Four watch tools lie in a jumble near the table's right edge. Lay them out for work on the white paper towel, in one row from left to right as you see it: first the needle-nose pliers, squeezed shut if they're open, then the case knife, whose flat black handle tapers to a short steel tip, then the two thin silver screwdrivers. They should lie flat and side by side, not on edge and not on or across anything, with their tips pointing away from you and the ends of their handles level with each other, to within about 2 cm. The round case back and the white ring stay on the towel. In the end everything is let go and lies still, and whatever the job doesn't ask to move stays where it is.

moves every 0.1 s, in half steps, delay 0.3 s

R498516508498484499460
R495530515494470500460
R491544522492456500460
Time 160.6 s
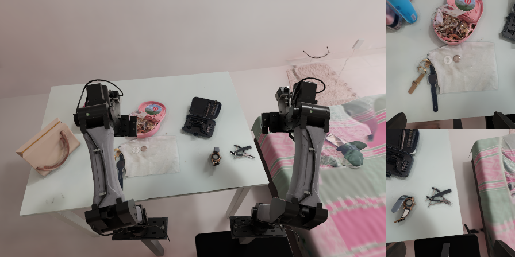C555 R572669373500587549600500500092 L438671370499588547600498506092

R487552527491448501479
R481552528494442500488
R481548528496440501500
R480548525496438501500
R482550524496440501500
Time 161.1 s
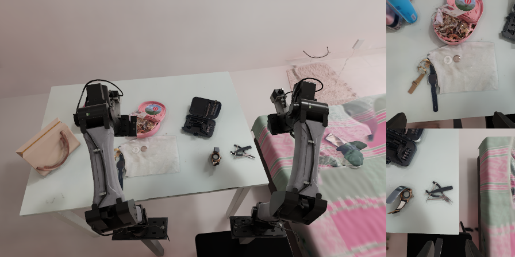C555 R572674375495590543599499514034 L438671370499588547600498506092

R481554519496440501500
R482554517496440501500
R481554515496440501500
R481556515496440501500
R479556512496440501500
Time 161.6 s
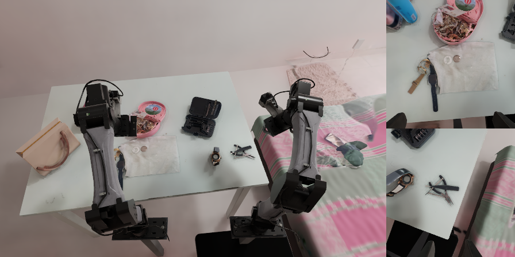C555 R571684378484593534589498547033 L438671370499588547600498506092

R478556510496440499500
R478556510496440499500
R474556509496440499500
R475560507494440498500
R477562506494440498500
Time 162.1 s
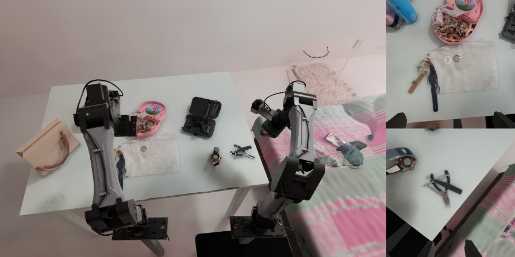C555 R571696381478595523566497575033 L438671370499588547600498506092

R480564504493440496500
R482566505494440494500
R484566504494440494500
R487568502494440492500
R489566501494442492500
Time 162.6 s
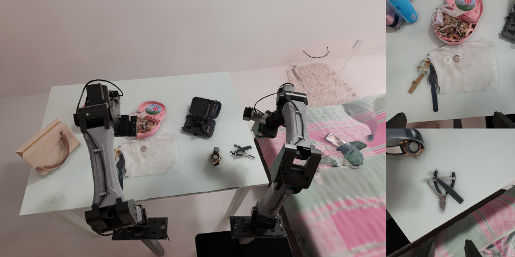C555 R569706384475596514537496593033 L438671370499588547600498506092

R489564501494442492500
R489562501494442492500
R491560501495440490500
R492556500495442490500
R492552498494448492500
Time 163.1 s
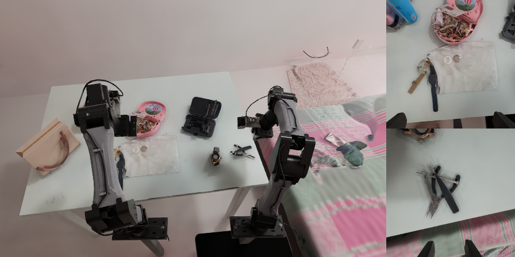C555 R568717388478597506504494600033 L438671370499588547600498506092

R494544494494456494500
R495538490491466495500
R496534486490474497500
R495532484490480497500
R495532484490484499500
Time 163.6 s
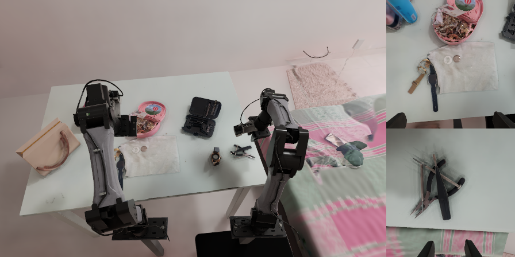C555 R568725390482598502476494597033 L438671370499588547600498506092

R493534481490486499500
R492536479488486498500
R493532477487488500500
R493526477487490500500
R493520475487494500500
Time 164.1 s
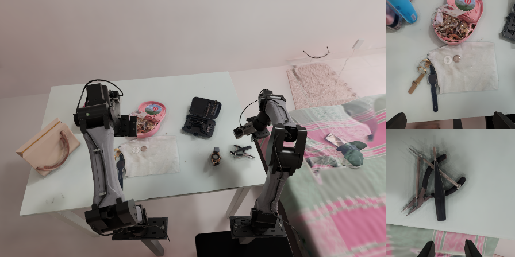C555 R568728392484599502466492594033 L438671370499588547600498506092

R493518475485494500500
R492518472485494500500
R494516473485494502500
R494514473487496502500
R497508476489498501500
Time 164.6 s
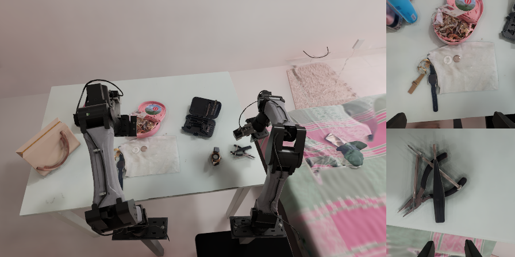C555 R568730393485599503463492593033 L438671370499588547600498506092

R498504479491498501500
R498500485494498500500
R499498491
R499498496
R501500498
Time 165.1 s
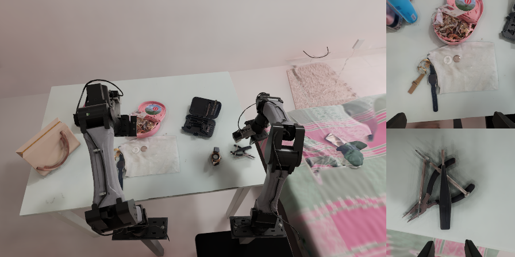C555 R568732390485599498461496592033 L438671370499588547600498506092

hold
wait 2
R500522500
R499542497
R499554497
R499546510506500500500
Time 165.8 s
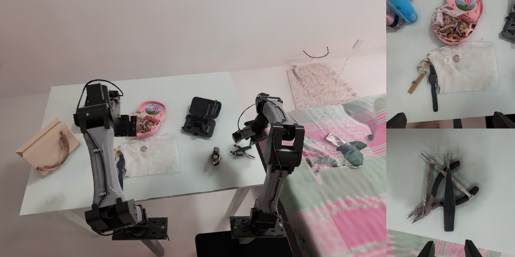C555 R568732389485599496461498592033 L438671370499588547600498506092

R501536523511500499500
R502528528513500500500
R501528525513500500500
R502526521510500501500
R502520521510500501500
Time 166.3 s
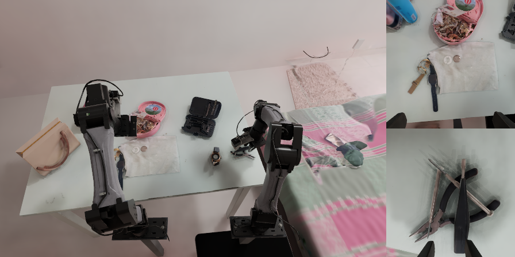C555 R567740385485598491461502592033 L438671370499588547600498506092

R502518521510500501500
R500520521508500500500
R500522519508500500500
R501518517508500500500
R501512517508500500500
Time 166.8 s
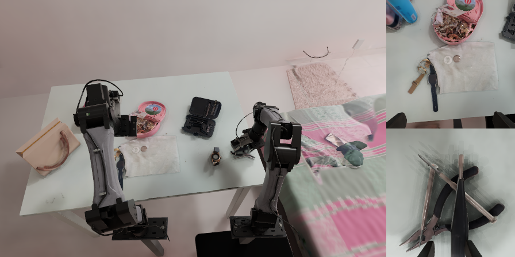C555 R567744386485599493461501592033 L438671370499588547600498506092

R501506517508500500500
R501504517508500500500
R501504517508500500500
R502504515508500500500
R500504515506500500500
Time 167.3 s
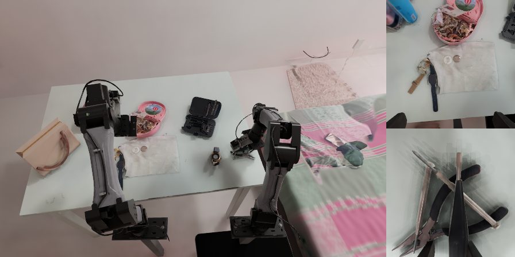C555 R567746386485599493461501592033 L438671370499588547600498506092

R500504515506500500500
R500504513506500500500
R500504513
R501504511
R501504511
R501504511
R499504510
R499504510
R501504511
R501504511
R499504510
R499504510
R499504510
R501504511504500501467
R499504510504500501467
R500502500500500500484
R500502500500500500484
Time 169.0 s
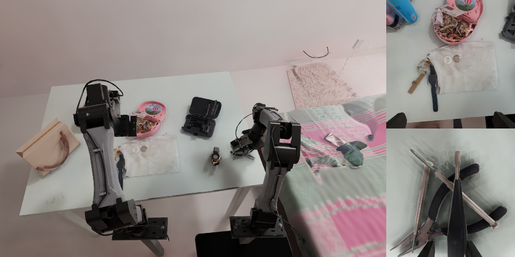C555 R567746387485599495461499592024 L438671370499588547600498506092

R501502498500500500484
R501496498
R501490498
R501476498
R501462498
R501438498
R500414500
R501416498
R500428492
R499444483
R498448485
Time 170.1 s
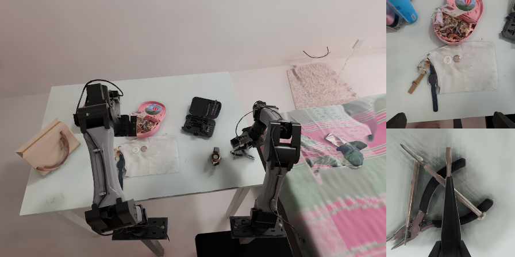C555 R567744390485599497461497592016 L438671370499588547600498506092

R499448489
R500454492
R499470491
R500490487
R499502489
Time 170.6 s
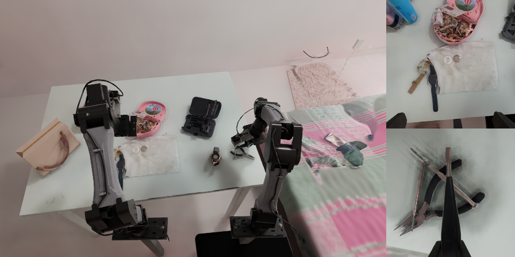C555 R567738389485599497461497592016 L438671370499588547600498506092

R499504496
R500504500
R501504503
R501504503
R501504503
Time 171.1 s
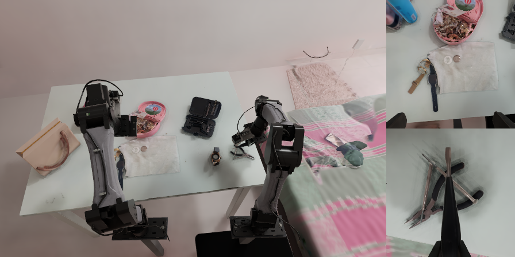C555 R567735388485599496461498592016 L438671370499588547600498506092

R501504503
R501504503
R499504502
R501504503
R501504503
R482478505500514500490
R465454506500528500490
R439432506499544497490
R427418500496554499490
R416414495496560499490
R414418492496564499490
R415436491496566499490
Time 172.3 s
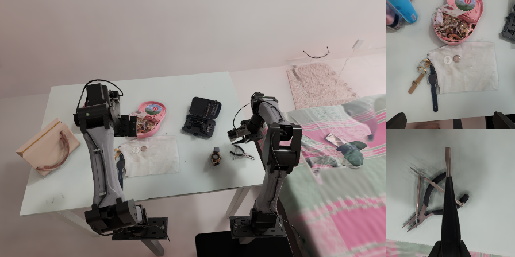C555 R563732390485599497468498595016 L438671370499588547600498506092

R415450491495566496490
R440462492497554497490
R439470496497554497490
R435478499497556495490
R445482502497548495490
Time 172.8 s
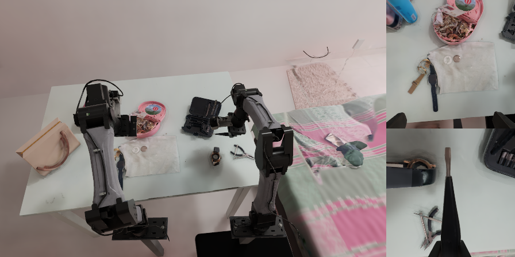C555 R544720391487599500498499600016 L438671370499588547600498506092

R433494500497548495490
R431508500494552494490
R446516500494546494490
R437518500494548494490
R434518498495554494490
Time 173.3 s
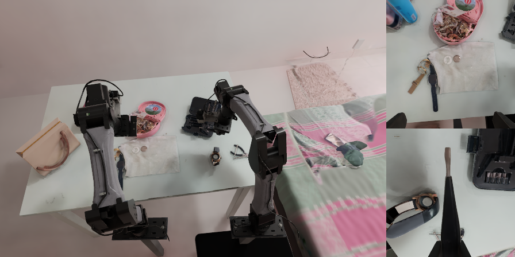C555 R529714391488599504523498597016 L438671370499588547600498506092

R444516504497548495490
R435522499497548495490
R434524498497552495490
R443522501497546495490
R437526493497548495490
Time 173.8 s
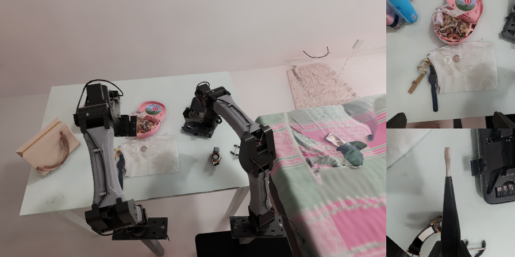C555 R513716389492600503548501588016 L438671370499588547600498506092

R434530490497550495490
R444528493499546496490
R436532489499546497490
R435534488499550497490
R439532494501546498490
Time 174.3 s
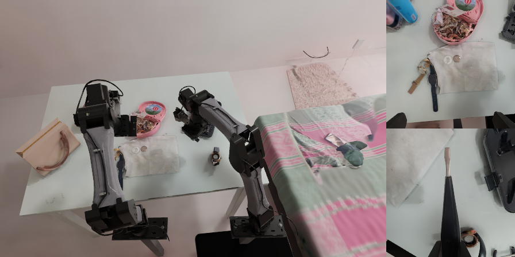C555 R499719387495600502568502574016 L438671370499588547600498506092

R432536490501548496490
R431538487503550497490
R438536491503546497490
R436542489503548497490
R431544491505552497490
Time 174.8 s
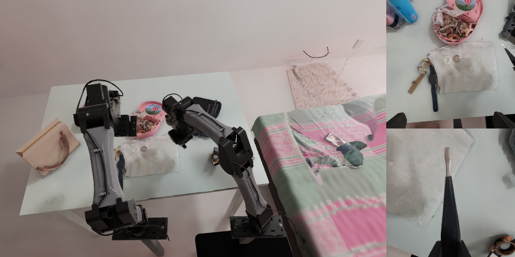C555 R488723383496600500581503558016 L438671370499588547600498506092

R444540497505546497490
R442546492505550497490
R444548493506552495490
R454542499506546495490
R463548497504540495490
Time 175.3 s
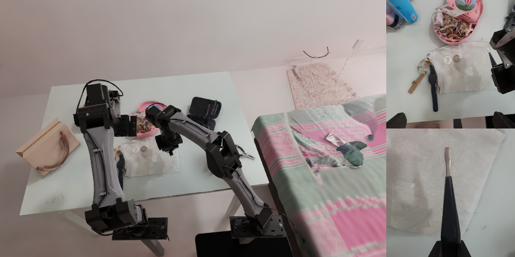C555 R474729378498600501593502537016 L438671370499588547600498506092

R476548495502538494490
R482548499502536492490
R483544501504530493490
R487542500504522495490
R496538501504518495490
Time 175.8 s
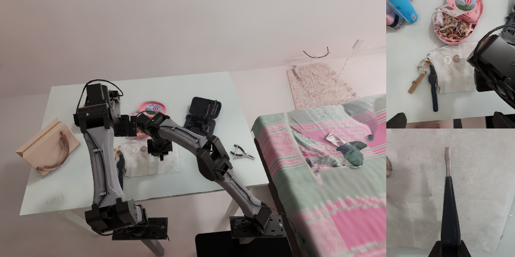C555 R464736376499600501599501512016 L438671370499588547600498506092

R497536503504514495490
R498542506504512495490
R498542506504508495490
R501544504506506495490
R503546503506506495490
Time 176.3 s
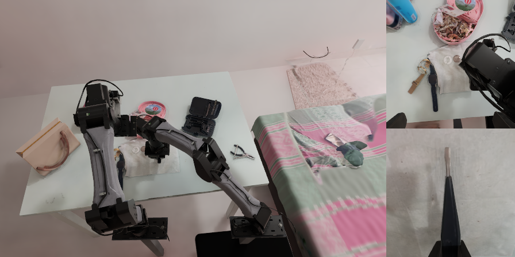C555 R462739375501600501600499502016 L438671370499588547600498506092

R504542501505506497490
R498526508506504500490
R492514512508504502490
R492506512508504502490
R492506512508504502490
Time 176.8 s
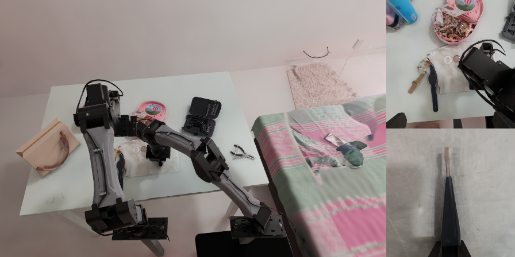C555 R463745374504600499600496500016 L438671370499588547600498506092

R493506510508504502490
R495506509506502502490
R498506506
hold
hold
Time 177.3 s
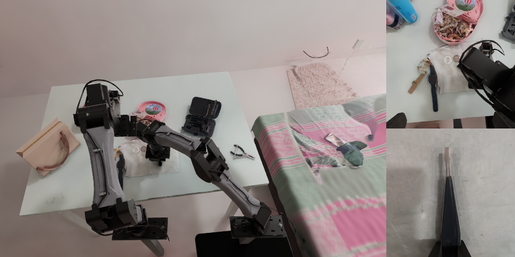C555 R463746375503600501600497498016 L438671370499588547600498506092

hold
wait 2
R503500499500500500514
R503500499500500500511
R501500498500500500509
R505500497
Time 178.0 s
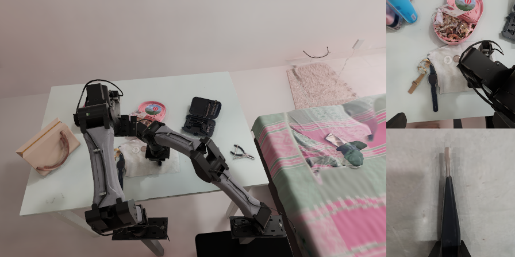C555 R462746375502600503600498498017 L438671370499588547600498506092

R505498497
R505498497
R505488497
R507476498
R522454505496500499500
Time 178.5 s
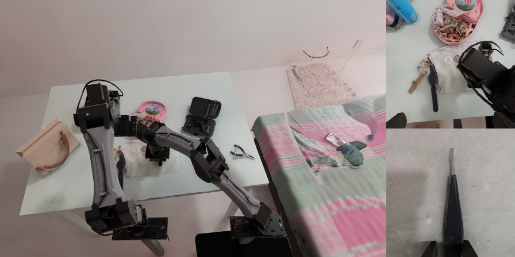C555 R462746376502600503600498498026 L438671370499588547600498506092

R536430511494502498500
R557420520489504501500
R570412532490504505500
R579412537487504509500
R561434521487500507500
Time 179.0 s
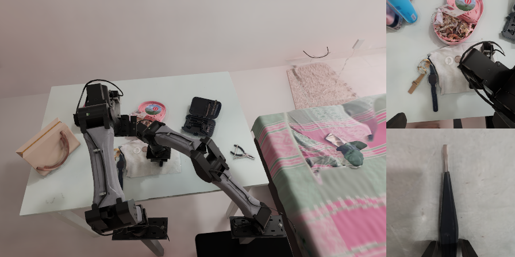C555 R465745375505600501600495497026 L438671370499588547600498506092

R560452510486498506500
R564464503482498505500
R575458507479500506500
R558456509485500508500
R563450513487502509494
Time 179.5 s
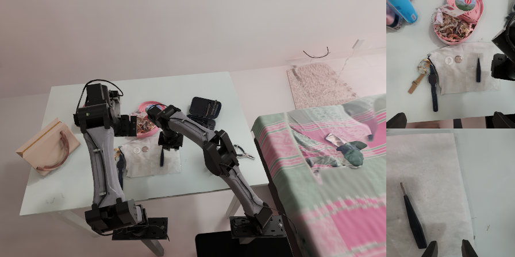C555 R477734384504600499600496491026 L438671370499588547600498506092

R565450507487502509494
R574448506485502508500
R556454503489500509500
R561456504491502510500
R564456503491502510500
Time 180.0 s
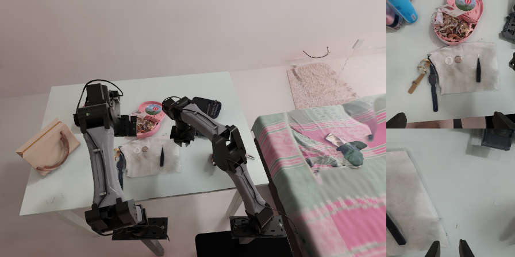C555 R490731387504600492599495488021 L438671370499588547600498506092

R574454506490504512500
R557458505493502510500
R562460502491504510500
R563462499490502512500
R576462496490504512500
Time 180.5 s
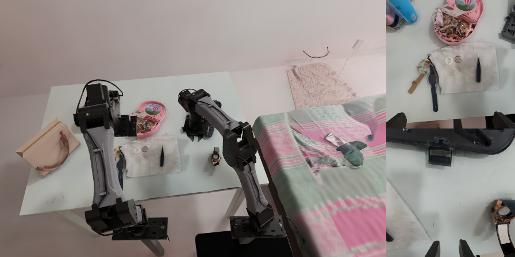C555 R505725392501599489598496481021 L438671370499588547600498506092

R560466495492502512500
R563470492491502510500
R565476487488502511500
R575482481486502510500
R559480485488502511500
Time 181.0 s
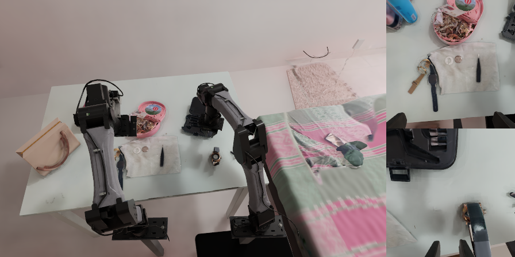C555 R519722394499599486597497475021 L438671370499588547600498506092

R560488483488502511500
R557498478486500512500
R566508470482500511500
R550502480486500510500
R543508482488500511500
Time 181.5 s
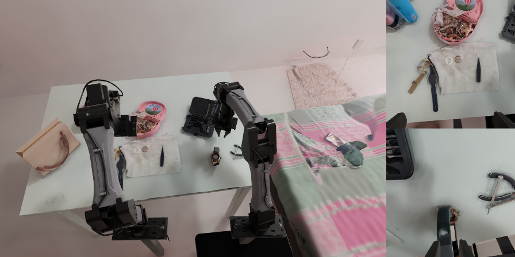C555 R534723394498598480595496470021 L438671370499588547600498506092

R534512483490498514500
R533518483488498513500
R530516492492500512500
R523514499494500513500
R511520497495498511500
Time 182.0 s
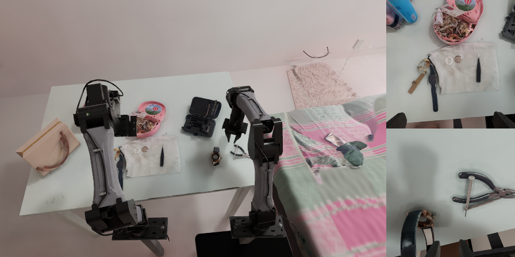C555 R545728390497595470595493468021 L438671370499588547600498506092

R504522499496498511500
R502524501495498511500
R501522503496498511500
R503524503496500511500
R502528501495500511500
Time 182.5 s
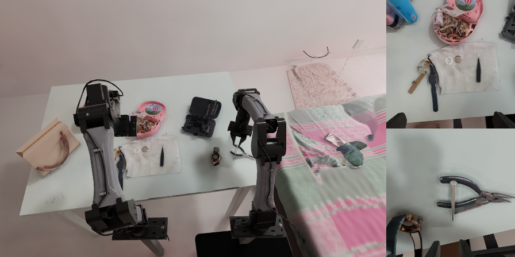C555 R550731388496594467594493468021 L438671370499588547600498506092

R502526501495500511500
R499520504495500509500
R496518501495500509500
R496516501493500508500
R496516501493500508500
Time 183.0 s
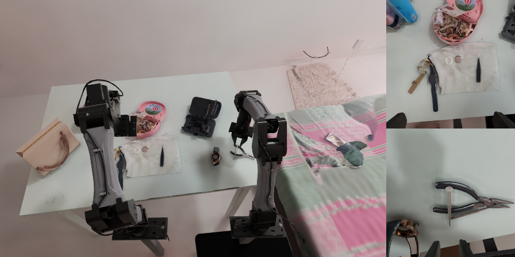C555 R551733388495594468595494468021 L438671370499588547600498506092

R496516501493500508500
R496514501493500508500
R496510501495500509500
R495502503498500508500
R496496505
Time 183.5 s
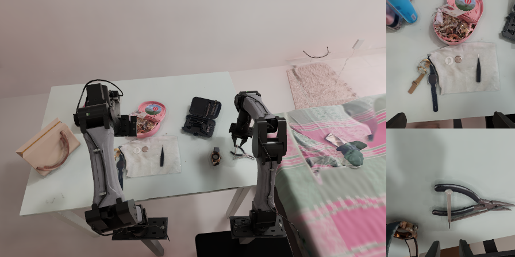C555 R551734388495594466595494468021 L438671370499588547600498506092

R496494505
R499494504
R501496498
R501498496
R502498494
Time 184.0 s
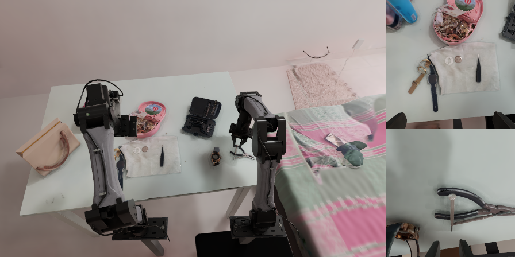C555 R551735389491593465595497468021 L438671370499588547600498506092

R502498494
R502498494
R501498496
hold
hold
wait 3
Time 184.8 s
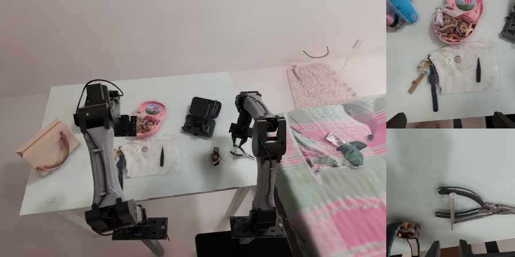C555 R551735388491593465595497468021 L438671370499588547600498506092

R504518501
R506532500
R508538500
R506546500
R503546503
R501544504
R500540506
R501534504
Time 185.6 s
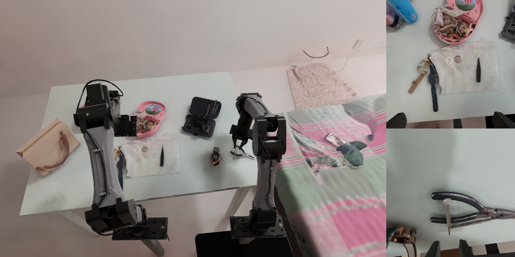C555 R552738388491592463595497468021 L438671370499588547600498506092

R501534504
R501536503
R501538503
R501532503
R501526503
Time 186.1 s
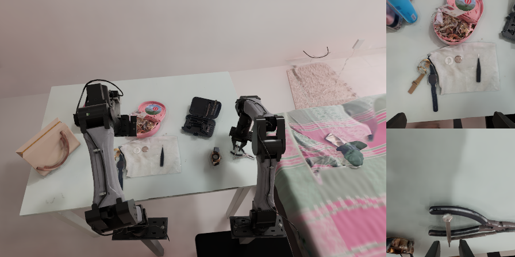C555 R552742388491593464595497468021 L438671370499588547600498506092

R501520503
R501518503
R502518501
R502518501
R502516501
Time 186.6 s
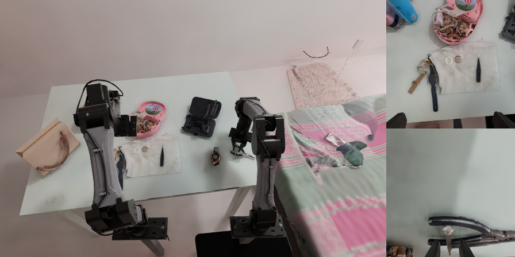C555 R552744388491593464595497468021 L438671370499588547600498506092

R501510503
R501504503
hold
hold
hold
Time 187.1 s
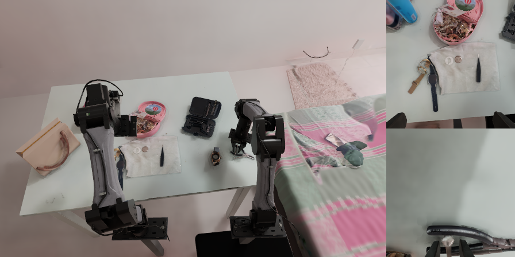C555 R552746388491593464595497468021 L438671370499588547600498506092

hold
R501500498500500500479
R501500498500500500479
R498500499500500500493
hold
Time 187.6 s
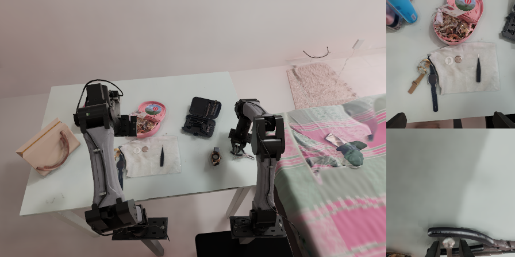C555 R552746388491593465595497468014 L438671370499588547600498506092

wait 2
R498494499
R498488499
R500474500
R500460500
R500436500
R500412500
R499416502
R498430499
R499444496
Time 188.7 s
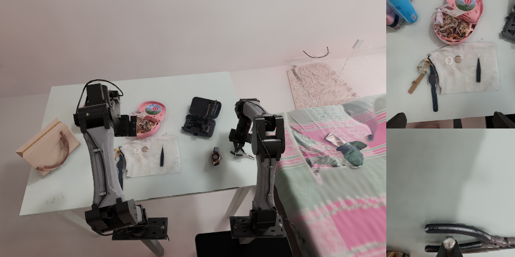C555 R552745388491593464595497468004 L438671370499588547600498506092

R499450497
R499452502
R499452504506500500497
R499458504506500500497
R497472501
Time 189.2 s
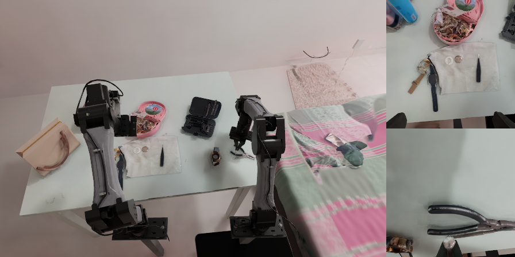C555 R552741388491592462595496468004 L438671370499588547600498506092

R499490497
hold
R500506500
R500506500
R500506500
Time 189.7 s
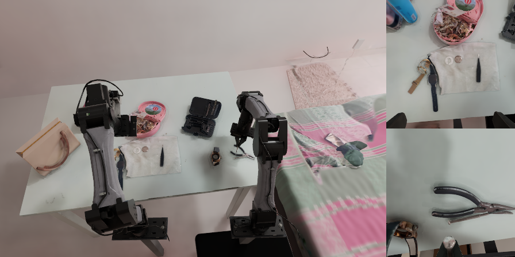C555 R552735388491593465595497468004 L438671370499588547600498506092

R500506500
R500506500
R500506500
R500506500
R500506500
R500506500
R493494496501486498497
R486484490503470499497
R481474486503454497497
R478464483505444497497
R481454480506440495497
R486448483508440496497
R489446482509440497497
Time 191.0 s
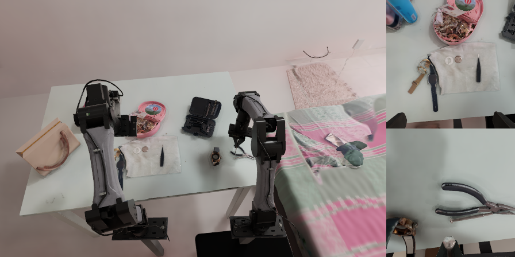C555 R549734387495593464598497479004 L438671370499588547600498506092

R488448484509440497497
R486450483508440496497
R485452481508438496497
R483456480506438495497
R483456482508438496497
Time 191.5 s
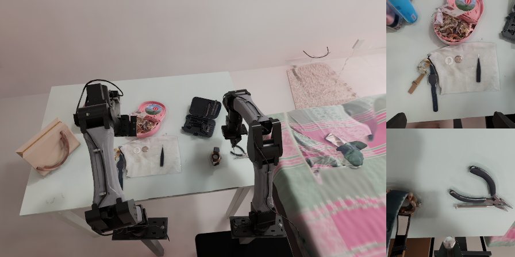C555 R544728384508595470599496513004 L438671370499588547600498506092

R483458482505440497497
R483460482505440497497
R480462483503440497497
R478462485505438497497
R475464486505438497497
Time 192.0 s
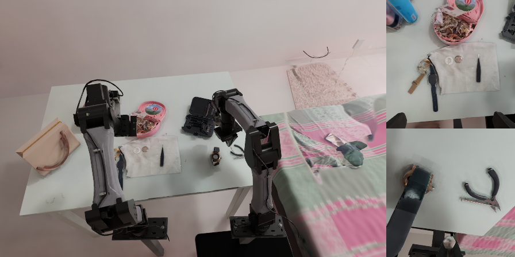C555 R539722380517596479588494546004 L438671370499588547600498506092

R472464489505438497497
R469466491504440499497
R466468494504440499497
R463468499506440500497
R460466502506438500497
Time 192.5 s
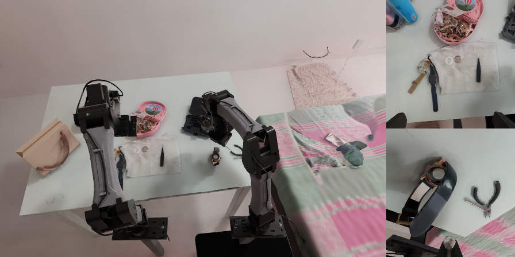C555 R533718377523596488567493574004 L438671370499588547600498506092

R456466505506438500497
R454470507506438500497
R454478507504440499497
R452486506503440499497
R449492509503440497497
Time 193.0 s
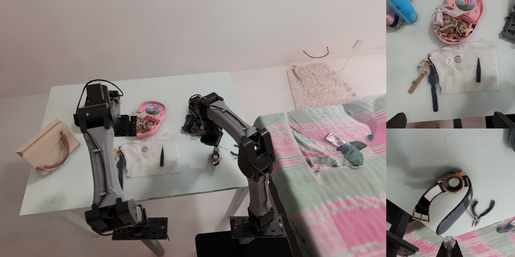C555 R525715375526597497537493593004 L438671370499588547600498506092

R446500511501440496497
R441512513502438494497
R441522515500438494497
R438526517502440494497
R433528521505440497497
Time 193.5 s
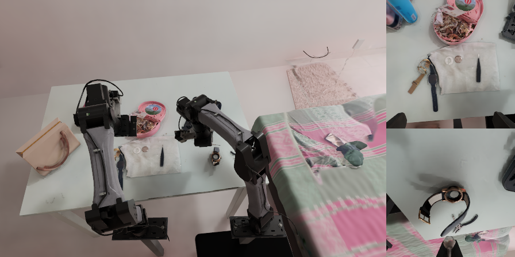C555 R516712374524597506503492600004 L438671370499588547600498506092

R430530522506440500497
R428532524506438500497
R426538523506438500497
R426542521506438500497
R426544521506440500497
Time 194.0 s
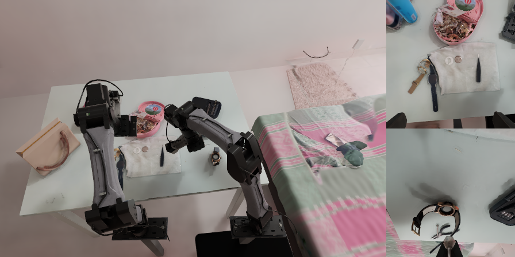C555 R507716372524596513468495595004 L438671370499588547600498506092

R427546519506440500497
R430550518505438497497
R428552516505438497497
R431554514505438497497
R431554514505438497497
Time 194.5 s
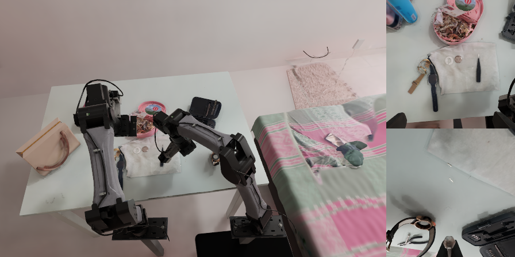C555 R497722373518596521438495578004 L438671370499588547600498506092

R433554515506438495497
R433556513506438495497
R434556511506438495497
R432556510506438495497
R438558510506444495497
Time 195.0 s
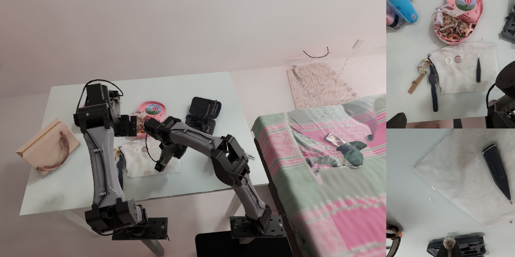C555 R487728374511596526415495552004 L438671370499588547600498506092

R447558509506450495497
R455552509507458498497
R464542508506468500497
R473542506504476499497
R477544506504480499497
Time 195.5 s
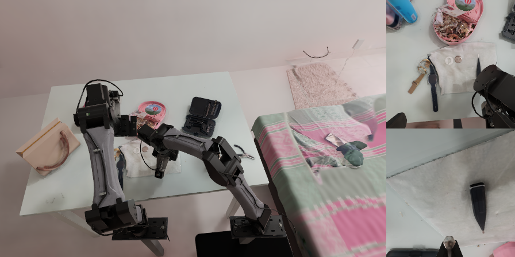C555 R479735375505596529403497525004 L438671370499588547600498506092

R480546502503484499497
R483546501503486499497
R485544500503488499497
R489544496503490499497
R490538497502490501497
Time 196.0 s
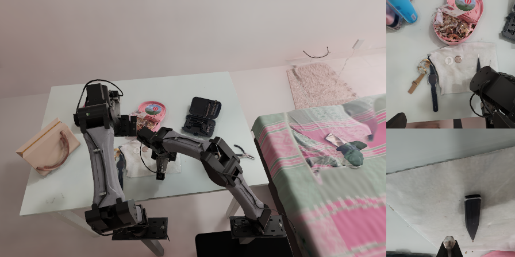C555 R476739376501595531401497512004 L438671370499588547600498506092

R490532499502492501497
R487526502502492501497
R486520504504492501497
R486520504504492501497
R487520502502492501497
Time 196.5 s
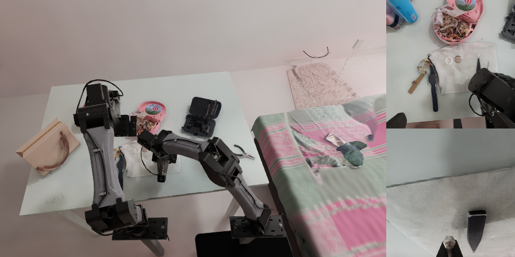C555 R476742375501595531401498510004 L438671370499588547600498506092

R491520501502494501497
R497518501
R501510503
hold
hold
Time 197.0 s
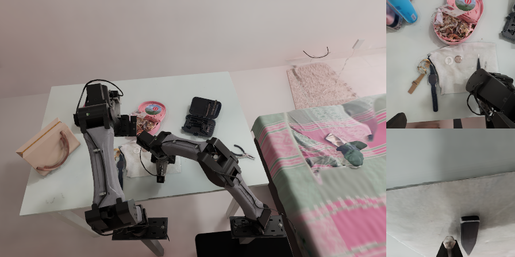C555 R474744375500595532400497508004 L438671370499588547600498506092

hold
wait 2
R502500501500500500514
R502500501500500500511
R502498501500500500508
hold
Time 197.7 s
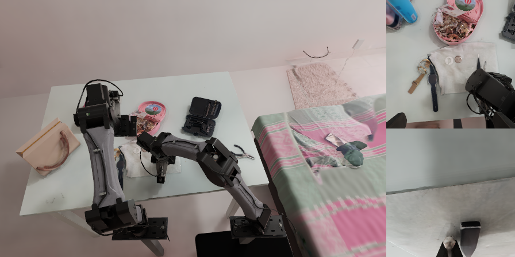C555 R474745375499595532400497508005 L438671370499588547600498506092

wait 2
R502486501
R504474501500504500500
R513456500497516501500
R523436499497530501500
R532426499497546503500
R539424497496556505500
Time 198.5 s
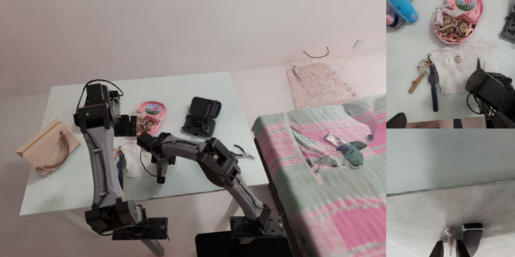C555 R475745375500595532400497508015 L438671370499588547600498506092

R549428496496562507500
R555430498496566507500
R552428499497568510511
R547424498498568512511
R545426495498568514506
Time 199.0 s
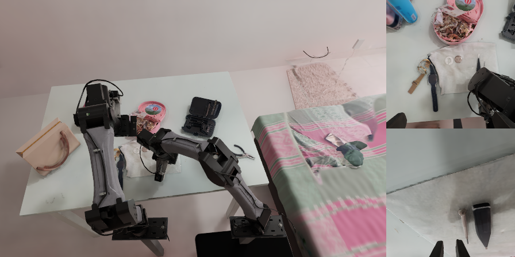C555 R479741374508596528404500529015 L438671370499588547600498506092

R546428493498568514500
R544430493498570514500
R542432492498570514500
R541434490495570515500
R541434488497568518500
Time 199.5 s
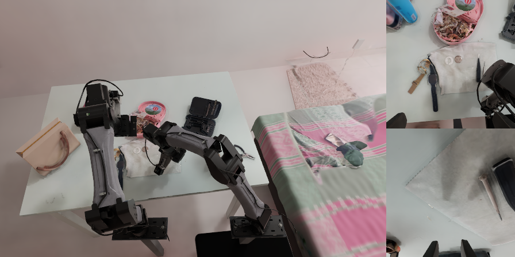C555 R487736374516596524418499557025 L438671370499588547600498506092

R542434486497568518500
R542434486497568518500
R546442481495568515500
R549450477491568514500
R551454476492568512500
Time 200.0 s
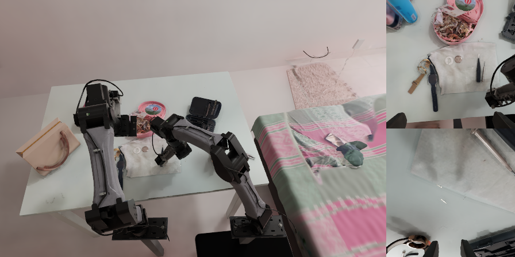C555 R494730374519597518447495584025 L438671370499588547600498506092

R551454476492568512500
R549452475494568513500
R548452475494568513500
R548452475496568513500
R545454476495568515500
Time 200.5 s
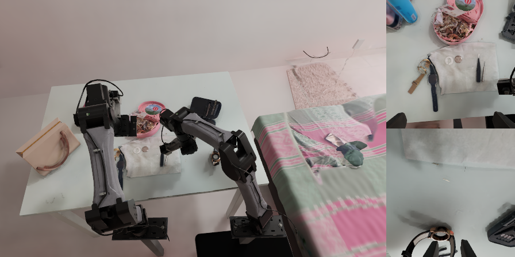C555 R502726374519598511479493598025 L438671370499588547600498506092

R545456476496568513500
R544456478496568513500
R543458478496568513500
R543460478498568514500
R541460477498568514500
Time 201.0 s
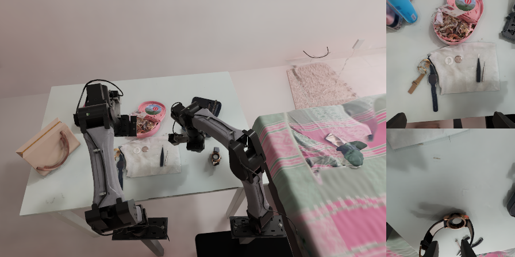C555 R509722374517598505515492599025 L438671370499588547600498506092

R540460479498568514500
R537462482500568515500
R537464482500568513500
R535466481500568513500
R534468483502568513500
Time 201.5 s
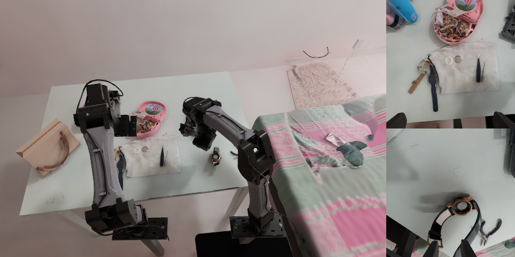C555 R516719375514599501548492587025 L438671370499588547600498506092

R534470485502568513500
R533470487505568512500
R528472492507568513500
R527474494509568513500
R524478497510568514500
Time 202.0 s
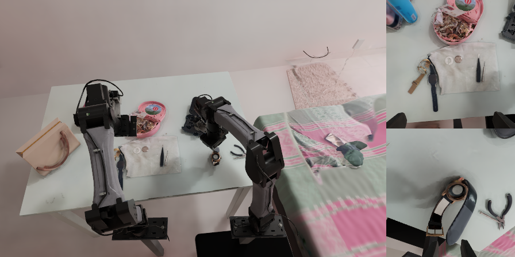C555 R524717375512599498576492565025 L438671370499588547600498506092

R523480501510568514500
R522482503510568514500
R522484505513568512500
R520486504513568512500
R519488506514568510500
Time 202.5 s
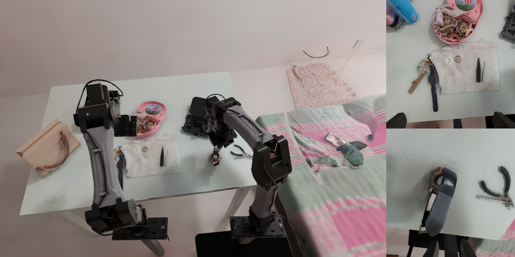C555 R530716375511599497592491538025 L438671370499588547600498506092

R519490508515568511500
R519494508515568511500
R519494508516568509500
R517494512516568509500
R517496512517568507500
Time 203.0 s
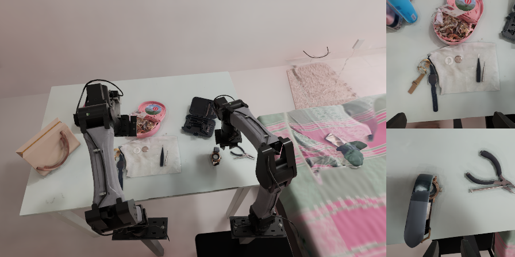C555 R537719376509600497600491500025 L438671370499588547600498506092

R519498512515570507500
R520498510515570505500
R521500513516570503500
R522500511516570501500
R524500511517570499500
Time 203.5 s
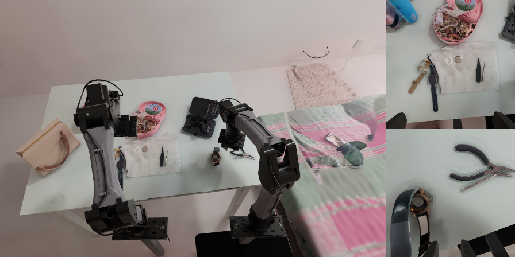C555 R541722377508600498593492465025 L438671370499588547600498506092

R524500510517570499500
R526500510518570497500
R526500510518570497500
R526500510518568497500
R524502510518570495500
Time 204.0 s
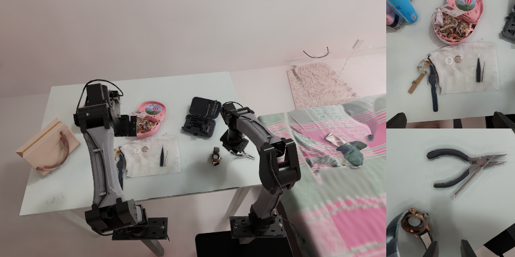C555 R544726378508600498578492437025 L438671370499588547600498506092

R525504508516570495500
R525508508516568495500
R525510508514566494500
R521508506512554495500
R517508507509544497500
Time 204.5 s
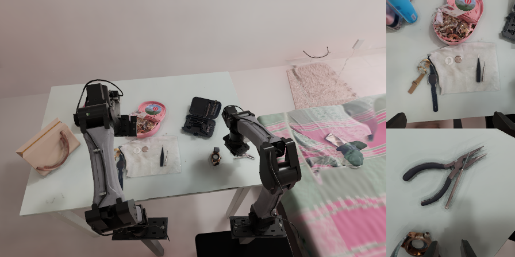C555 R549731378511599498551493414025 L438671370499588547600498506092

R515510505508536496500
R516514503503532497500
R516518501503530497500
R516520501503528497500
R515516500503524497500
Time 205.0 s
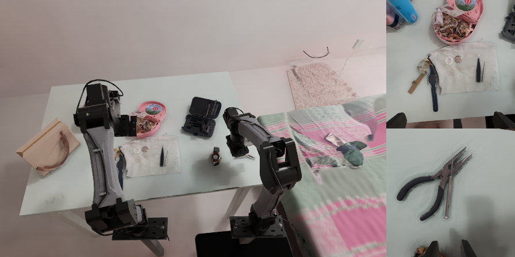C555 R552733379513599500526497404025 L438671370499588547600498506092

R512508502503520497500
R510502503503516497500
R510500501501514496500
R510500501501512496500
R511500499501512496500
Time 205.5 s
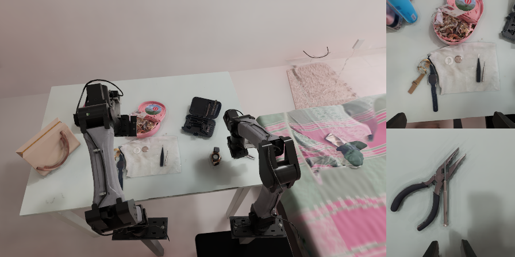C555 R553736379513599500518497402025 L438671370499588547600498506092

R508500500501510498500
R506500500501506498500
R504500499
hold
hold
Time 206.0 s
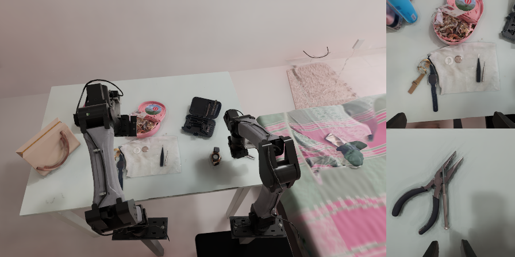C555 R554736379514599500513498401025 L438671370499588547600498506092

hold
R502512501498494499492
R504524501498490499492
R504530501500486500495
R503524503500486500500
R500518508502488501500
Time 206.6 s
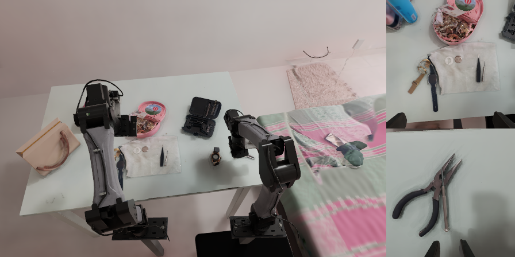C555 R554737379515599500512498401020 L438671370499588547600498506092

R498516512504490501500
R498520508502492501500
R498518506502492501500
R498516506502494501500
R498516506502494501500
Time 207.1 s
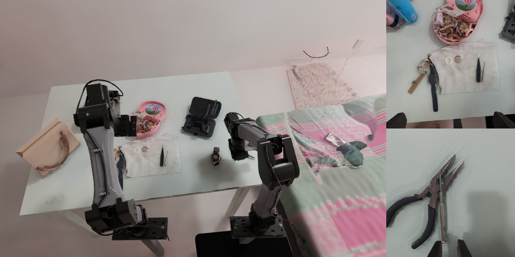C555 R555741379515599499515497401018 L438671370499588547600498506092

R498510506502494501500
R498506506502494501500
R499502504502494501500
R499502504500494500500
R499502502499494502500
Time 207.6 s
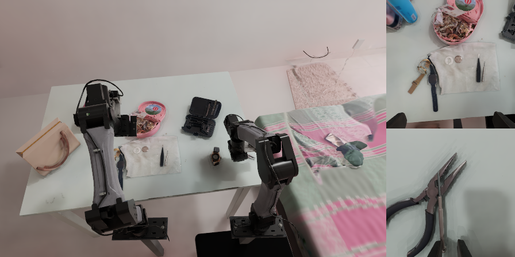C555 R555744379515599500515497401018 L438671370499588547600498506092

R499502502499494502500
hold
hold
hold
hold
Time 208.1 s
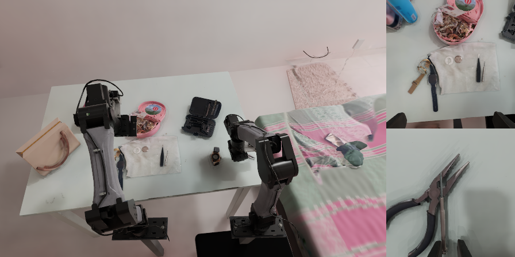C555 R555744379515599500517497401018 L438671370499588547600498506092

hold
R497500501
R497500503
R497506503
R498510506
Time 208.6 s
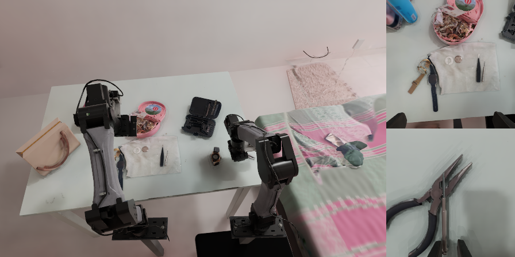C555 R555744380515599500518498402018 L438671370499588547600498506092

R496512505
R497512503
R497512501
R497510501
R497508501
R497508501
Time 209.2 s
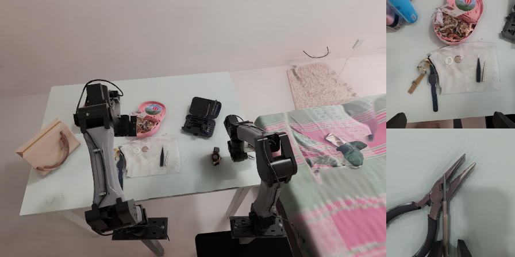C555 R555746380515599500518497402018 L438671370499588547600498506092

R497508501
R497508501
R497508501
R497508501
R497508501
R497508501
R497508501
R497508501
R497508501
R497508501
R497508501
R497508503502500501482
R497508503502500501482
R497508503502500501495
R497508501
R497508501
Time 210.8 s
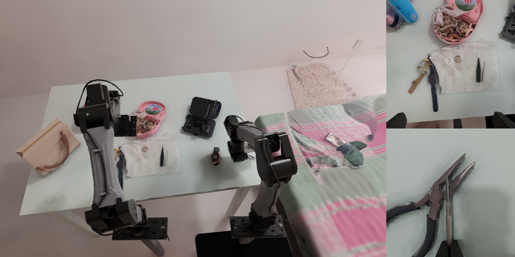C555 R555746380515599500518497402005 L438671370499588547600498506092

R497508501
R497502501
R497496501
R497482501
R497468501
R497444503
R497418503
R496420505
R497432503
R499452496
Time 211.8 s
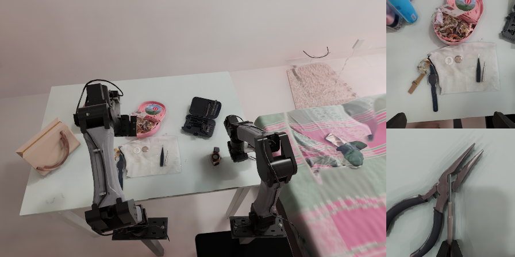C555 R555746380516599499518496402004 L438671370499588547600498506092

R500462494
R499462497
R498462499
R497466501
R497476501
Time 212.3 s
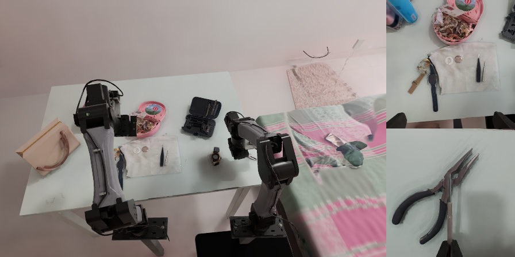C555 R555741380515599499518496402004 L438671370499588547600498506092

R499490497
hold
hold
hold
hold
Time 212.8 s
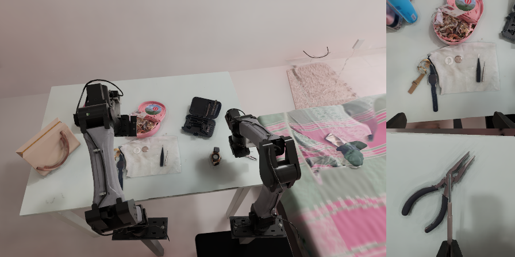C555 R555736380515599501519498402004 L438671370499588547600498506092

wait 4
R481476500500488500497
R465450498500476500497
R445418496502462501497
R435400488503450499497
R429406480499446497497
R428418476495444496497
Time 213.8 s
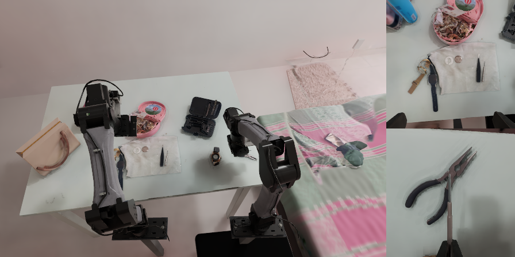C555 R552732381515599502523499403004 L438671370499588547600498506092

R426446475493446496497
R425464479493448496497
R438482483491458495497
R434500490491460495497
R426518494489460495497
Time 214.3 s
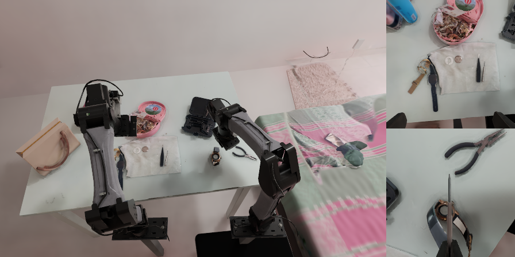C555 R534714380511599512553504415004 L438671370499588547600498506092

R426528494489460495497
R420536494490460497497
R419540498490460497497
R416542501492460498497
R411550502494460498497
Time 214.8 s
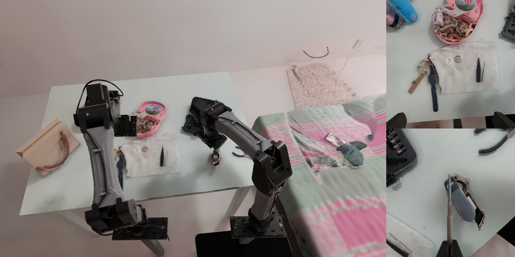C555 R520712378509599513571503430004 L438671370499588547600498506092

R410556501496460501497
R407558503497460503497
R402562505497460503497
R400564505499460504497
R400566505499458504497
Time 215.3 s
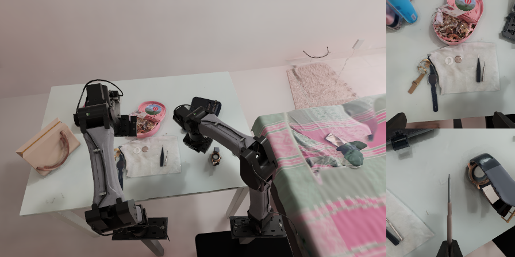C555 R506718375510599511585497448004 L438671370499588547600498506092

R401568503499458504497
R401568503499456504497
R407564503501458504497
R420564501499462504497
R433560500499466504497
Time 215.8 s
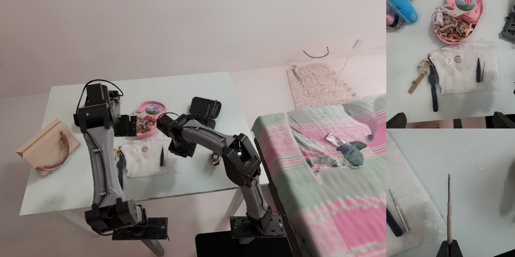C555 R490728374508599511595496469004 L438671370499588547600498506092

R443556503499472504497
R449552503501476504497
R460542502501482504497
R464542501501484504497
R470544501499486502497
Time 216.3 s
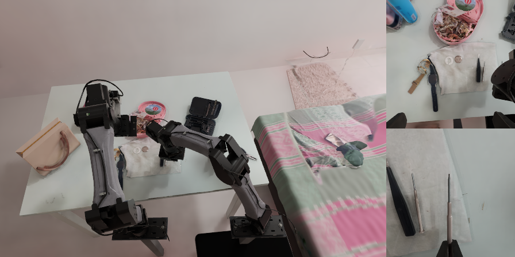C555 R479735373505599512599496487004 L438671370499588547600498506092

R473548500499488502497
R476552497497488501497
R478546497497490501497
R485548495497492501497
R490552491496492499497
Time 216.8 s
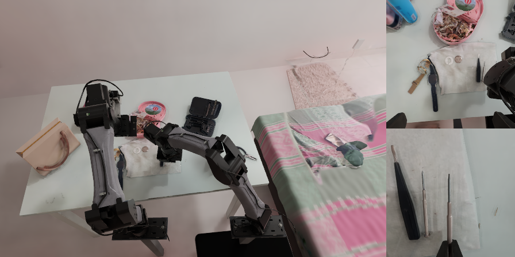C555 R476738372504599513600497492004 L438671370499588547600498506092

R493552489496492499497
R493548487496492499497
R493544489496492499497
R490540491496492499497
R490538491496492499497
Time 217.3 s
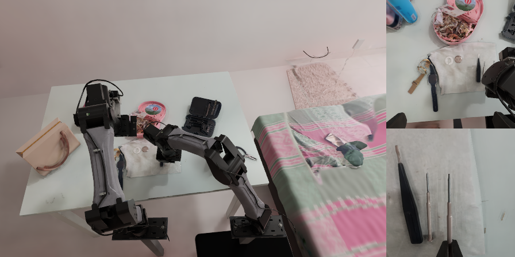C555 R475740373503599513600498493004 L438671370499588547600498506092

R492538491496494499497
R494536492497494497497
R498528493
R499514497
hold
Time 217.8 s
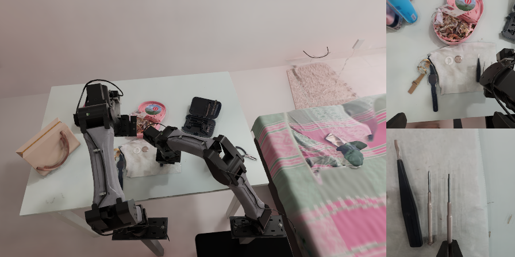C555 R474741372502599513600499495004 L438671370499588547600498506092

hold
hold
hold
R502498501500500500514
R502498501500500500511
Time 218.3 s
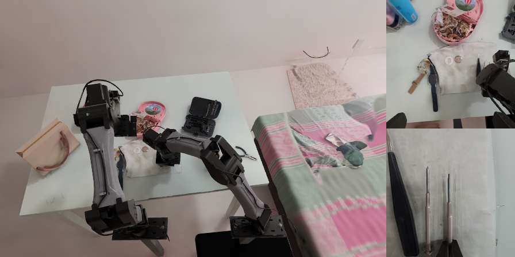C555 R474745371503599512600497497004 L438671370499588547600498506092

R502498501500500500508
hold
hold
hold
R502486501
R502474501
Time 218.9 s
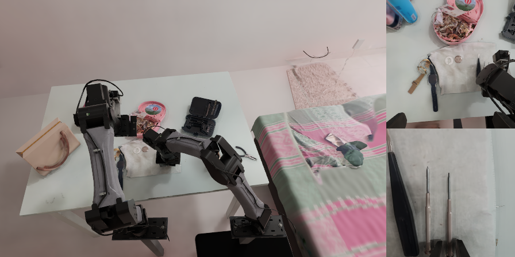C555 R474745371503599512600497497015 L438671370499588547600498506092

R515448507497494501500
R529422509496490501500
R560396516489476501500
R587372529487466502500
R611362534485456502500
R621366529485450502500
R609388513486450498540
R597406498486454498540
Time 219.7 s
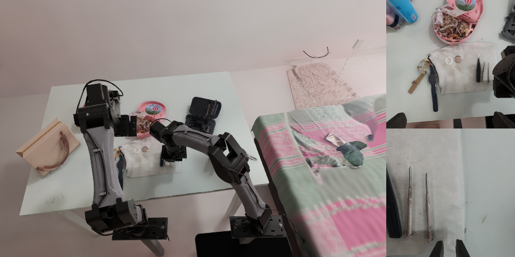C555 R483737374504600506600495508015 L438671370499588547600498506092

R585414495488456498537
R561428492490468499516
R566432495494470500508
R575434496494468500500
R589432496494466500500
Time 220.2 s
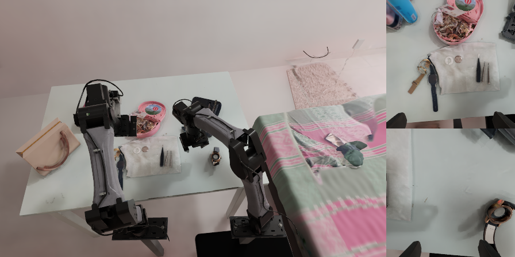C555 R502724378506600500595495531061 L438671370499588547600498506092

R575440494494474500500
R576452490492472498500
R581464489490468497500
R595466492491466495500
R581468489493474496500
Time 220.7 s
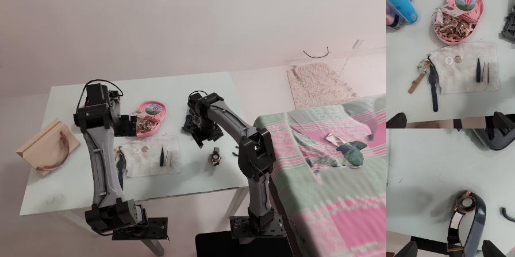C555 R515717380507600497589495546068 L438671370499588547600498506092

R580478491494474494500
R581488494494470494500
R595498498494468492500
R581492502497476491500
R575500508500472492500
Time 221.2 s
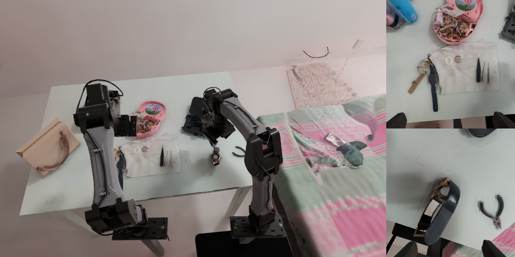C555 R529716381509599492579498561068 L438671370499588547600498506092

R571510515500468492500
R579524516499464491500
R566514518502474492500
R554524517501474490500
R542530513499472489500
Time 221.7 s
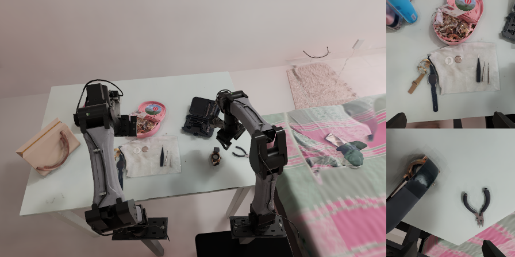C555 R543721381514598488568500573068 L438671370499588547600498506092

R541538510497474489500
R539538510497478491500
R536532511497484491500
R529528509499488491500
R523524507499490491500
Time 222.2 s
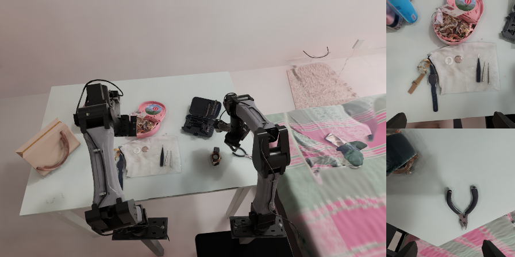C555 R551726382518598489557499582068 L438671370499588547600498506092

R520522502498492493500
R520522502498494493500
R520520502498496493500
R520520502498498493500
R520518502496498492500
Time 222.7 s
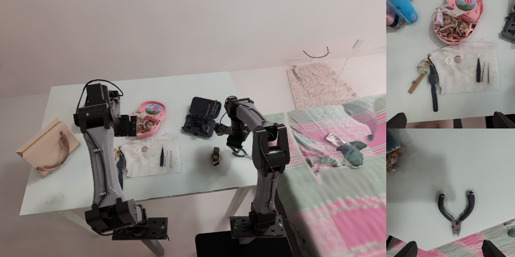C555 R554732383521597490549498587068 L438671370499588547600498506092

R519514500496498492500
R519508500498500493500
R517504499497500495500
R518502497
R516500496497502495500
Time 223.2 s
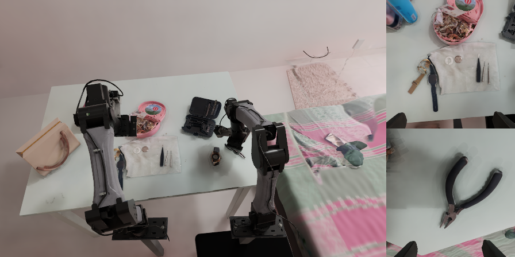C555 R555735384522597490547498588068 L438671370499588547600498506092

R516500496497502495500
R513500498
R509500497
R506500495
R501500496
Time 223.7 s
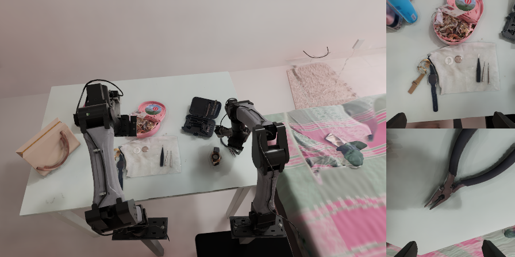C555 R556736384523597490547498588068 L438671370499588547600498506092

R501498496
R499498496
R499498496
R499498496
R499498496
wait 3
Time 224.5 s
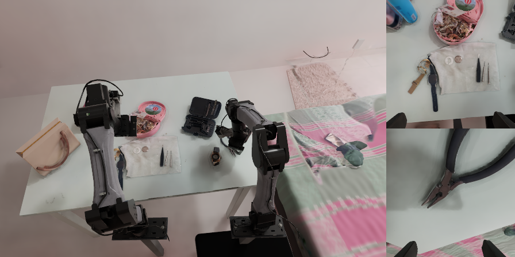C555 R557736384524596490547497588068 L438671370499588547600498506092

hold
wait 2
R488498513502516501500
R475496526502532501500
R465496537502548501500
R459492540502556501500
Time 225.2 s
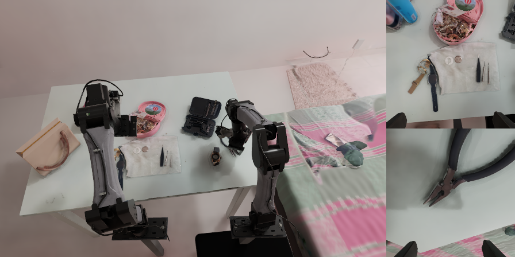C555 R557736383525596488548498588068 L438671370499588547600498506092

R453492531501558503500
R448492526499560504500
R459492512498546506500
R462492509498542506500
R463492505496540505500
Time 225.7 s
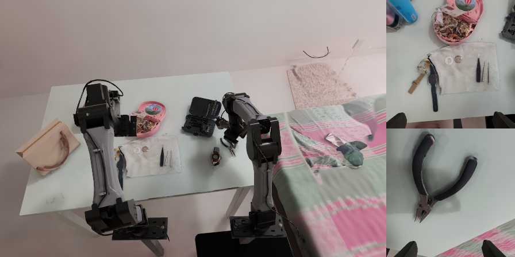C555 R553736392524596484569495573068 L438671370499588547600498506092

R460494515498538506500
R464496510498530506500
R468498503498526506500
R470496501498524506500
R468496509498524506500
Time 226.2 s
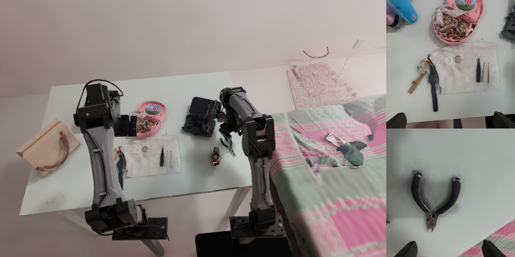C555 R548735397519596479584495555068 L438671370499588547600498506092

R467496511498524506500
R465498510498524506500
R470498503498520506500
R475498499498516506500
R478498497498510506500
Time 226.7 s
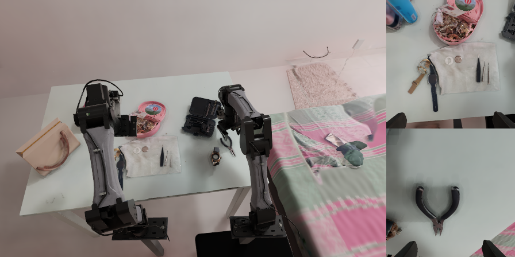C555 R546735400516596477590495544069 L438671370499588547600498506092

R480498498498508506500
R479498500500506506500
R479498500500504506500
R483500501
R487498500
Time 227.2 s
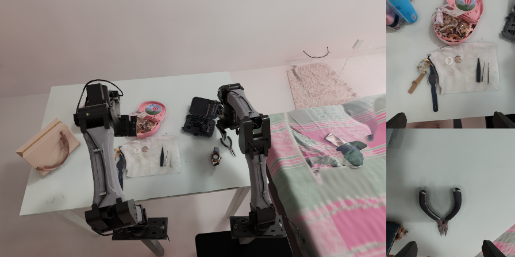C555 R545735400515596475592496538069 L438671370499588547600498506092

R494500500
hold
hold
hold
hold
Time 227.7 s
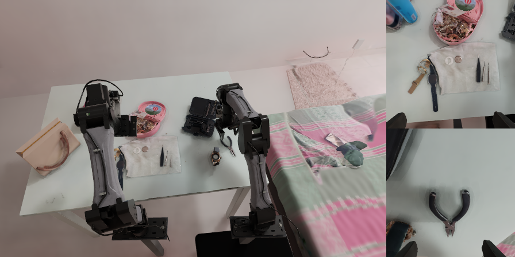C555 R542734400512596475593498536069 L438671370499588547600498506092

R499520504
R498536508501502498500
R497546510
R497550510
R497546510
R498542508
R499538510
R500534508
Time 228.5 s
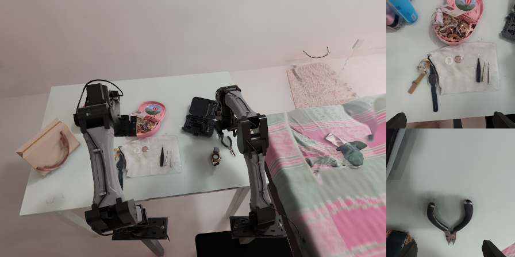C555 R542738400512596473593498536069 L438671370499588547600498506092

R500532508
R500534506
R500534506
R501530504
R500524506
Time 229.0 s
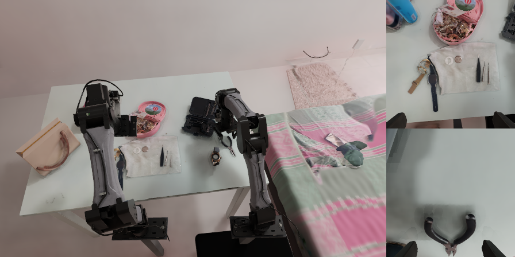C555 R542743400512596474594498535069 L438671370499588547600498506092

R501518504
R501516504
R501516504
R501516503
R501514503
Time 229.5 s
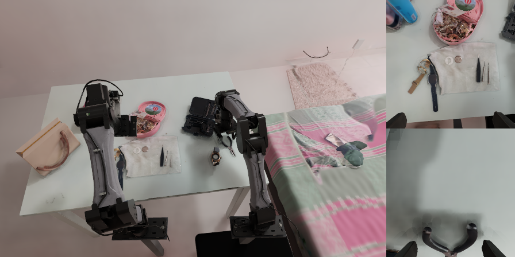C555 R541745400512596474594498535069 L438671370499588547600498506092

R501508504
R501504504
R501504504
R501504504
R501504504
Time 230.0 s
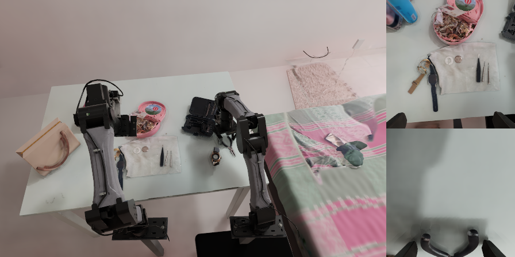C555 R542746400512596474594498535069 L438671370499588547600498506092

R501504504
R501504504
R501504504
R501504504
R501504503
R501504503
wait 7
R500504500500500500460
R500504500500500500460
R497504501499500504460
R496504501499500504460
R496504501499500504460
R496504501501500504460
R496496501
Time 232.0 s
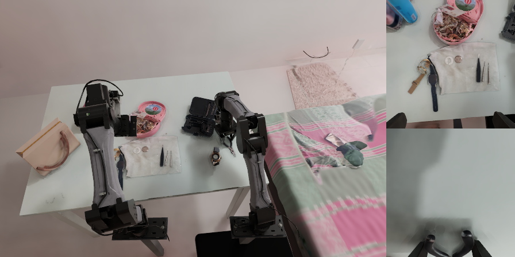C555 R542747401514596475593496536047 L438671370499588547600498506092

R496490501
R496476499
R496464501
R496438501
R497414501
R501418498
R507434485494500498490
R510452474490500497490
R510456474491500495490
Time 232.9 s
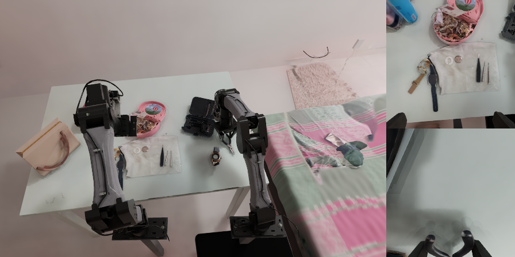C555 R540743404511597478594497535047 L438671370499588547600498506092

R510458480493500496490
R510458482493498496490
R509462484495498496490
R510472482495500496490
R508480481495500496490
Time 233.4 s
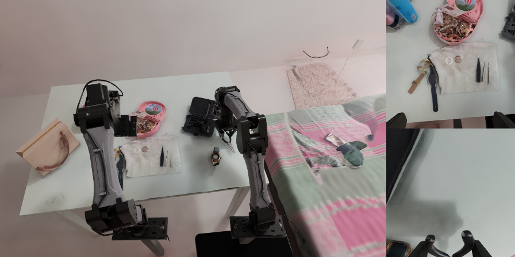C555 R540741403511597477594498535047 L438671370499588547600498506092

R507482490
R506484495
R502486501
R501488504
R501490504
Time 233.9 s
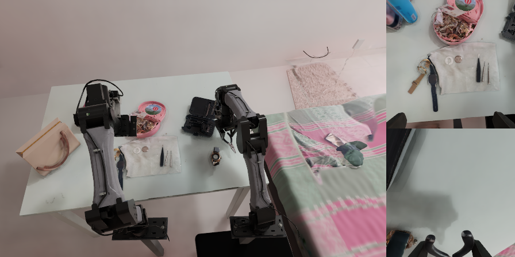C555 R541738401512596473594498535047 L438671370499588547600498506092

R501494504
hold
hold
hold
hold
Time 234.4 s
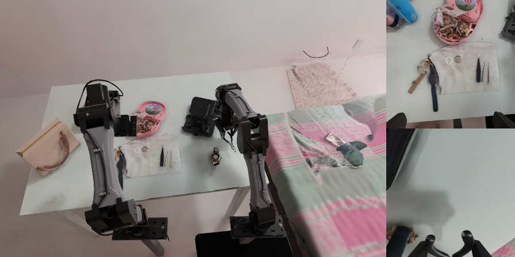C555 R541736401511596475594498535047 L438671370499588547600498506092

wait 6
R484502505502484501490
R468502509506466500490
R452500512508452500490
R441502513508444500490
R442500518508442502490
R445500521508440502490
R449504518506440502490
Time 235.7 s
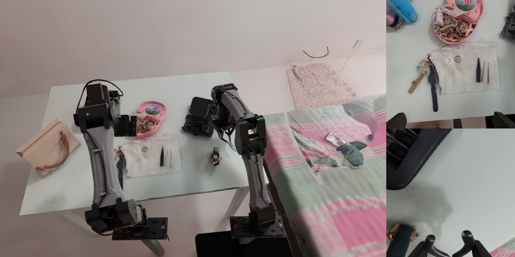C555 R537735400515596478588497548047 L438671370499588547600498506092

R448510511502440501490
R444514504500440500490
R444516499499440497490
R442520492497438497490
R442520492497438497490
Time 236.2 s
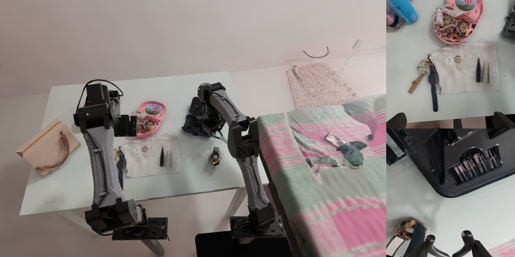C555 R527731401519598490566495575047 L438671370499588547600498506092

R440518490497438497490
R440516490497440497490
R438516489499440496490
R437516487499440496490
R436520484497440495490
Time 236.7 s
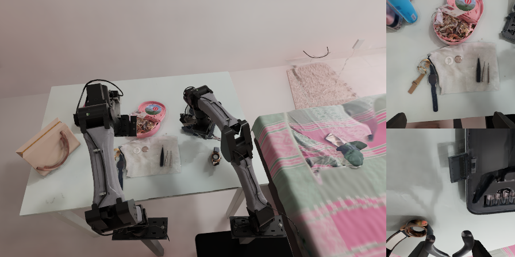C555 R516729398523597497535495594047 L438671370499588547600498506092

R433520488499440497490
R432518490499440497490
R431522491499440497490
R431526491499440497490
R431534487497440495490
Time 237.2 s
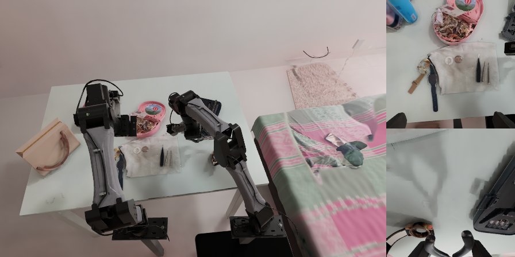C555 R506728392524597505499495600047 L438671370499588547600498506092

R431542487498440493490
R429544486499440496490
R429542486499438496490
R429542486501438496490
R429544485502440494490
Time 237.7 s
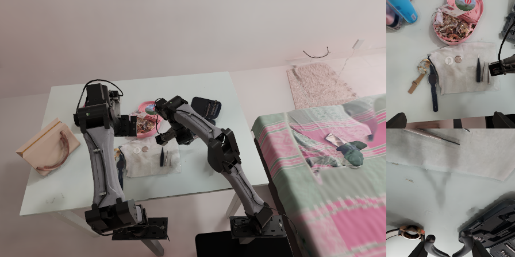C555 R496726388522597513468495595047 L438671370499588547600498506092

R428548484504440495490
R428552482502440494490
R430556483502440494490
R431558481500440492490
R431562481500440492490
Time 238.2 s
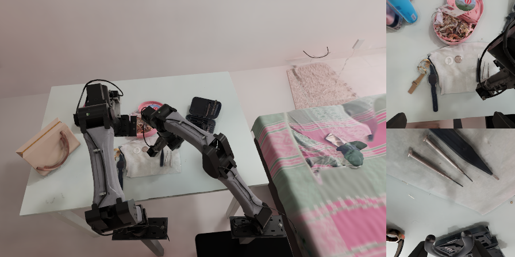C555 R483726383515596522433493574047 L438671370499588547600498506092

R428564482500438492490
R423560485502438494490
R420556488501438496490
R418554489501438498490
R437546495501456498490
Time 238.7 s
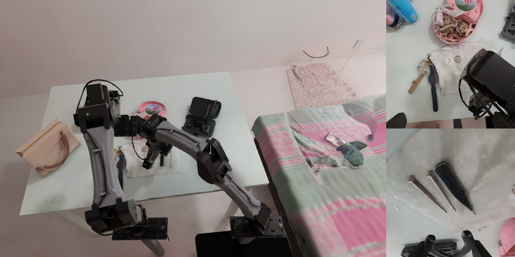C555 R472729378509596527411495546047 L438671370499588547600498506092

R445552494499460497490
R445558487499462497490 L506500502
R443564480497462497490 L508500500
R444564478496468499490 L510500501500502494500
R449566476496472499490 L512500502500504494500
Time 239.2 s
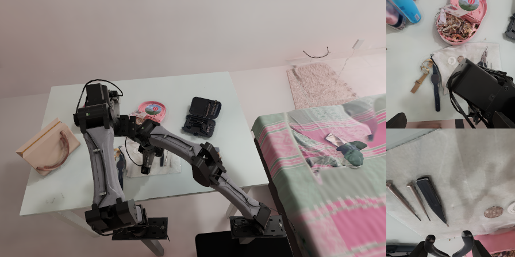C555 R464732378502595530403495522047 L437671370497588547600500507092

R454568473496476499490 L516500501500504492500
R457568470496480499490 L516500501500504492500
R459574469494482498490 L516500501500504492500
R463576465492484498490 L516500501500504492500
R470582461493484496490 L516500501500504492500
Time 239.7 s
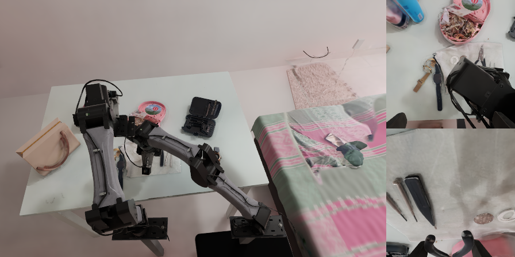C555 R460734380499595531400496508047 L436671370495588547600501508092

R475586459491486495490 L516500501500504494500
R475580459493486496490 L514500502500504494500
R474554475496490501490 L492502498
R481540494497494503490 L480502496498494508500
R484536499497496503490 L478502495497494510500
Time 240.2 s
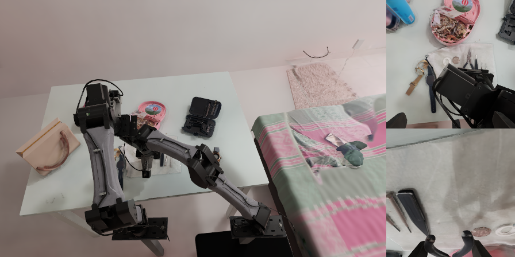C555 R459739377500595530400499504047 L440670371502588548600495504091

R488536498497496503490 L480502496497494510500
R488536498497496503490 L482502497497496510500
R490534497496496501490 L486500498500496508500
R490524497 L490500499500498506500
R494518498 L494498500
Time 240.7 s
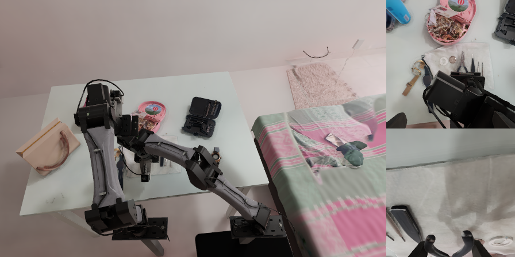C555 R457741375499595530400498501047 L440671370503588548600494504091

R496510499
R496498501
R495492503
R497492503
R497494501
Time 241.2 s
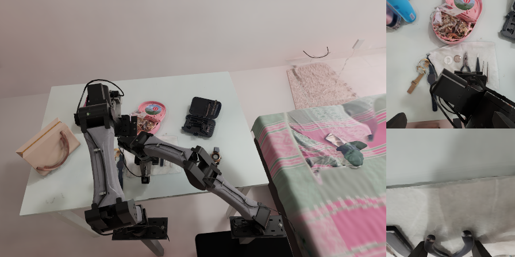C555 R456746374499596528400499500047 L439671370500588547600497505091

hold
R504502499
R504502499
R504502499
R504502499
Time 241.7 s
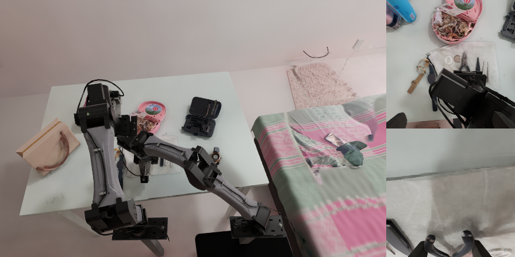C555 R455744375497596529400497500047 L439671370500588547600498505091

R504502499
R504502499
R504502499
R504500499
R504502499499500497514
R504502499499500497511
R503502499501500498510
R503502497
R504504499
R504504499
R504492499
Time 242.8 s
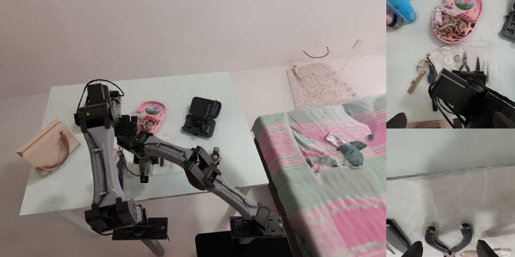C555 R455744375497596529400497500057 L439671370500588547600498505091

R505482497
R513464500503506499500
R515444498506510500500
R531442501510516501500
R542438507516524503500
R554428515513524506500
R544422526510522514500
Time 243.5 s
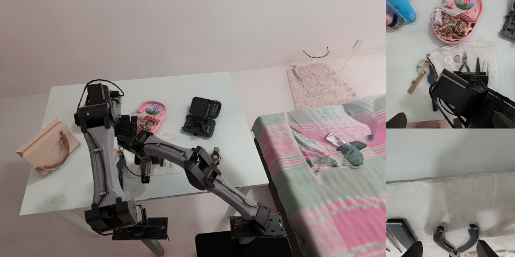C555 R458744374501596528400501501057 L439671370500588547600498505091

R533424535507518517500
R530432539507516517500
R518446529505514516500
R514452515504510514507
R507454511506508514507
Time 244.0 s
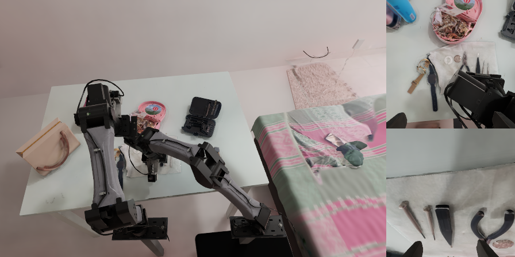C555 R468738374507596528400505508057 L439671370500588547600498505091

R507452511506508514505
R509450513505510516500
R507450517505510516500
R508452515505510516500
R505454512505508516500
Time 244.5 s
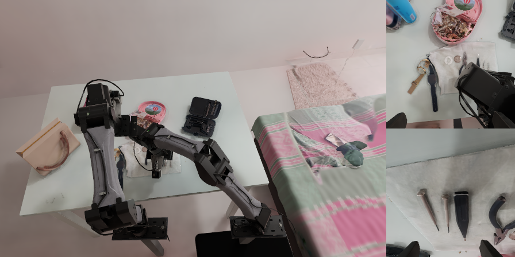C555 R473736376508596527401505511064 L439671370500588547600498505091

R500458508505506516500
R493460508505506516500
R489460507505506516500
R489462507505506516500
R489462507506506514500
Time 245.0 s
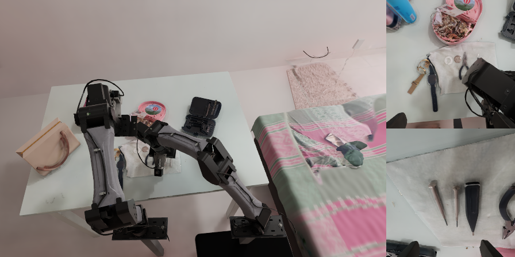C555 R476734377508596527401505513064 L439671370500588547600498505091

R489462507506506514500
R491466508506506514500
R494474506503504511500
R497490503502504507500
R497504501
R501510498
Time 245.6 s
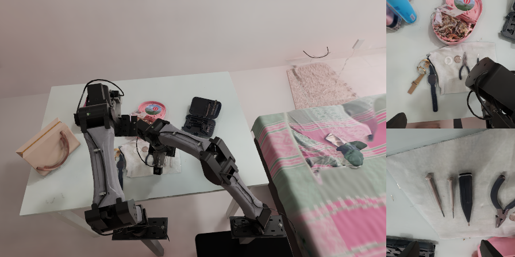C555 R475730378503596529401499514064 L439671370500588547600498505091

R501506498
R501504498
hold
hold
hold
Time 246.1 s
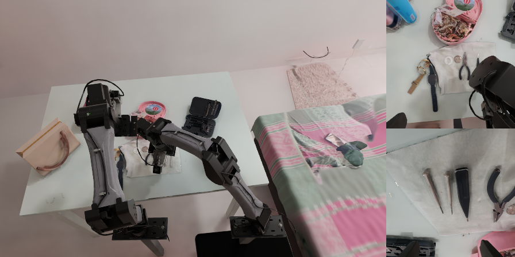C555 R474730378502596529401497516064 L439671370500588547600498505091

hold
hold
hold
hold
hold
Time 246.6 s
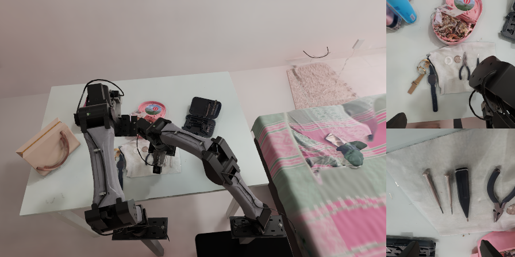C555 R474730378502596529401497516064 L439671370500588547600498505091

hold
hold
hold
hold
hold
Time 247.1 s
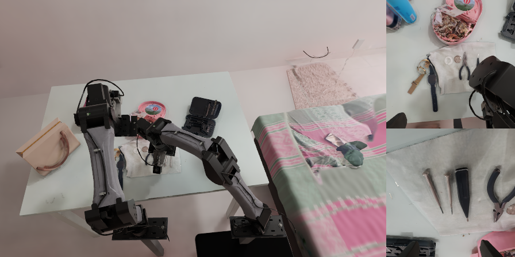C555 R474730378502596529401497516064 L439671370500588547600498505091

done
